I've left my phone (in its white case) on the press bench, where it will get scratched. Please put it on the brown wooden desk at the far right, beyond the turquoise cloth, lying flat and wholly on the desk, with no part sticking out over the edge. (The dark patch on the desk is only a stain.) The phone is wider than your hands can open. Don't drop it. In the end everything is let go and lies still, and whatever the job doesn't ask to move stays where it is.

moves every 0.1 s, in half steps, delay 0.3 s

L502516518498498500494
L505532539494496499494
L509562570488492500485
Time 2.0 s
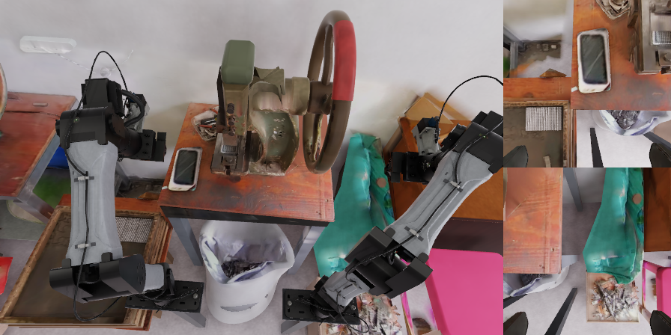C556 R597641343501589546600503492092 L435639357504587549600499493092

L510582590484490500488
L511598604482486502482
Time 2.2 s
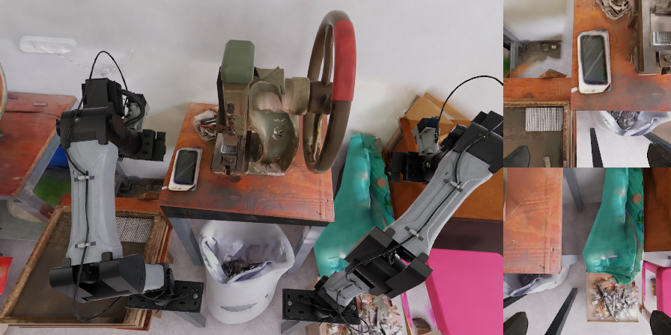C556 R597641343501589546600503492092 L435640358504587549600499493088

L512602608482482502487
L512604610482482502481
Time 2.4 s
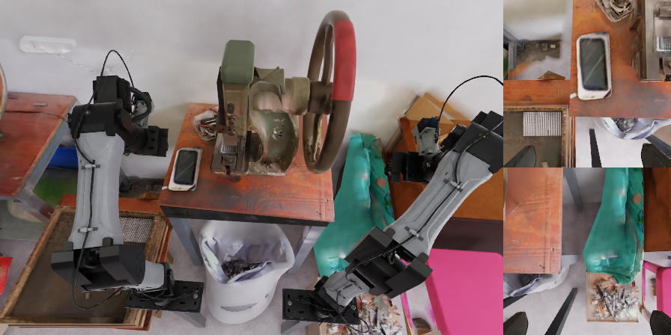C556 R597641343501589546600503492092 L436645365504589546600499494077

L511598614482480502486
L511588618490482503485
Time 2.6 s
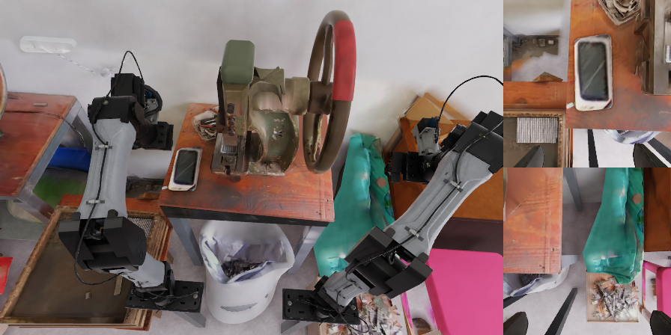C556 R597641343501589546600503492092 L437653374503591542600498496065

L510582620496484503491
L509580600500488502495
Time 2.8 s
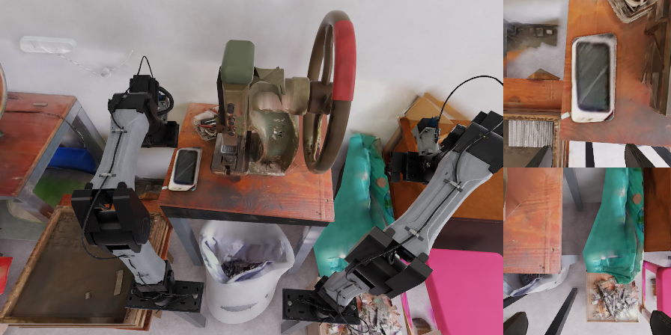C556 R597641343501589546600503492092 L439665383502594533600498500052

L507580588502492502500
L504562561504494503500
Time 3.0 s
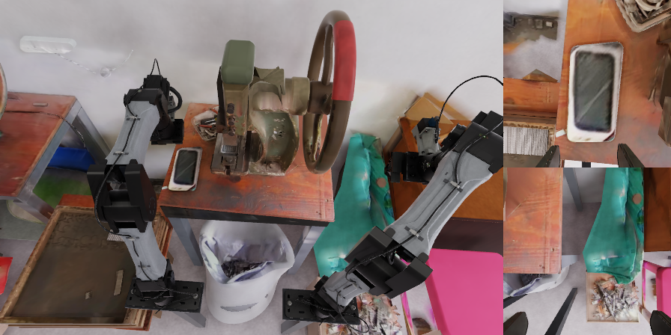C556 R597641343501589546600503492092 L439674392500596529600499504042

L504544549506496501500
L504516533506498501500
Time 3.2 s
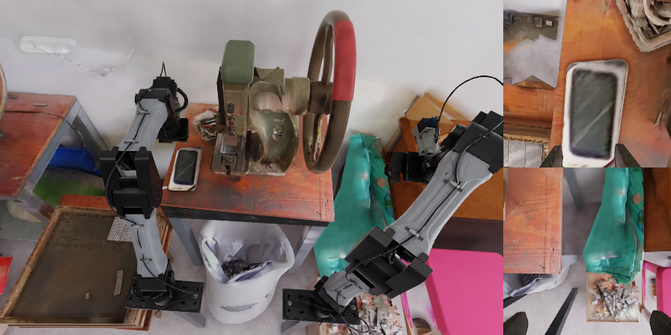C556 R597641343501589546600503492092 L440683400499596527600499507040

L505502521
L504496517
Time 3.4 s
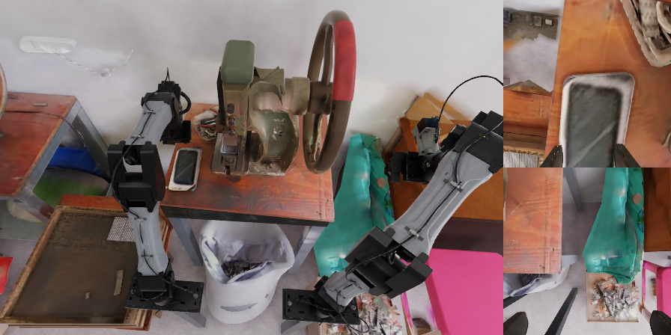C556 R597641343501589546600503492092 L440690404498596526600500508040

L504490517
L504490517
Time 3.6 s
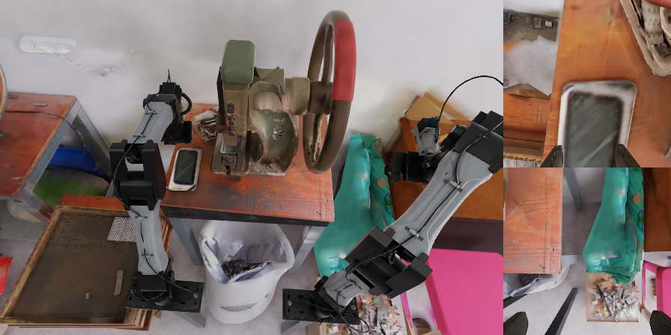C556 R597641343501589546600503492092 L440691406498596527600499509040

L504490517
L504490517
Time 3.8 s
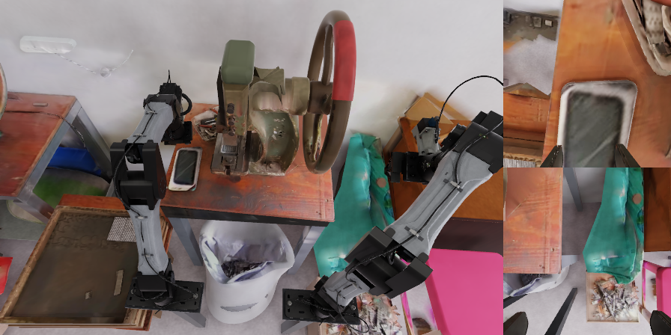C556 R597641343501589546600503492092 L440692406498596526600499509040

L504490517
L505494511
L503496508
L503496508
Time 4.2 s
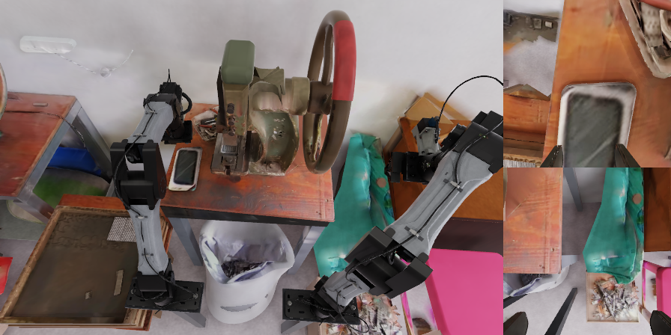C556 R597641343501589546600503492092 L440691406498596527600499509040

L503498508
L503496508
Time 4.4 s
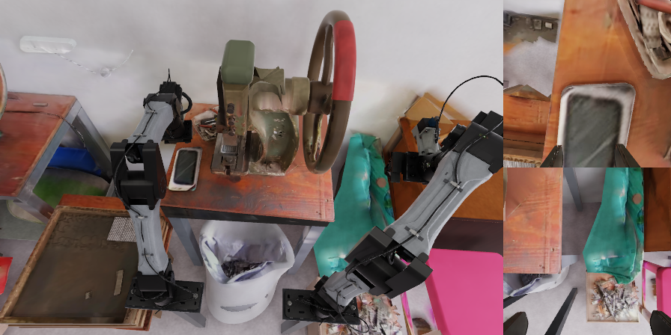C556 R597641343501589546600503492092 L440691406498596527600499509040

L503496508
L503496508
L503496508
L503496508
L501498508
L501498506
L499500504
L499500504
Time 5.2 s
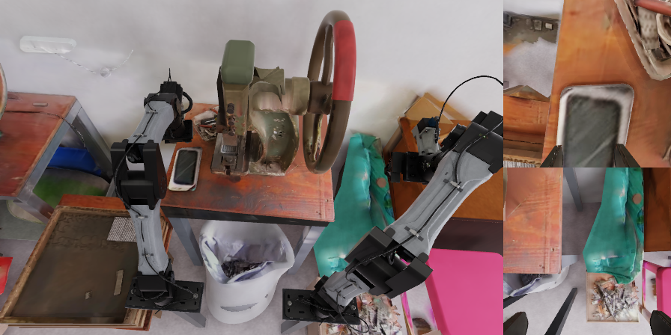C556 R597641343501589546600503492092 L441691407498596528600500509040

hold
hold
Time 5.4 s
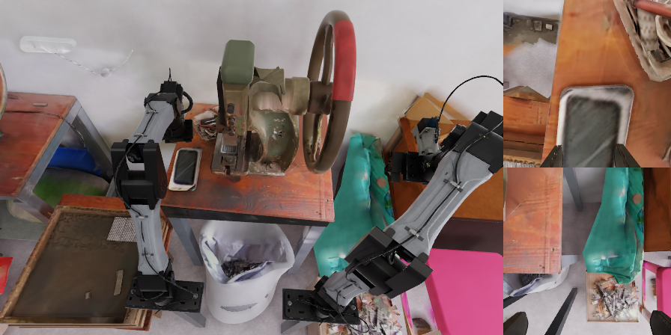C556 R597641343501589546600503492092 L441691407498596528600500509040

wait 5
R494486497503502494500 L502514518
R487470492503504490500 L502530534
R472448486507504481500 L504548547
R458426480510506473500 L506558549
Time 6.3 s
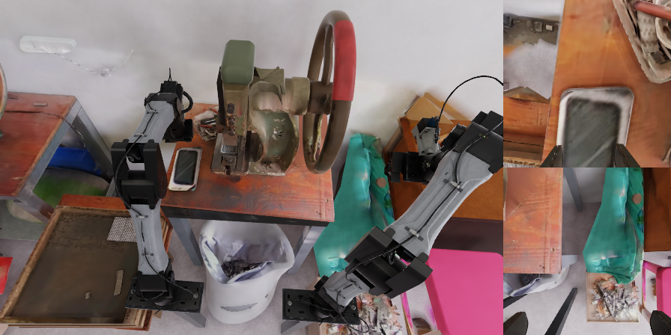C556 R597641343501589546600503492092 L441691408498596529600500509040

R441404474515502460500 L505560551
R433396471516500452500 L504558549
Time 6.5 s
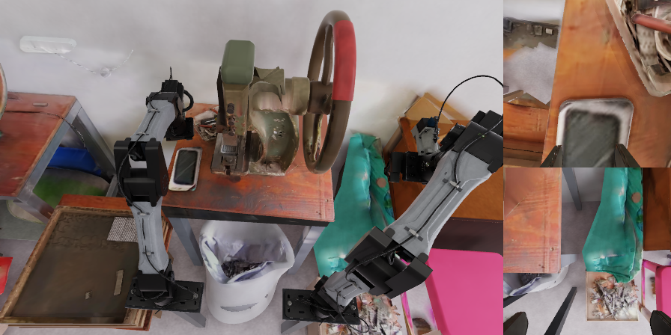C556 R596641343502589545600502492092 L441693412498596529600500509040

R426400468515494446500 L502552531
R428408466515492444500 L502546512
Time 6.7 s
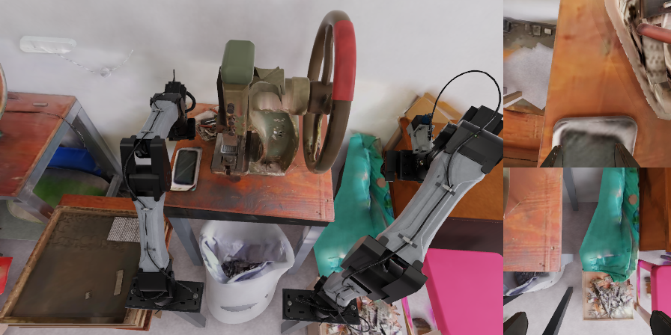C556 R592637342507588546600496493092 L441699416498596529600500509040

R436422465515490444500 L502534500
R446430467517488444500 L501532490
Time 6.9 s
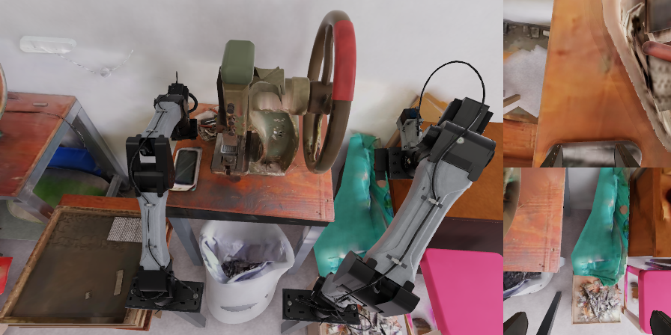C556 R584630341516585550599484497092 L441704420498596529600500509040

R455440472521486446500 L501540480492500501500
R462450479523486449500 L501544478490500501500
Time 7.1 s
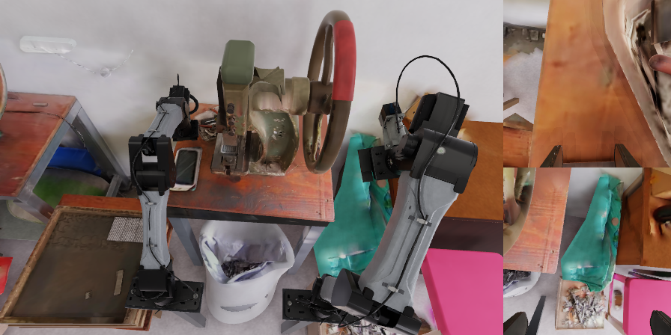C556 R575624339522580555596471504092 L441706423498595531600500509040

R464462485522484453495 L501536476492500501500
R463466491522484454495 L502532470492500501500
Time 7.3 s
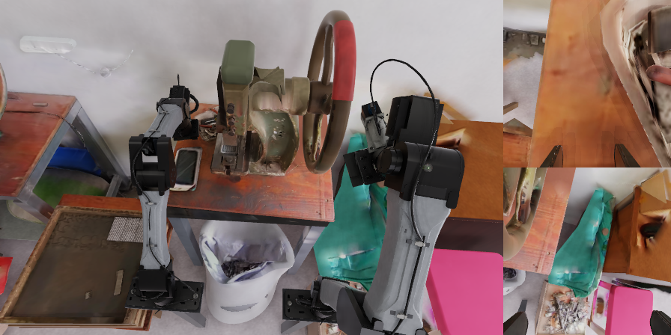C556 R568619337528574561590458511092 L442707424498595532600499509040

R456472494526482459500 L501526464490500501500
R452474498529480461500 L500512466494500499500
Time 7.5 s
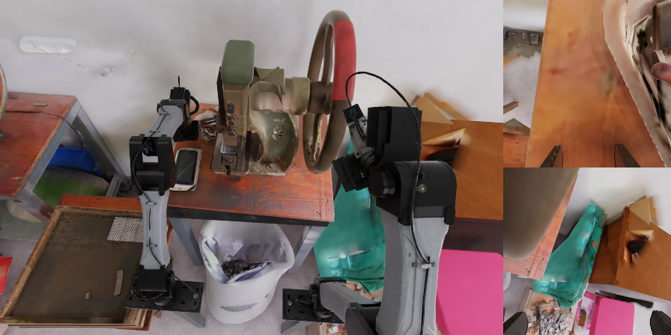C556 R562616336530566569583446516091 L442709424498595532600500509040

R442484498531476466500 L500504466
R431492501532474468500 L501504460494500499500
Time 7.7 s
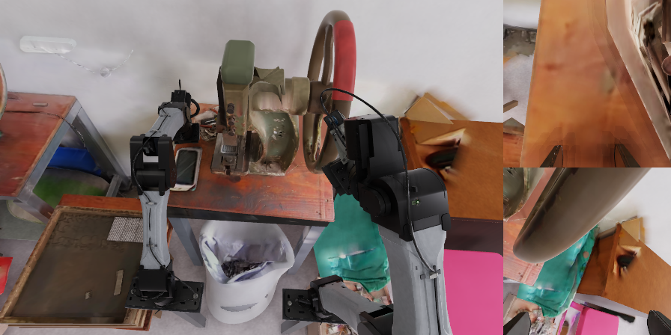C556 R556614336529560575574437522088 L442711423497595531600500509040

R425506500528474471500 L504504452492502499500
R422516498524476473500 L507504448492504499500
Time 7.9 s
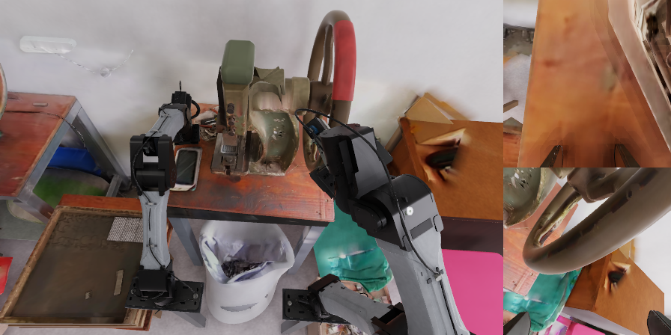C556 R549613336525552582566429525088 L442712422497595532600500509040

R422528496521478479495 L510504443492508499500
R420534496518478482495 L510504439492510499500
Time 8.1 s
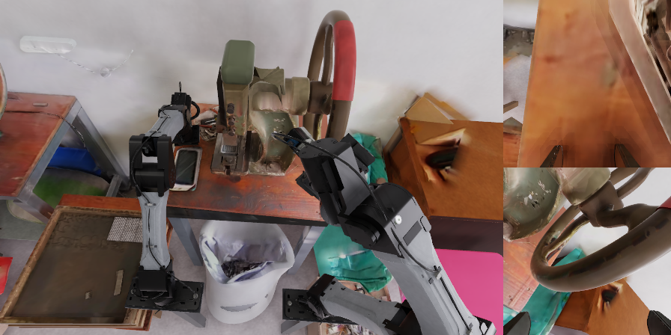C556 R540614337518543588558423526088 L442712421497595532600500509040

R424544494514480486500 L513504433490512499500
R424548492510480487500 L513504431490516499500
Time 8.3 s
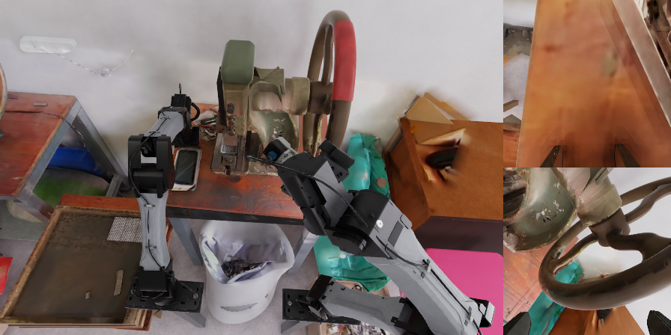C556 R531617337511538592551419528087 L442712419497595532600500509040

R426558494506480489500 L515502429492518499500
R424562496503480490500 L516502427492520499500
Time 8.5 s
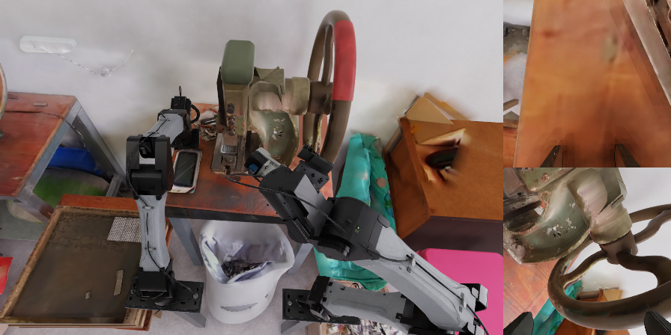C556 R522621337504534594546416528084 L442712416497595532600501508040

R424572498502478488500 L516502425492520497500
R422580498500476488500 L516502425492520497500
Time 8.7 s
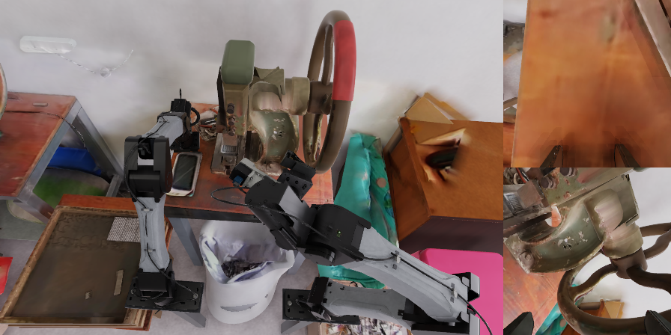C556 R515626336498532595543415530084 L442712413497595532600501506040

R422586498496476487500 L516502425492520497500
R421588500494474487500 L516502425494522497500
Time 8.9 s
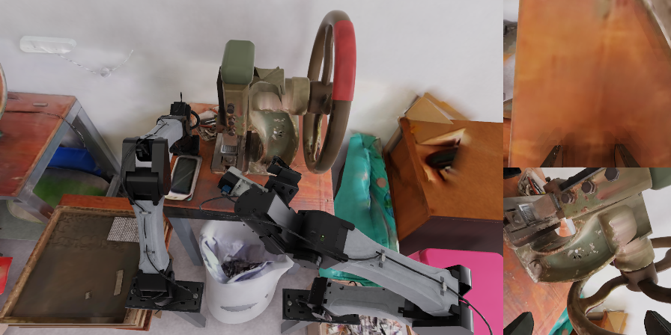C556 R508631336493531595540414531084 L443712409497595532600502503040

R421592502493474489500 L516502425494522497500
R423594504493472489500 L516500423494522497500
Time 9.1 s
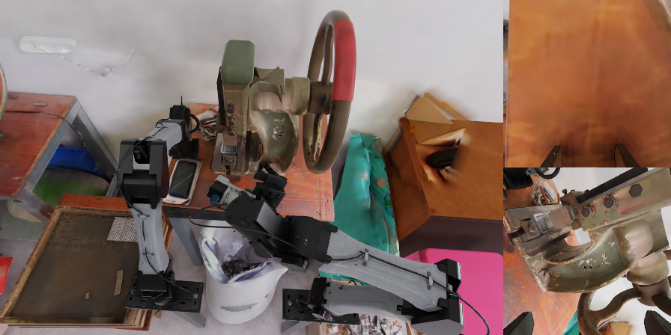C556 R502638336488531594537413533084 L443712405498595531600502500040

R425598506494472487495 L513502429494520497500
R428600509494470485495 L512500437494518497500
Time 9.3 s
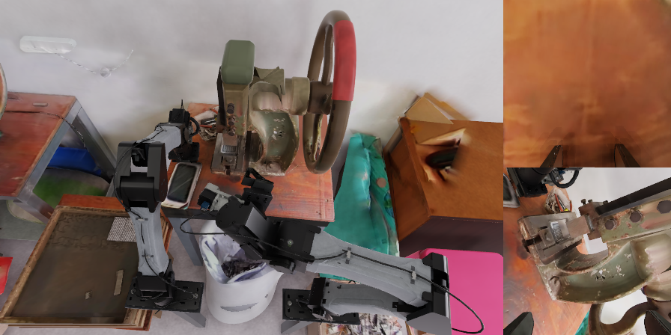C556 R495645337483532593534413536084 L444712401499595531600502497040

R432602511496470485500 L511480461495514495500
R433602515496468485500 L513458481495512495500
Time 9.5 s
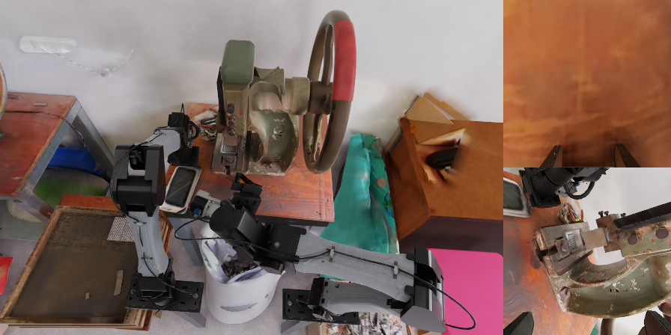C556 R488653338477533591531413539082 L444712397500595531600502493040

R437606518498468482500 L511420493499510496500
R437606516503466480500 L511386508504508497500
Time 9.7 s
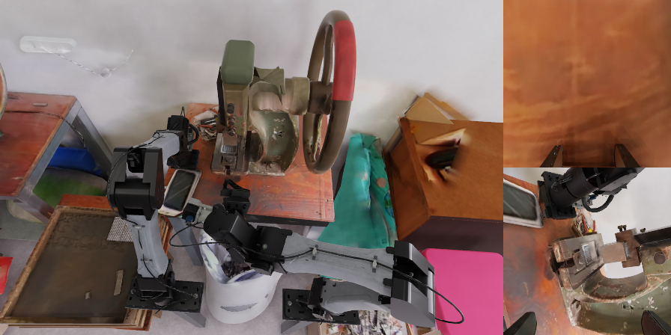C556 R482660338471535589526413542079 L444712394501595530600502491040

R440604512507464479500 L500354498513506496508
R442604511509464477500 L488334482517504494508
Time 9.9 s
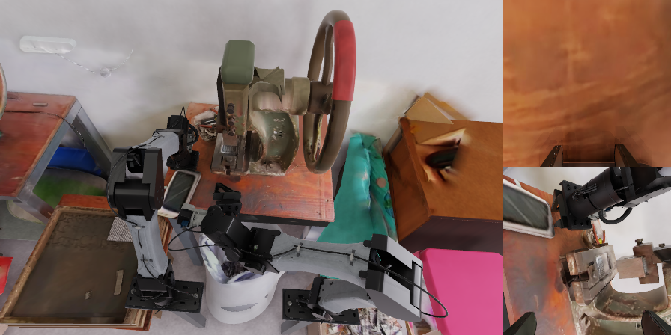C556 R476668340465535587522413544079 L445710392501597526599502489040

R445602505514464474500 L459346442521502495525
R445602501516464472500 L437368415523498495521
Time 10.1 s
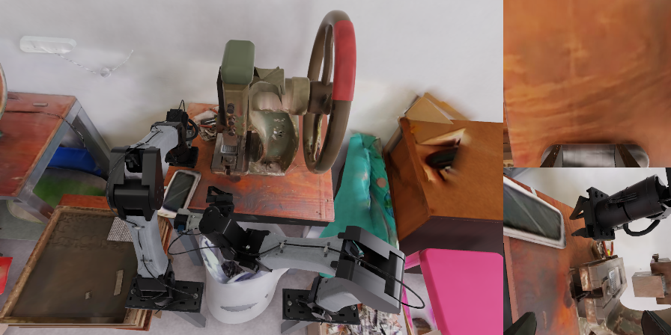C556 R470676342459535584517412544079 L445704392501597524599502489041

R450600493520466470500 L421402393519496494526
R455594490522468471500 L429432384511498495517
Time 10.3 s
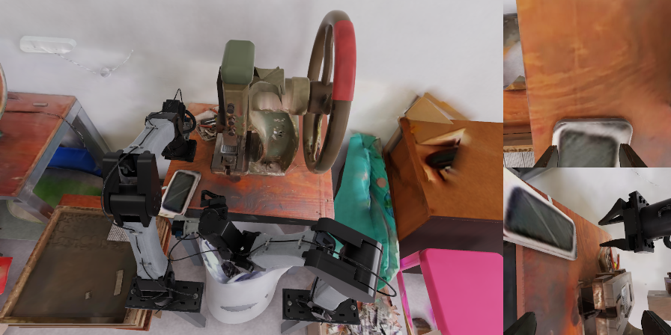C556 R465684343453533582510410542079 L444692391502596526599502488053

R464584485522472473500 L454460405505502495515
R468574480521476475500 L471474426503506494507
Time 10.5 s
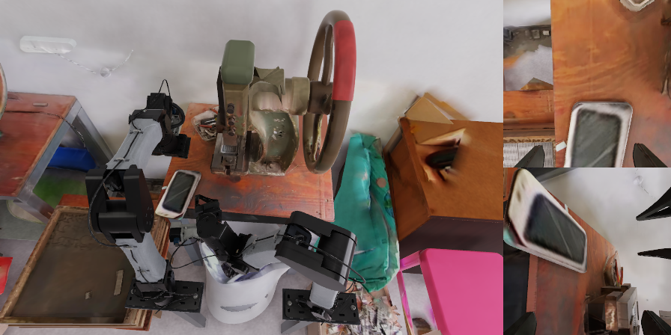C556 R460692343448532579502408538079 L438680385501594535600502492072

R474552482519480480500 L490490450501508494500
R476538481516482484500 L501502464497508494500
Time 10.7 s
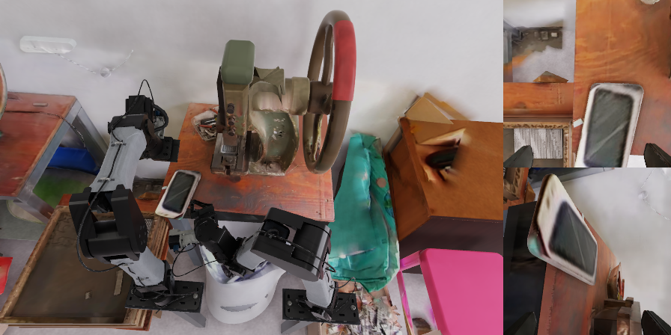C556 R457700343444531577494406533079 L431674378500592539600502495086

R479514487511488491500 L506506472497506494500
R483504492506492497500 L505508474497506496500
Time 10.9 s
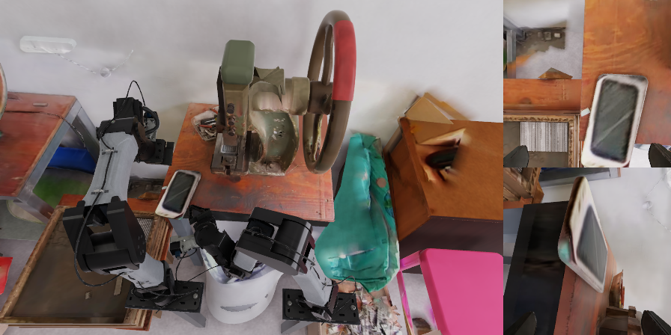C556 R456705343443530576489405529079 L429671374500592540600503495091

R484494496504496501500 L503508474497504496500
R486494496 L503506474497504496500
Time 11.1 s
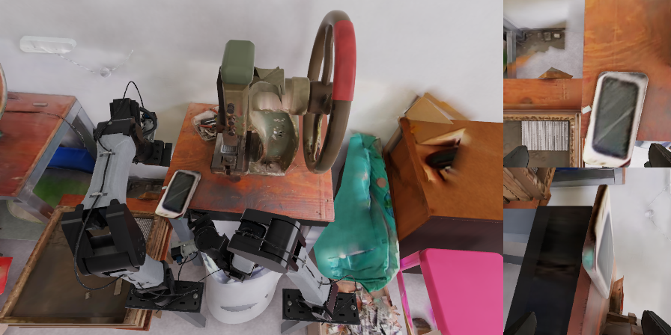C556 R455710341441530575482405524079 L428670373500592540600502494091

R486494498 L503508474497504496500
R486494498 L503508474497504496500
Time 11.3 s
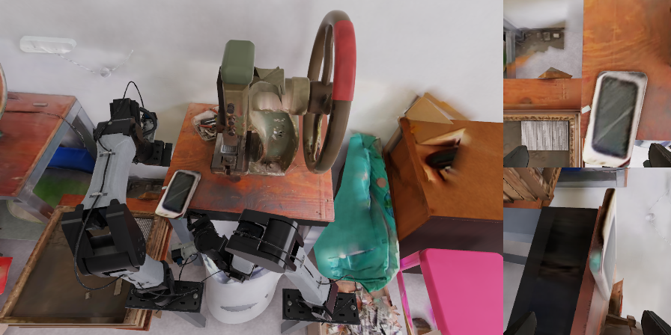C556 R455710341440530574480405523079 L428670373501592540600502494091

R486494498 L503506474497504496500
R486494498 L503506474497502496500
R486494498 L503508474497502494500
R488492498 L503508474497502494500
R490492501 L503506474497502494500
R496494501 L503506474497502496500
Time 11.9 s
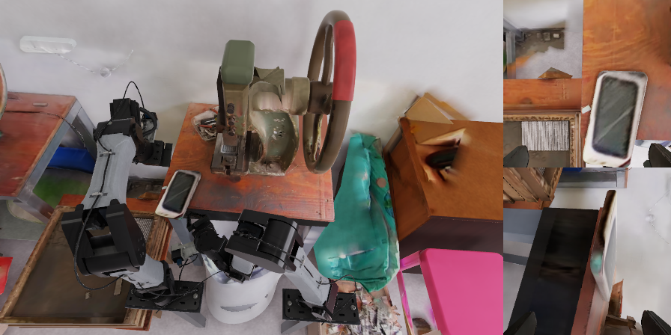C556 R455711340440531574480405523079 L428670373501592540600502493091

R496496501 L505506474497502496500
R496496501 L503506474497502496500
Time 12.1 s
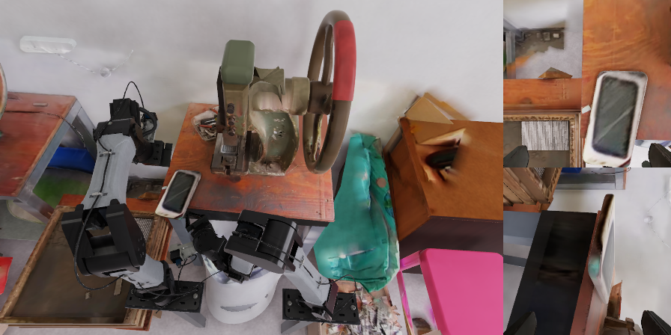C556 R454710340440530574480405522079 L428670373501592540600502493091

R496496501 L503506474497502496500
R498496502 L503506474497502496500
L503506474497502496500
R498498500 L503506474497502496500
R498496502 L504502482
R498498502 L503500490
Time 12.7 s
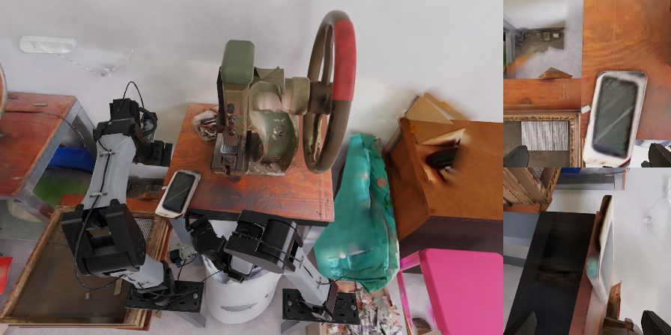C556 R453710340439530574480404522079 L428671372501592540600502493091

L503500494
L501502494
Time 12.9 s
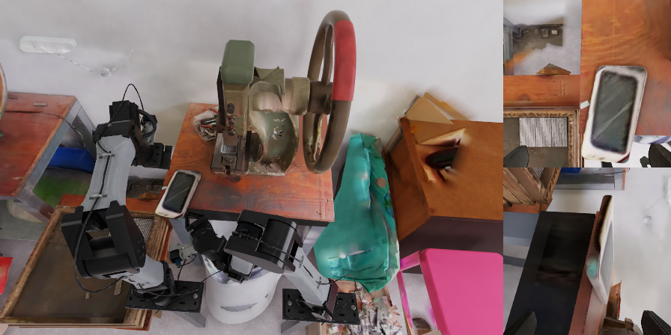C556 R453710340439530574480404522079 L428671371502592539600501493091

L501502496
L501502496
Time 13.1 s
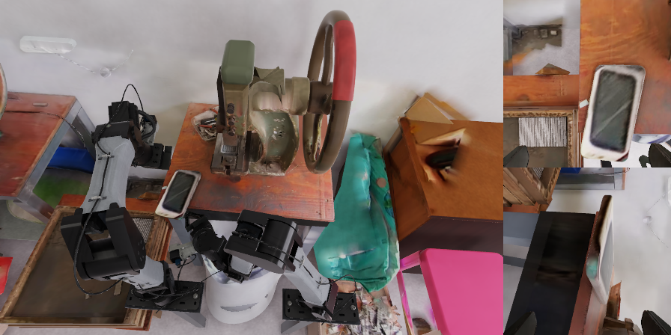C556 R453710340439529574480404522079 L429671370502592539600501493091

L501502496
L501502496
L501502496
L501500496
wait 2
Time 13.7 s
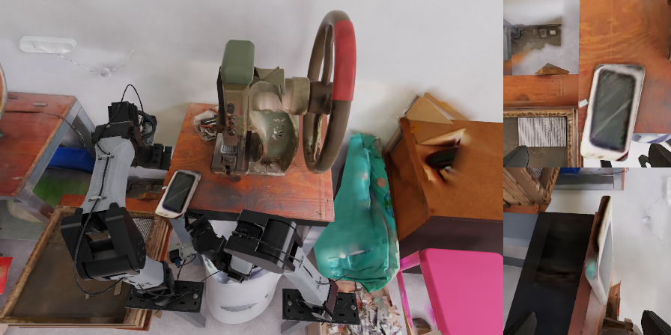C556 R453710340439529574481404522079 L429671370503592539600500493091

hold
hold
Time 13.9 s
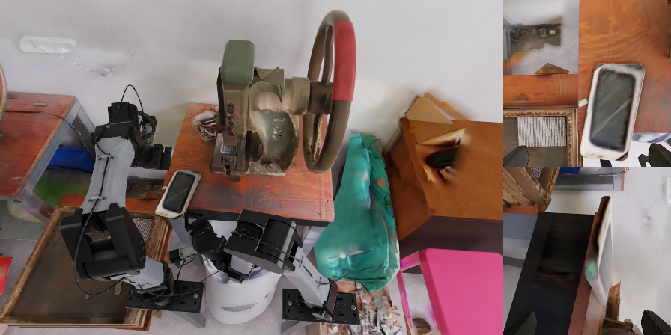C556 R453710340439529574481404522079 L429671370503592539600500493091

R482502514505500505500
R462504529513500510500
R448510540517500510500
R446514541517500508500
R456512543515500508500
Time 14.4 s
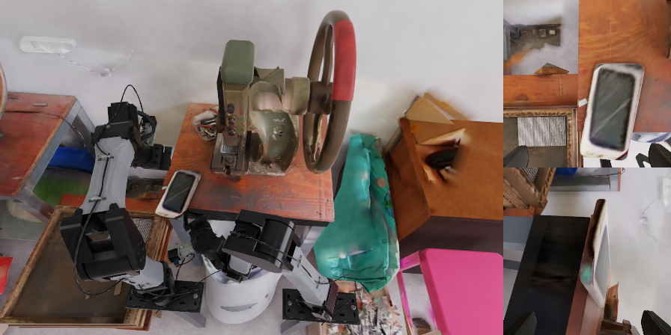C556 R451709341438525574484403520079 L429671370503592539600500492091

R462508541515500508500
R480506526510500503460
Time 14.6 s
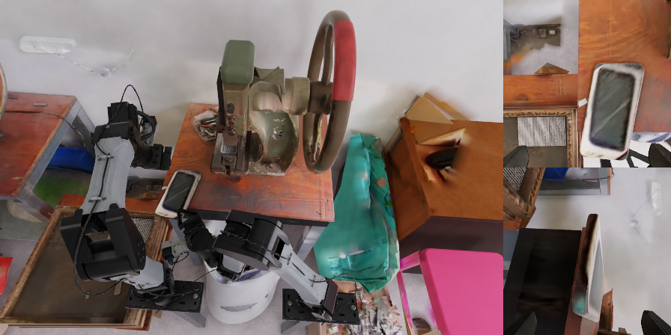C556 R445710344436519575488402515079 L429671370503592539600500492091

R494506513504500499460
R501502506502500498460
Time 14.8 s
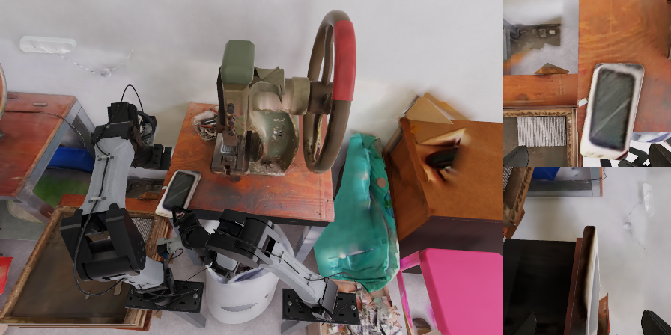C556 R440710347436513575492401510079 L429671370503592539600500492091

R503500506500502498460
R503502504500502500472
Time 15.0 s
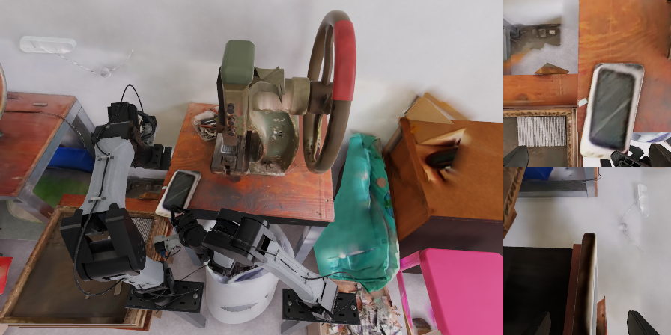C556 R439711349435510576493401508049 L429671370503592539600500492091

R505506505498502498490
R507506505498502498490
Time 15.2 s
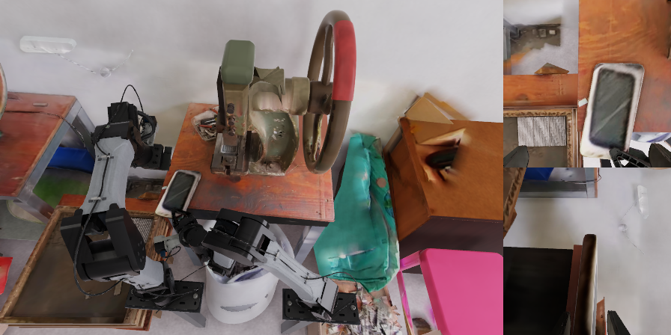C556 R438711349435510575493400507019 L429671370503592539600500492091

R507506505498502498490
R506482503
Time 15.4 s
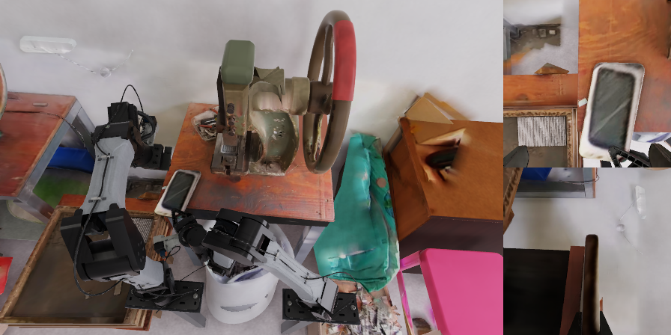C556 R438710349435509575493400506010 L429671370503592539600500492091

R506458501496502497490
R506430501494502497490
R506408499492502501490
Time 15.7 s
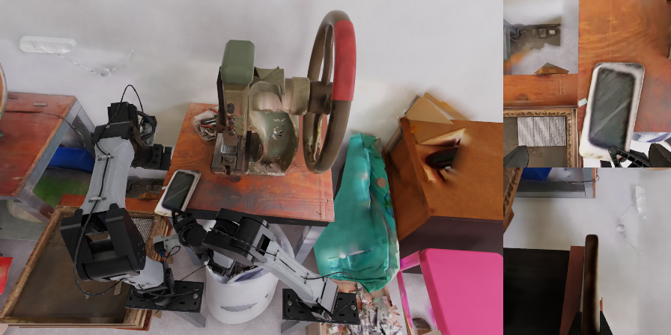C556 R438710349435509575493400506010 L429671370503592539600500492091

R500390500488496500491
R492378501484490498491
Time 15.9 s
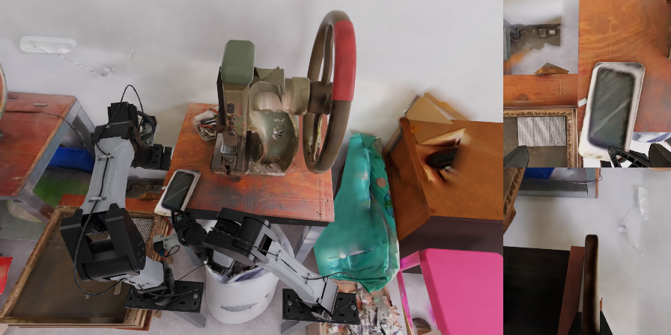C556 R438709349435512575489401507010 L429671370503592539600500492091

R492354497482484500491
R496336497479480503491
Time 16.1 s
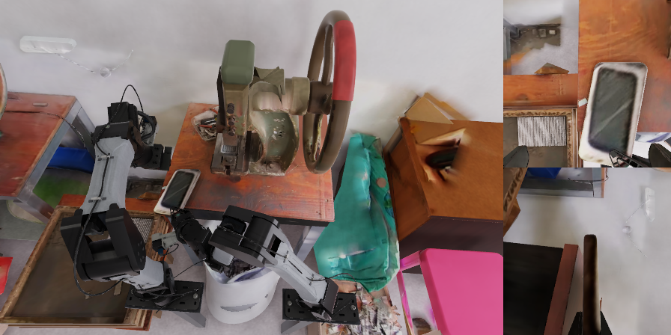C556 R438706349436519575483402511010 L429671370503592539600500492091

R511320489479480509491
R523310481476480511491
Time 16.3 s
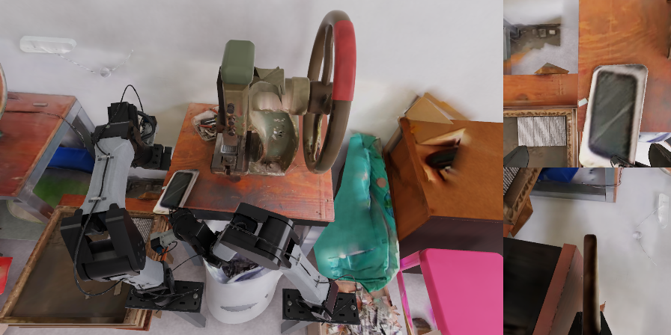C556 R438703348436531570474405518010 L429671370503592539600500492091

R549314464474484511491
R569320453474486511491
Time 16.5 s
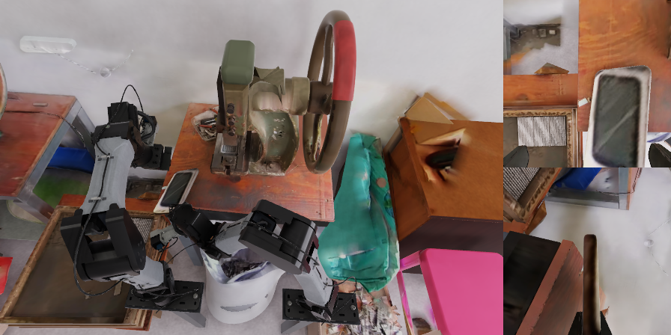C556 R440697347435542564466409525010 L429671370503592539600500492091

R592334442474492513491
R605346437476496513491
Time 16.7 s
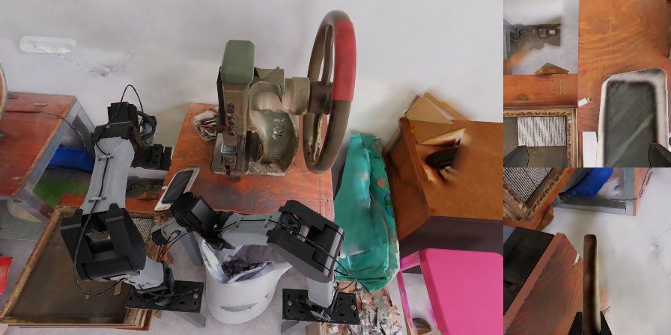C556 R444687344435551557460414532010 L429671370503592539600500492091

R617368435478504511491
R624384434480508512491
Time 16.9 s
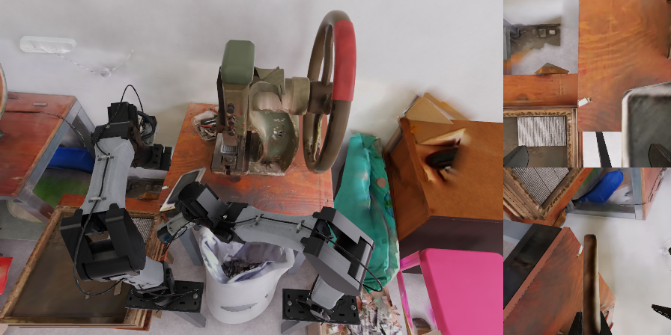C556 R452678340436559549456420540010 L429671370503592539600500492091

R621408441485514510491
R615426451489518511491
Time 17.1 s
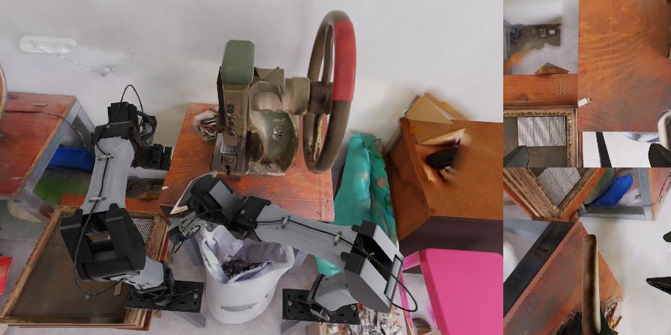C556 R463670334438566543453425547010 L429671370503592539600500492091

R589444465495518509491
R572458477499518510491
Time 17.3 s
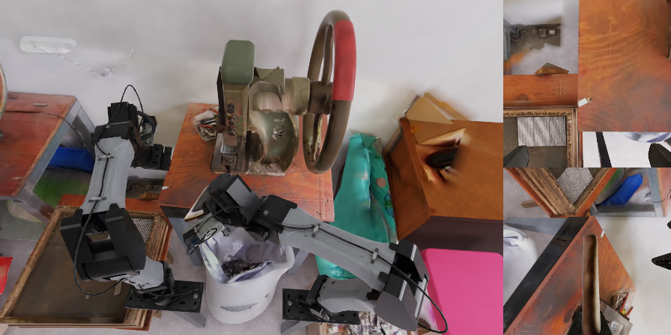C556 R474664327440570539453430553010 L429671370503592539600500492091

R541472491501512508491
R524480499501510506491
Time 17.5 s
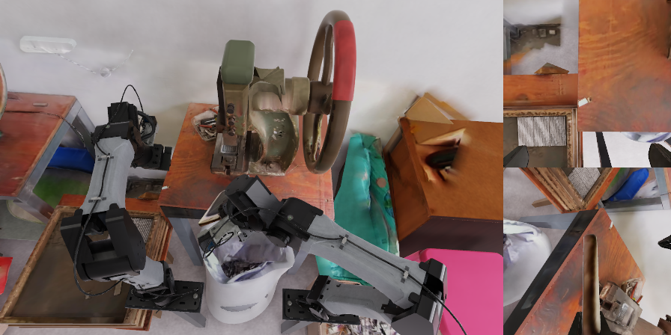C556 R484660323442572539455432558010 L429671370503592539600500492091

R514488504501508504491
R512490502502506502491
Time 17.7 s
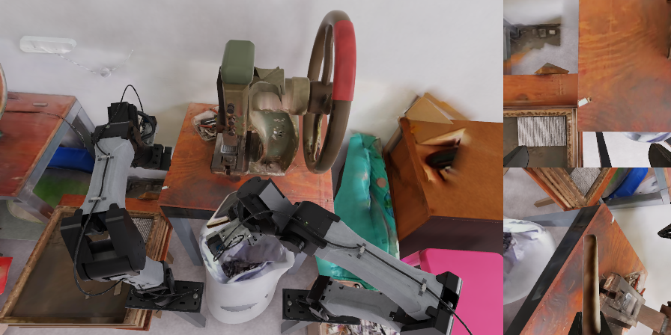C556 R488658321442572539457432560010 L429671370503592539600500492091

R512488504504506503491
R512488504504506503491
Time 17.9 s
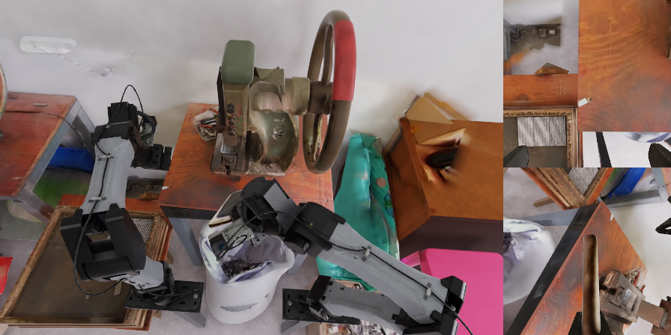C556 R489657321442571540458432561010 L429671370503592539600500492091

R510488503503506504491
R510488503503506504491
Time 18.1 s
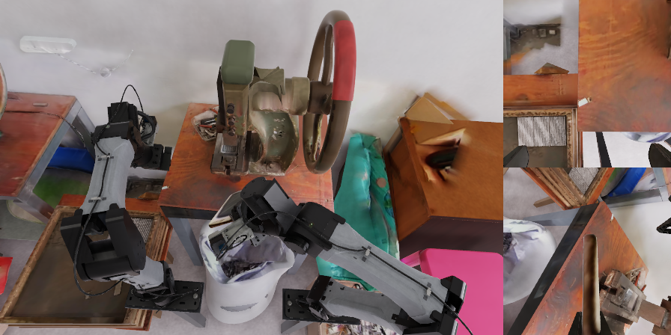C556 R489657320442571540459433561010 L429671370503592539600500492091

R510488501503504504491
R510488501504504503491
R510488503504504503491
R510488503504504503491
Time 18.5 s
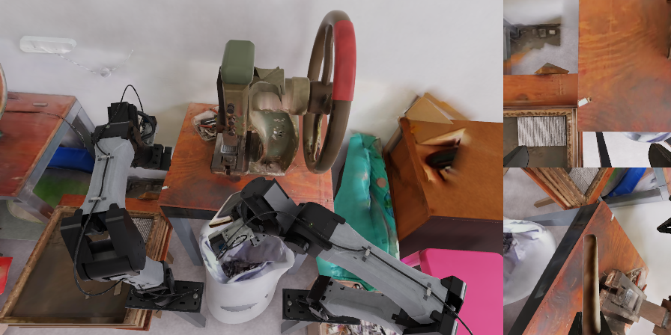C556 R489657320442571540459433561010 L429671370503592539600500492091

R510488503504504503491
R535500509502510500491
R559512514499518496491
R598530519499528492491
R622550522500534488491
R645558529504544484491
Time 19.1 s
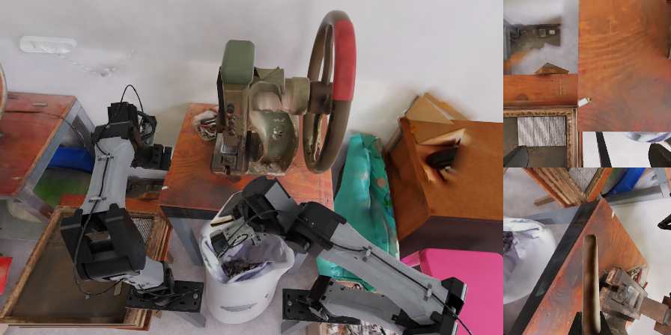C556 R492657322444572541460433563010 L429671370503592539600500492091

R651556536510548485491
R653558546516552482491
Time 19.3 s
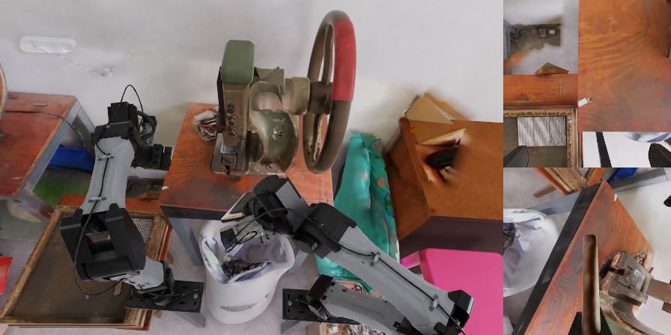C556 R500660324449573545465434567010 L429671370503592539600500492091

R652560554521554479491
R645564563523550477491
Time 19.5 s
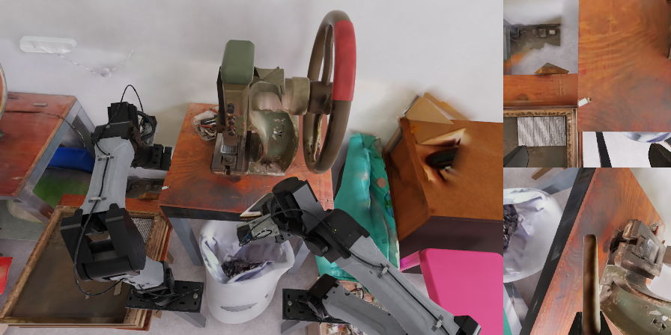C556 R512664327458574552473435571010 L429671370503592539600500492091

R644566567521548475491
R643572565517544476491
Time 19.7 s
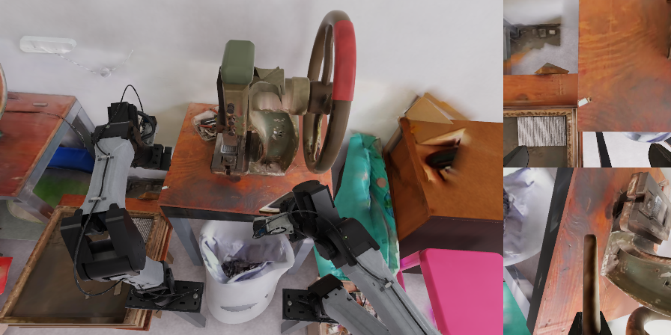C556 R525668331470573562484433572010 L429671370503592539600500492091

R641574561513540476491
R642578553509534479491
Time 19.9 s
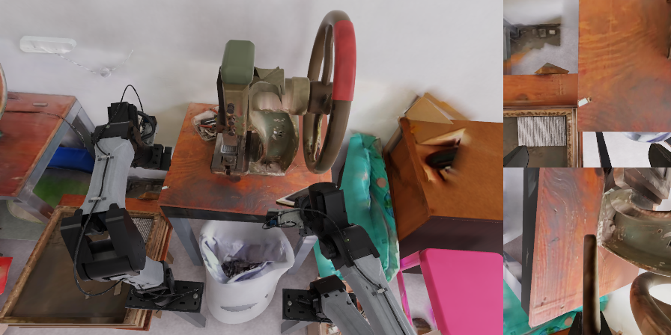C556 R537672338484568571493427568010 L429671370503592539600500492091

R641580545507530481491
R640574537508524485491
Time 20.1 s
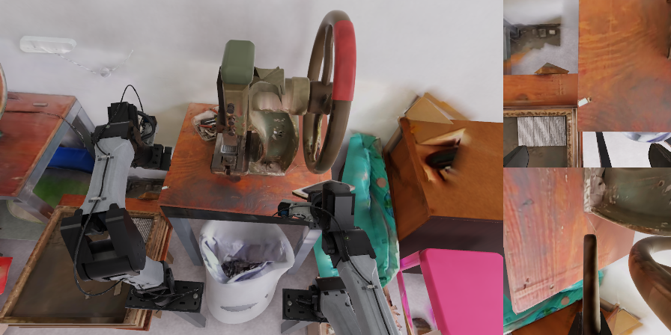C556 R549676346499562578500422562010 L429671370503592539600500492091

R637566532512520487491
R636558528513518492491
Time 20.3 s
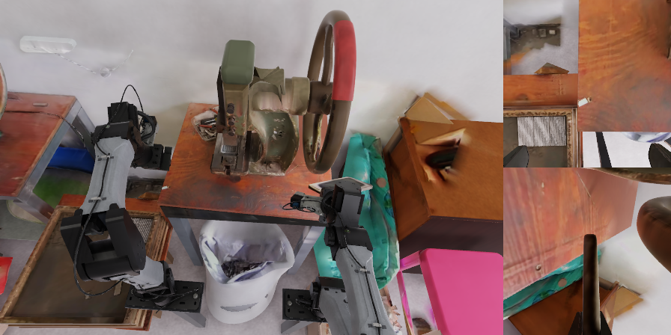C556 R563682352512558580503419558010 L429671370503592539600500492091

R634552526513518494491
R634540528515516496491
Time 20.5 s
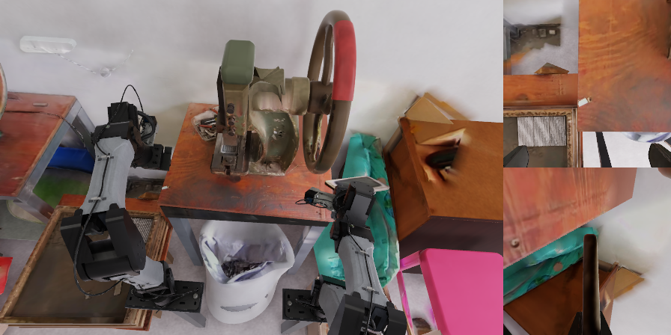C556 R576686357524553582506415553010 L429671370503592539600500492091

R639524534519516494491
R647500548525518491491
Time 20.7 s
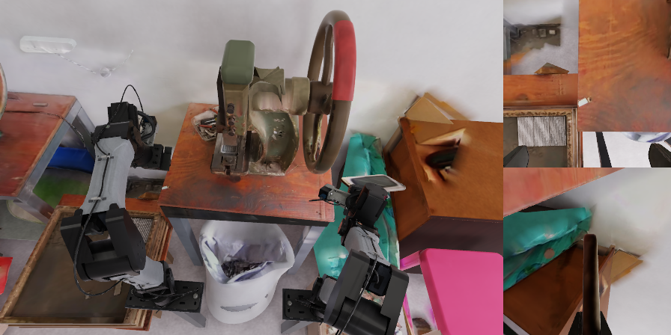C556 R590690361532547582507412547010 L429671370503592539600500492091

R652486554530518490491
R652490552532520490491
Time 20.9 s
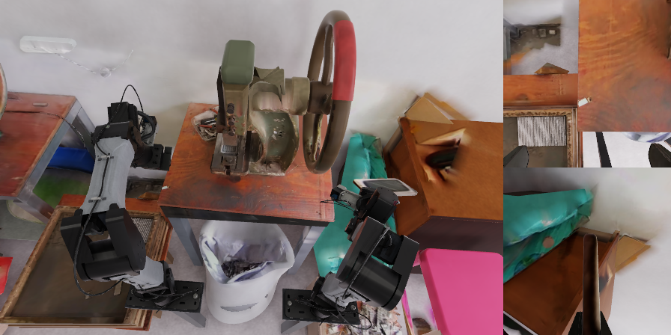C556 R602696362538545581510411544010 L429671370503592539600500492091

R655494547533522492491
R652504542535522493491
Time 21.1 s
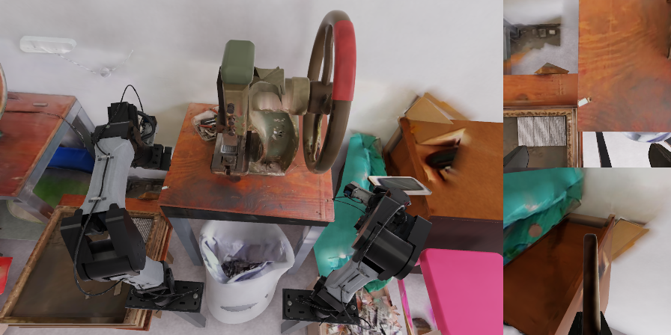C556 R612697365543540581510409539010 L429671370503592539600500492091

R650508538539522491491
R616528525533518492491
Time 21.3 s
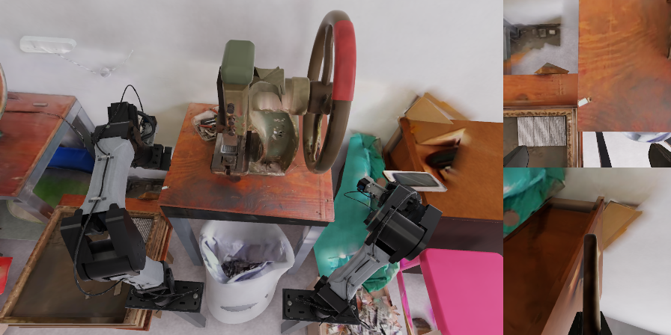C556 R629697371551529581508405529010 L429671370503592539600500492091

R583546513527514493491
R546554502517508496491
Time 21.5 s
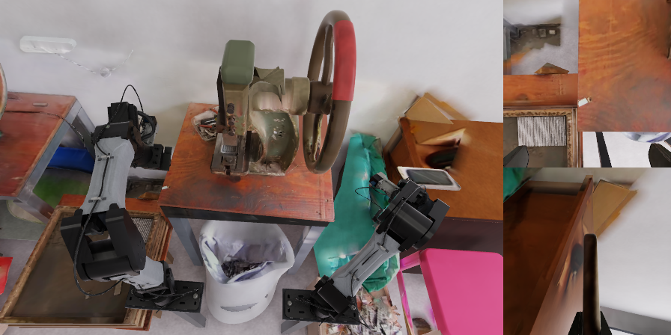C556 R642699375557519580507402519010 L429671370503592539600500492091

R528552500510504497491
R521540497508504497491
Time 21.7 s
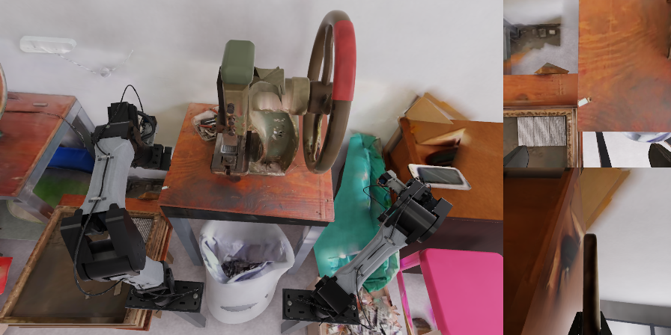C556 R651702377560510579504401510010 L429671370503592539600500492091

R518528498508502497491
R514520498506502497491
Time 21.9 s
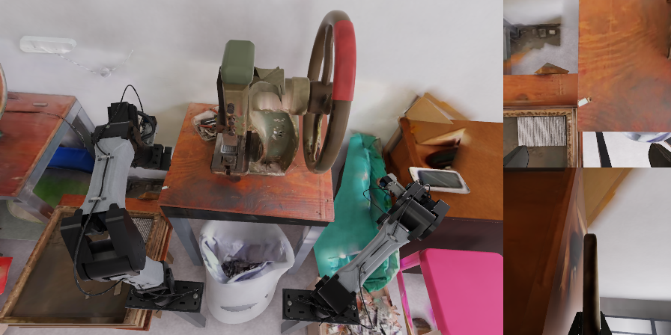C556 R654709378562508578504400507010 L429671370503592539600500492091

R510516497504502497491
R508518497
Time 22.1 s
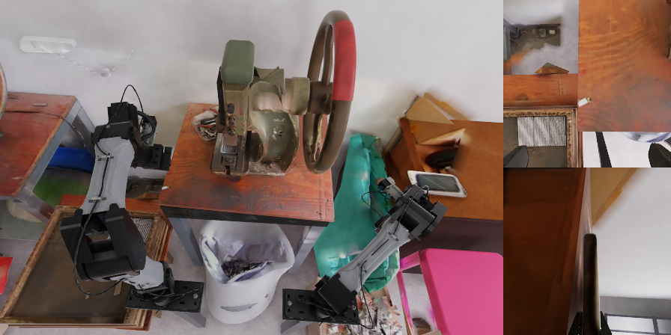C556 R655714378562507578504400506010 L429671370503592539600500492091

R507522495
R505520495
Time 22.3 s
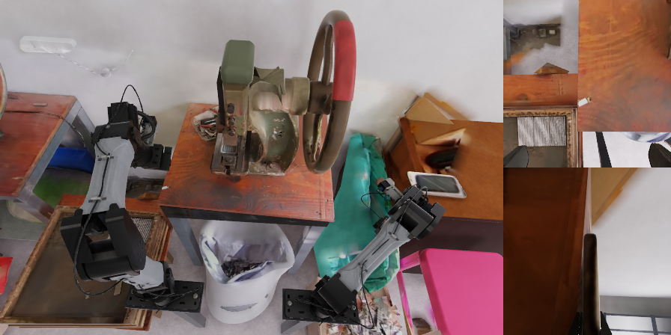C556 R656715378562505578503400504010 L429671370503592539600500492091

R503518492
R503516492
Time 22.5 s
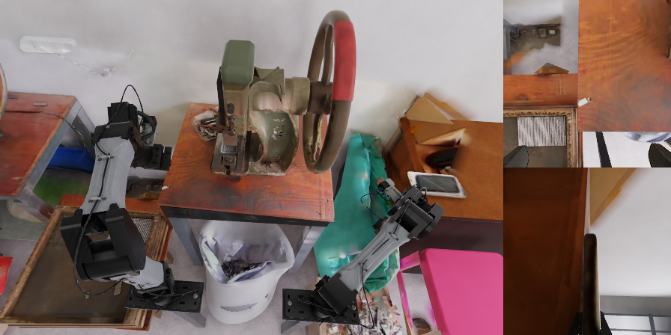C556 R656716378562503578501400503010 L429671370503592539600500492091

R503516492
R503516492
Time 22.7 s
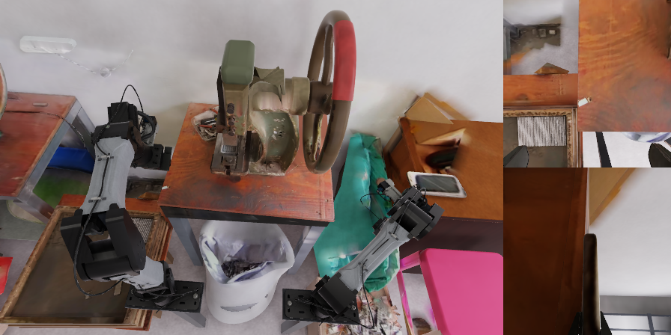C556 R656716378562502578501400503010 L429671370503592539600500492091

R503516492
R503516492
R503514492
R501514494
R501514494
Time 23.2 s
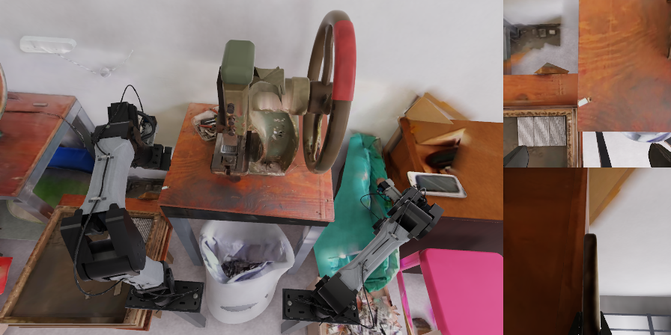C556 R656716378562502578500400502010 L429671370503592539600500492091

R501514494
R501514494
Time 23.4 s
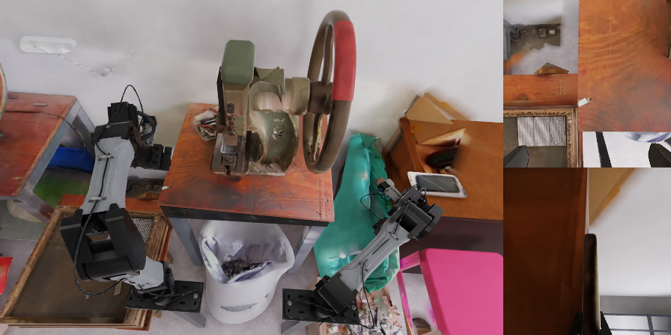C556 R657717378562502578500400502010 L429671370503592539600500492091

R501514494
R501514494
R501512494
R499512494
R499512496
R499512496
R499512494
R499512496499502504540
R499512496499502504540
R499508496499502504540
R500494500500502500540
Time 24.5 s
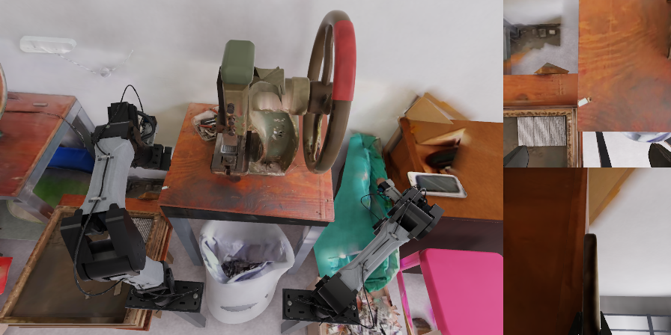C556 R657717378562502578500400502016 L429671370503592539600500492091

R500492502502500500536
R500490502502500500517
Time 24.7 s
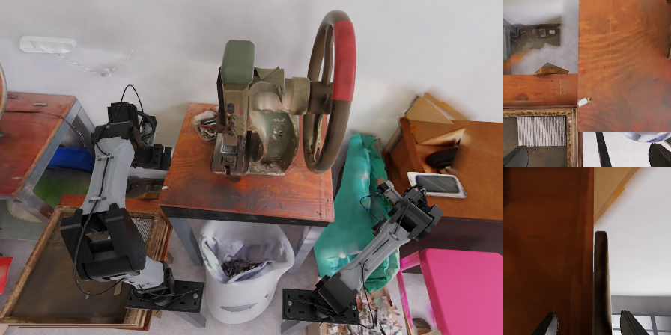C556 R657719377562504578502400503052 L429671370503592539600500492091

R500490502
R498490502
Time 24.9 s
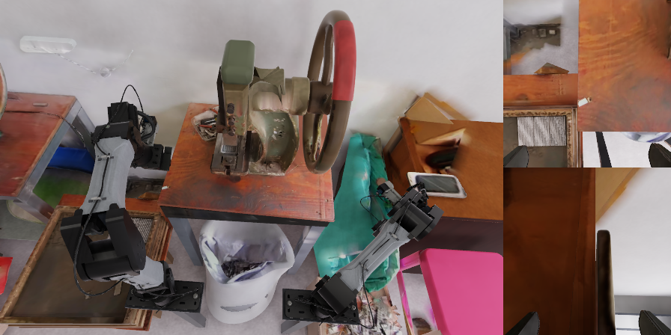C556 R657719377563504578502400503082 L429671370503592539600500492091

R497490504
R497492504
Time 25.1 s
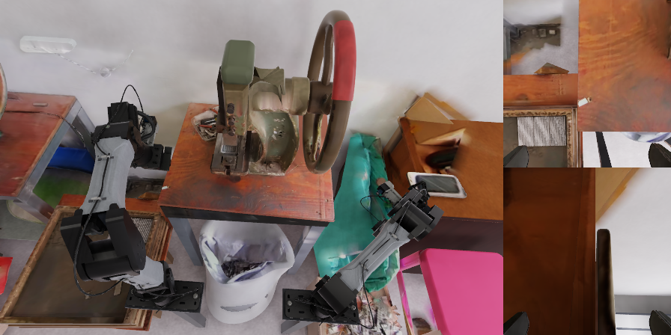C556 R657719377563504578503400503091 L429671370503592539600500492091

R487474494496500501500
R476456483491500505500
R459442462488500513500
R456410454491500509500
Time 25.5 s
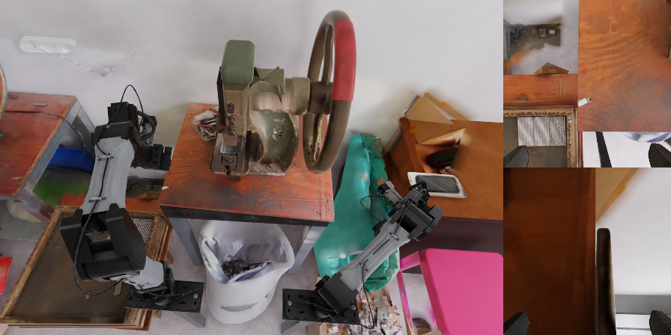C556 R657720377563505578504400503091 L429671370503592539600500492091

R463402459501506520500
R468412466508510533500
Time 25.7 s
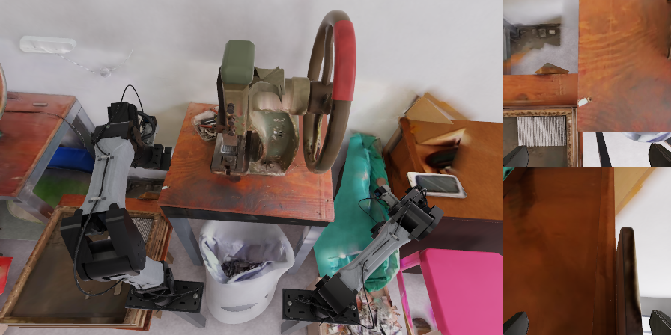C556 R653724374562515577511401510091 L429671370503592539600500492091

R478416481520516549500
R487412488531524558500
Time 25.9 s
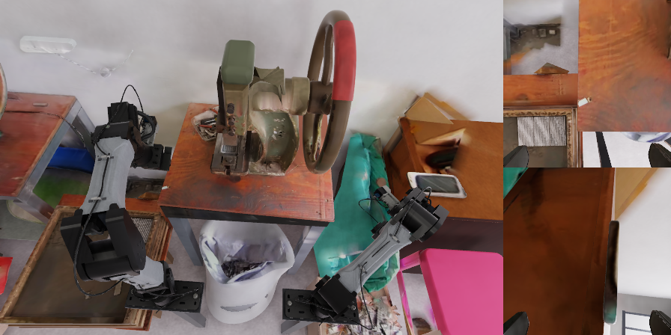C556 R650719369562522576517402514091 L429671370503592539600500492091

R495406495536528563500
R494408497540530568500
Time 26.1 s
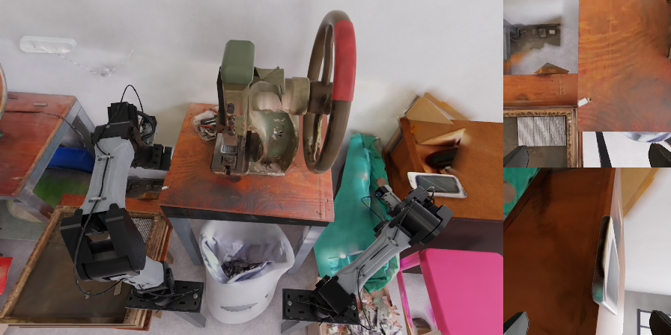C556 R647717366560531573530406515091 L429671370503592539600500492091

R506410513539526570500
R524406531541522570500
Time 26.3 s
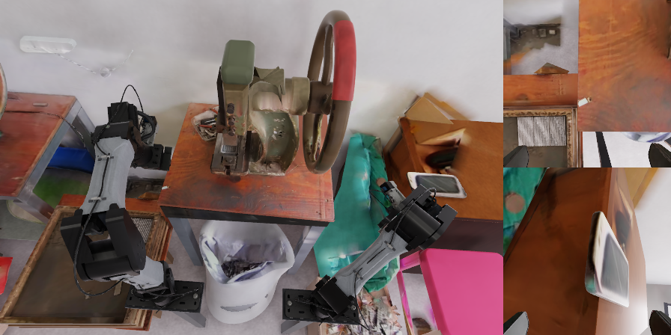C556 R646714365559537571543410511091 L429671370503592539600500492091

R540404552541512570500
R540406566543504572500
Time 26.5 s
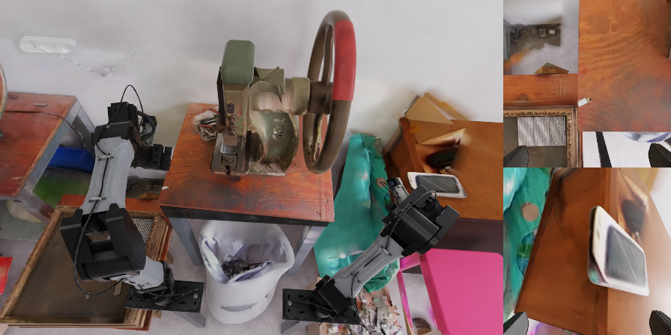C556 R644712363555550567567425501091 L429671370503592539600500492091

R535414571542500568500
R525444570538496567500
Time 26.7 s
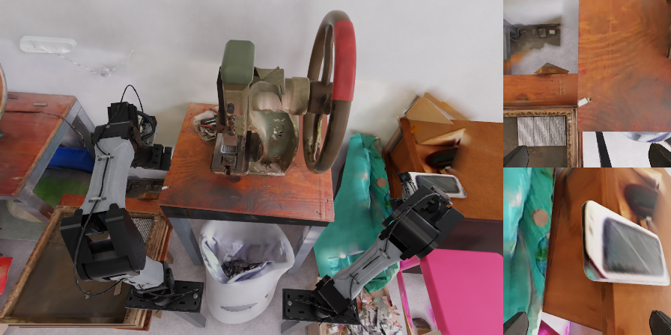C556 R647710364548559565581442492091 L429671370503592539600500492091

R509486558529498558500
R506506549525504544500
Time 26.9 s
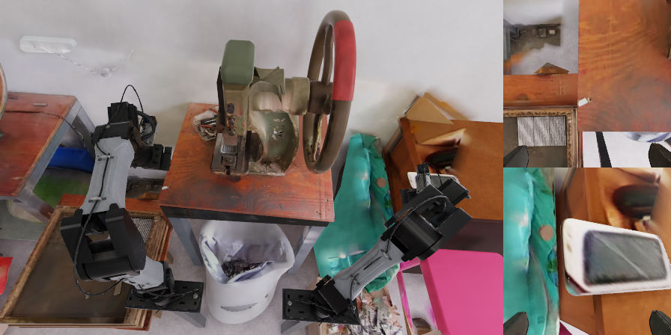C556 R652704367539562568590460484091 L429671370503592539600500492091

R499512538518506531500
R498514532513508522500
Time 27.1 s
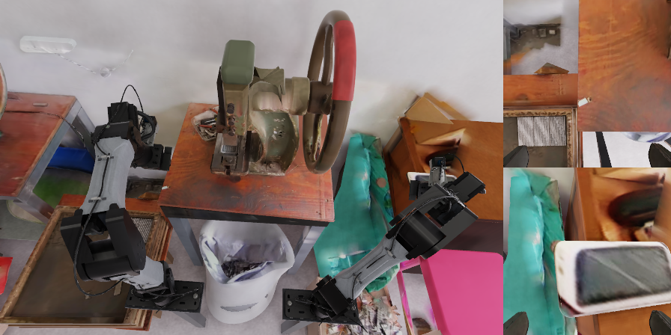C556 R655702371529563572596478481091 L429671370503592539600500492091

R496498528511504511500
R497482524510500503500
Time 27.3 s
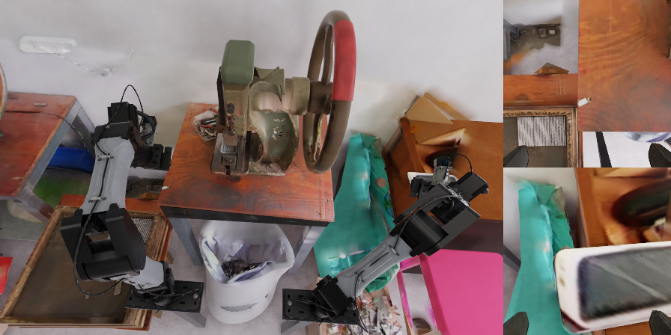C556 R656705374524563574597489477091 L429671370503592539600500492091

R499470522508496499500
R499468522509496495500
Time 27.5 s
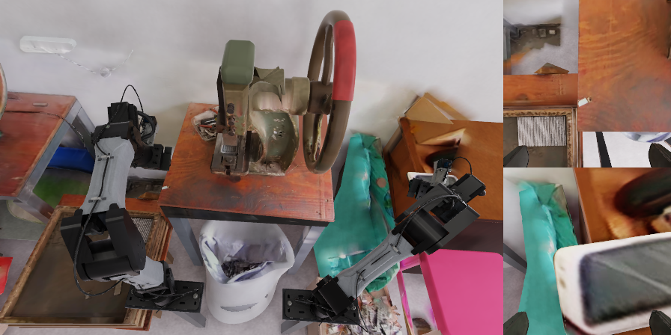C556 R656709374522564573596496474091 L429671370503592539600500492091

R497470522509494495500
R493476519506494497500
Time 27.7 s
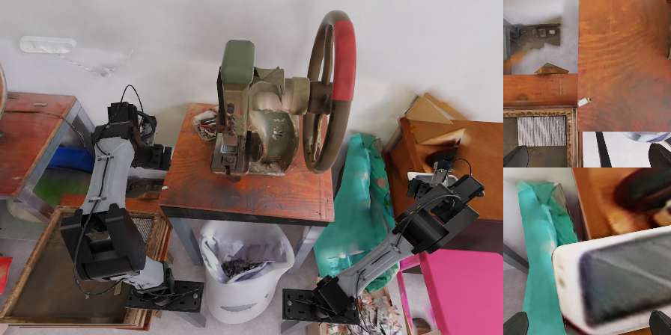C556 R656710374522564573596499472091 L429671370503592539600500492091

R494476517506494497500
R494476517506494497500
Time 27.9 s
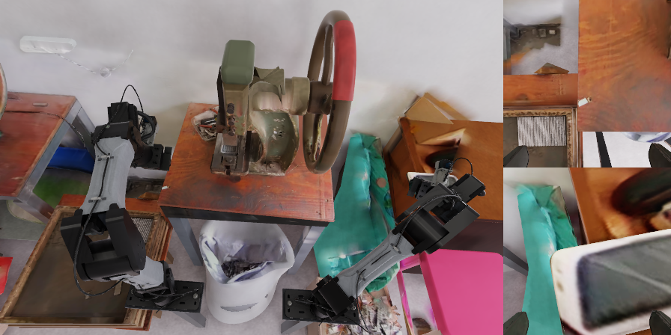C556 R657708375523564574596499472091 L429671370503592539600500492091

R493476519506494497500
R491476519506494497500
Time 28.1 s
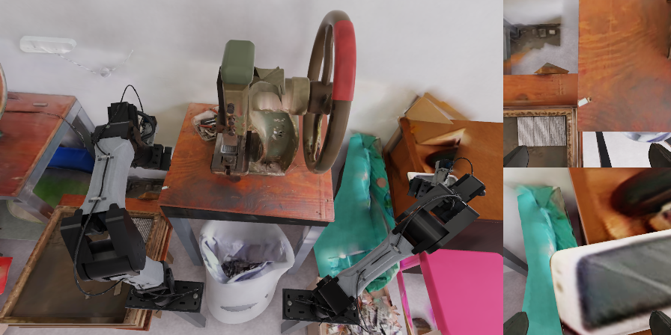C556 R657708375523564574596499471091 L429671370503592539600500492091

R491476519506494497500
R494476517506492497500
R494476517506492497500
R493476519507492495500
R491476519507492495500
R491478519504492497500
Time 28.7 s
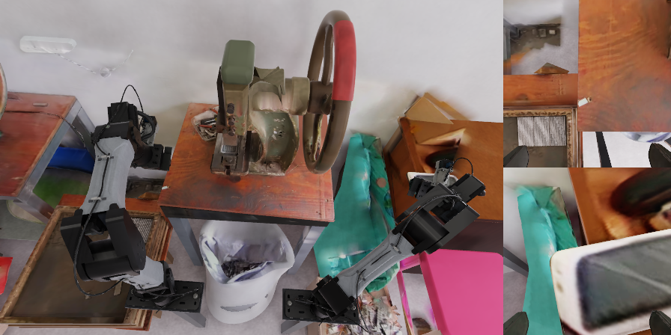C556 R657708375523563574596499471091 L429671370503592539600500492091

R497496526504494497500
R502512531505496495500
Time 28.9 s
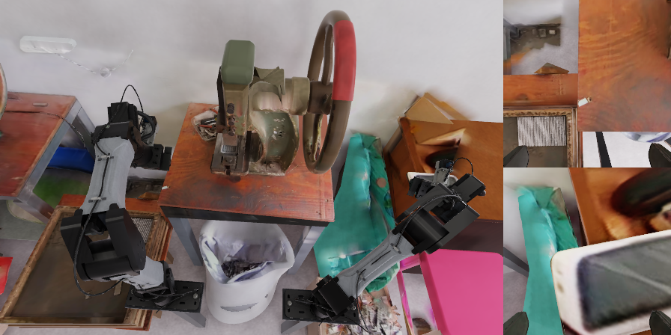C556 R657708375523563574596499471091 L429671370503592539600500492091

R504530531505498495500
R500536528
R497528526
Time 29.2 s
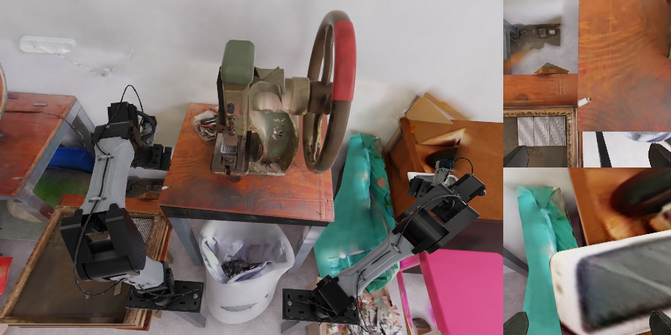C556 R658709376523563574596499471091 L429671370503592539600500492091

R493524523
R492532517
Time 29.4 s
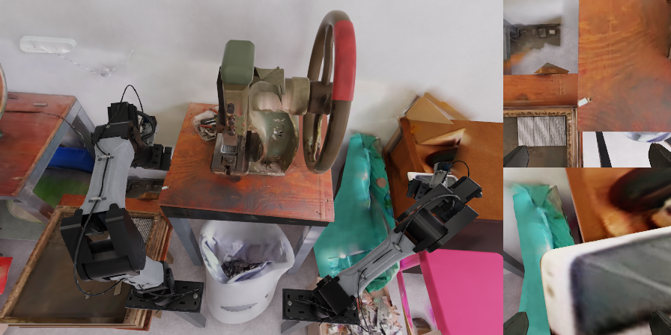C556 R659713376524562574596499471091 L429671370503592539600500492091

R494540513
R501542510497496506500
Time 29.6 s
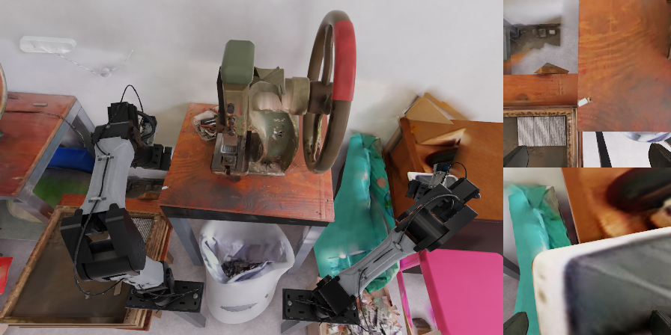C556 R660715377525561575595497470091 L429671370503592539600500492091

R507544505495498507500
R516544500495498507500
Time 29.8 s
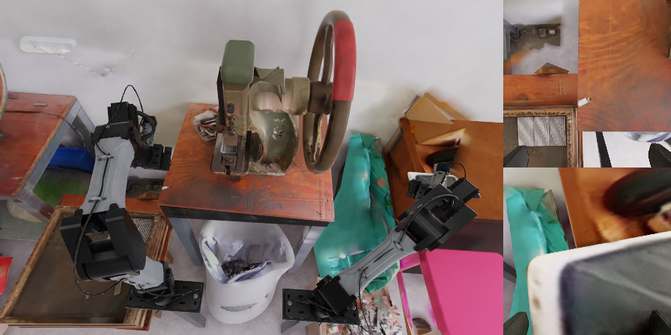C556 R662715378526559576595496470091 L429671370503592539600500492091

R525542495495498509500
R536542489495498509500
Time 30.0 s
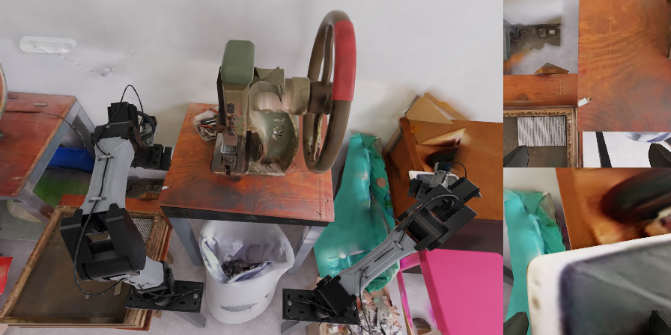C556 R663715380526558577596495471091 L429671370503592539600500492091

R542542485493500507500
R541542483493500507500
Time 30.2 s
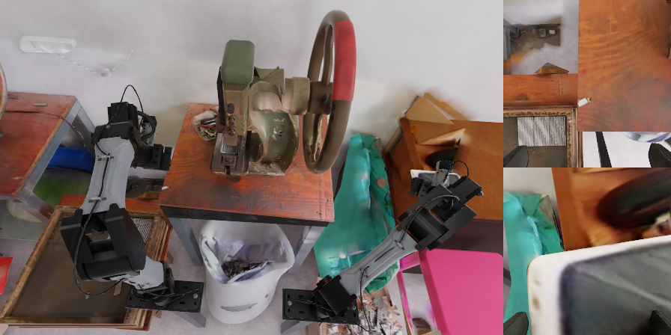C556 R666715381526558578596495472092 L429671370503592539600500492091

R541542481493502505500
R539542481491502505500
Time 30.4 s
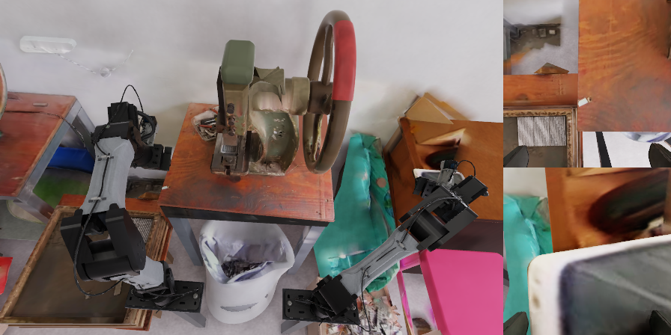C556 R669715381524557578596496473092 L429671370503592539600500492091

R539542481491502505500
R537542483491502505500
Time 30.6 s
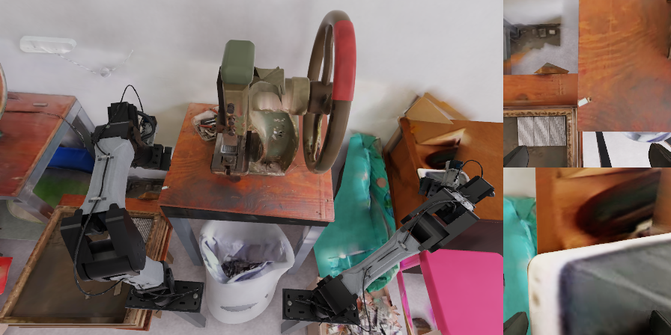C556 R673715381524557579596497473092 L429671370503592539600500492091

R535542482493502505500
R528542484493502505500
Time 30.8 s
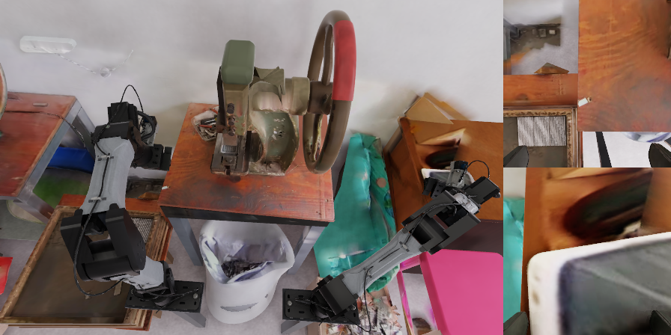C556 R677714381523557579596497474092 L429671370503592539600500492091

R522542485493502505500
R510514485491502505500
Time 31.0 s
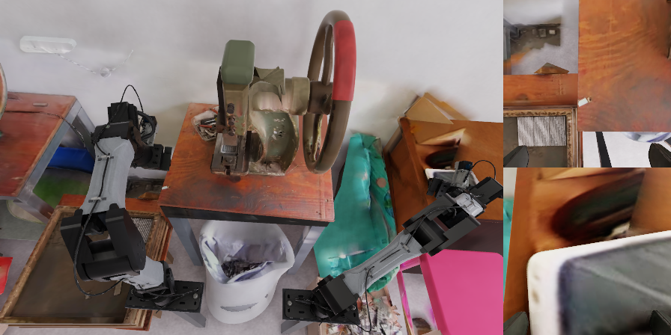C556 R681714381523558578596497474092 L429671370503592539600500492091

R500488486491502505500
R494448487494504503500
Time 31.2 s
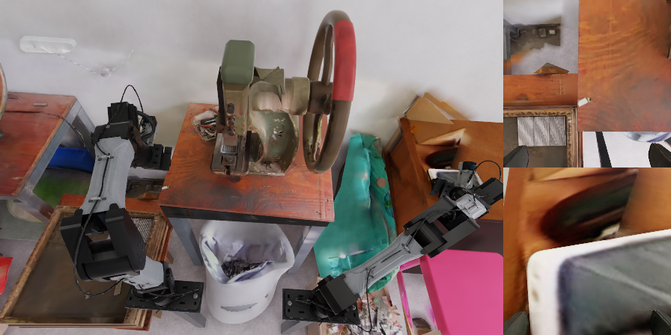C556 R684714380523557579596497474092 L429671370503592539600500492091

R493408489494504501500
R477362477492508501500
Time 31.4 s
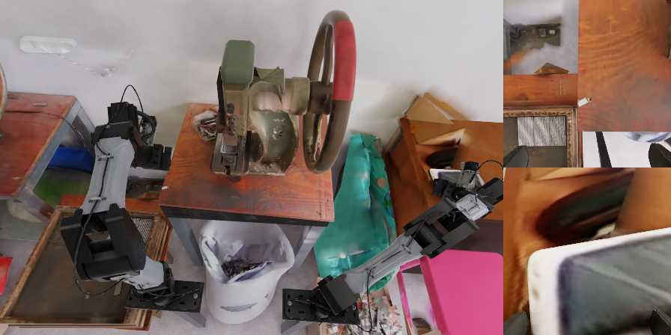C556 R684714380522559578597498474092 L429671370503592539600500492091

R468320470494512497500
R443302454497514492500
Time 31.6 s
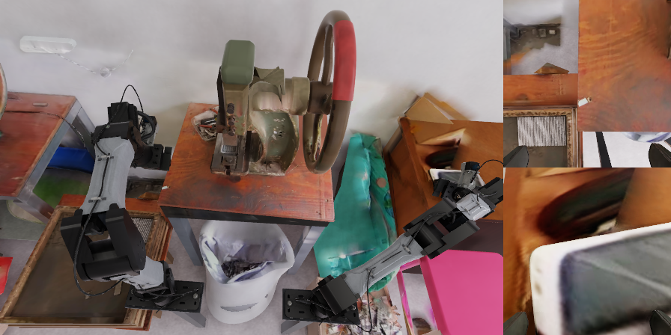C556 R683714378521562576596501473092 L429671370503592539600500492091

R419310439497516490500
R402364429497514492500
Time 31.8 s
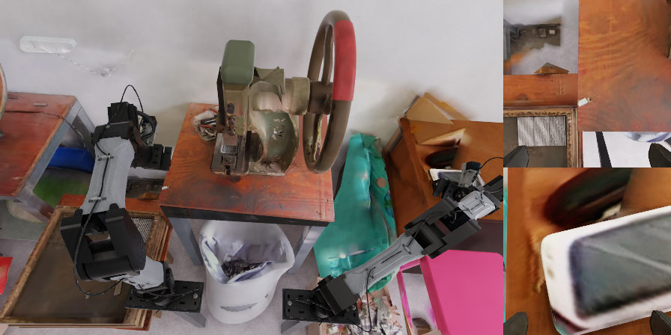C556 R680711375518567572595506470092 L429671370503592539600500492091

R399414426495512493500
R413454438494510497500
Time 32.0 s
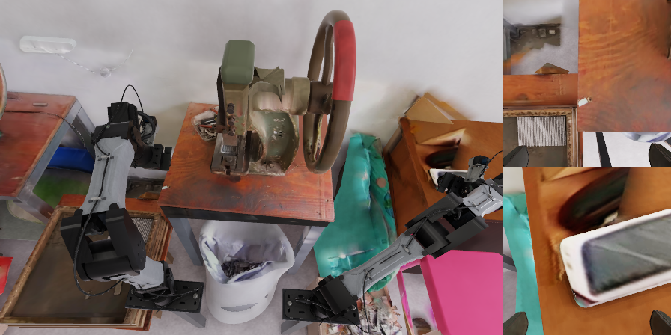C556 R675698371521569569594505467092 L429671370503592539600500492091

R432466453496508497500
R463464475501504494500
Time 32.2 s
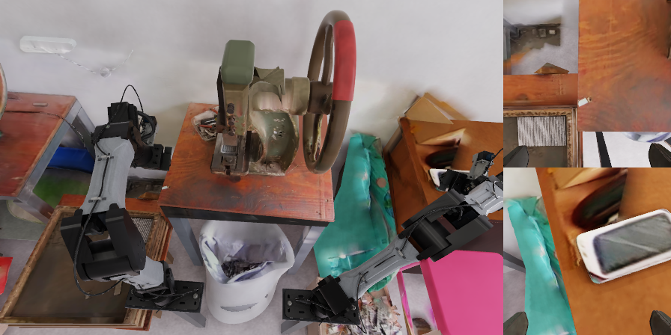C556 R667688365525569568593503463092 L429671370503592539600500492091

R479460489503502492500
R490460497505500491500
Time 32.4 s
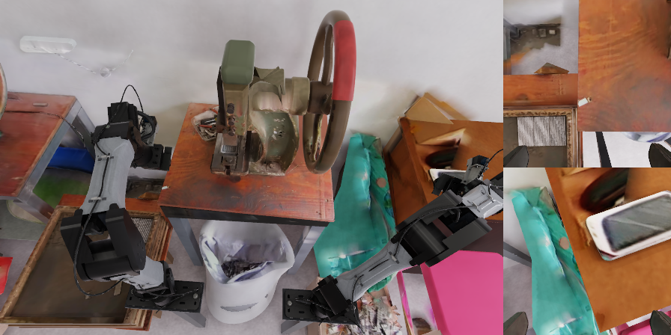C556 R660687360525572565592504460092 L429671370503592539600500492091

R490460499503498490500
R490458501503498490500
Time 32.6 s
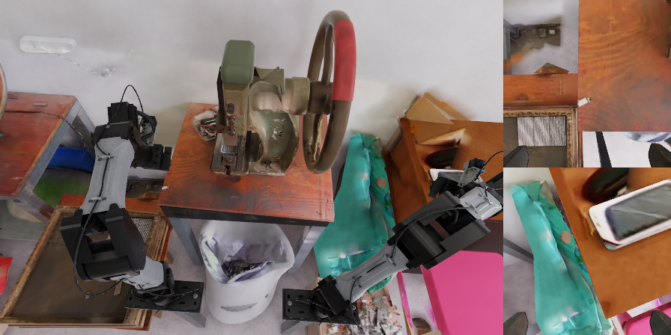C556 R658688358526573564591504459092 L429671370503592539600500492091

R490456501505498491500
R490456501505498491500
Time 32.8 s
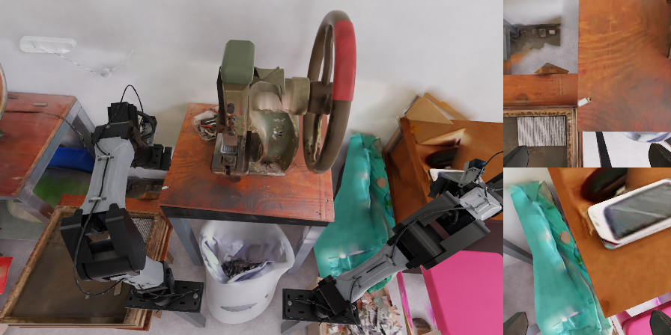C556 R658688357526573563591504458092 L429671370503592539600500492091

R490458501505498491500
R490458503505498491500
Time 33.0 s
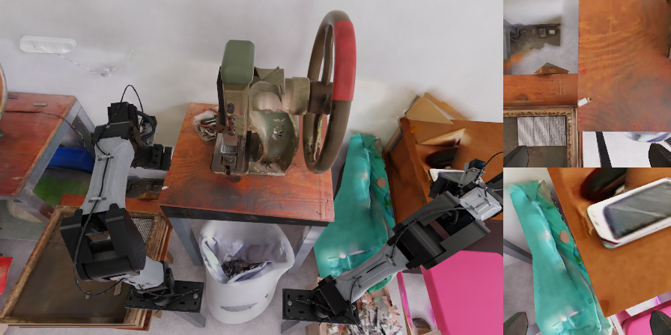C556 R658688357526573563591504458092 L429671370503592539600500492091

R490456503505498491500
R490456501505498491500
R490456501505496491500
R490456503505496491500
R500500500500500500500
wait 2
R498494502
R497490504
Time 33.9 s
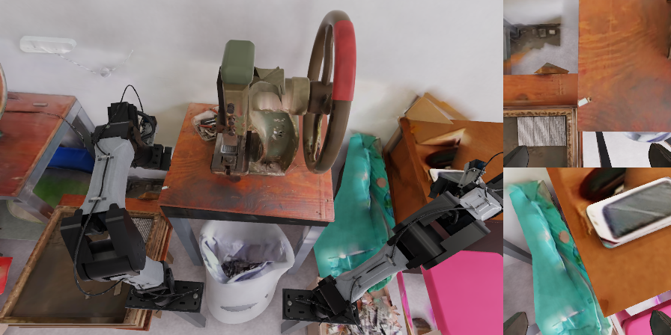C556 R658688357526573563591504458092 L429671370503592539600500492091

R497490504
R497490504
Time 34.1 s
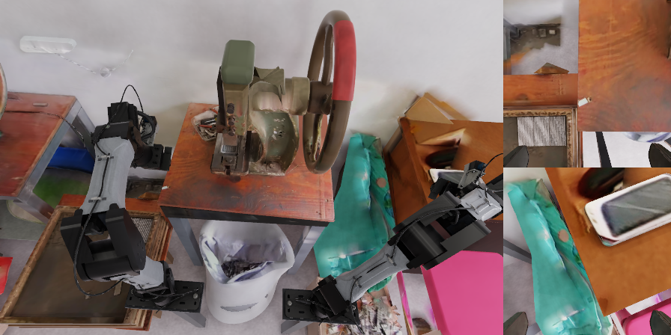C556 R659689356526573563590504457092 L429671370503592539600500492091

R497490504
R497490504
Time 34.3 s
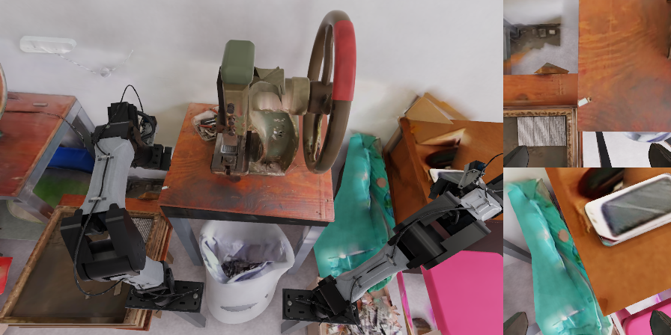C556 R659689356526573563590504457092 L429671370503592539600500492091

R497490504
R497490504
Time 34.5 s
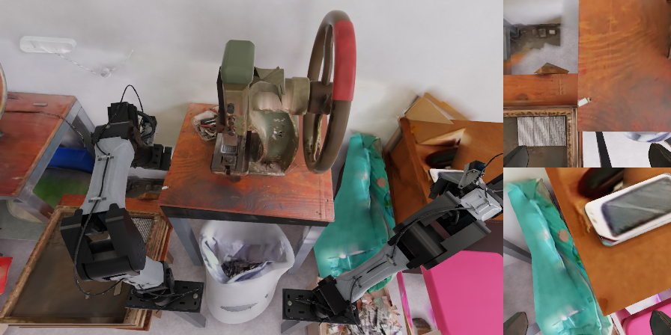C556 R659689356526573563590504457092 L429671370503592539600500492091

R497490504
R497490504
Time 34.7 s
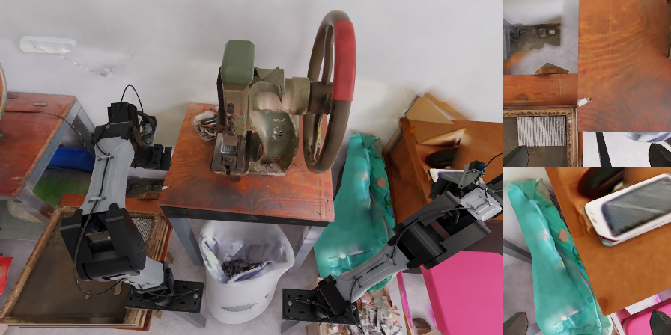C556 R659689356526573563590504457092 L429671370503592539600500492091

R497492504
R498490502
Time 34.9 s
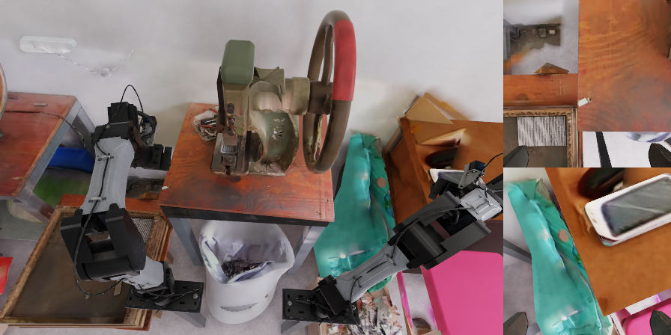C556 R659689356526573563590504457092 L429671370503592539600500492091

R500492502
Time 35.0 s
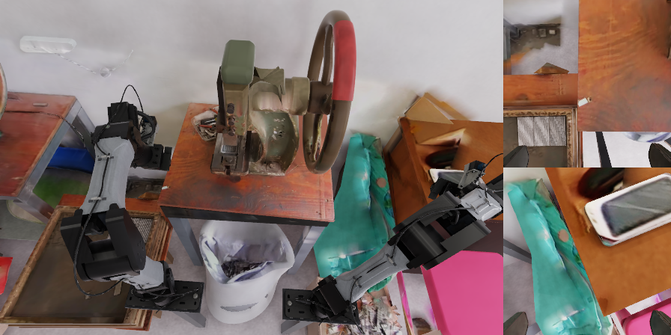C556 R659689356526573563590504457092 L429671370503592539600500492091

done
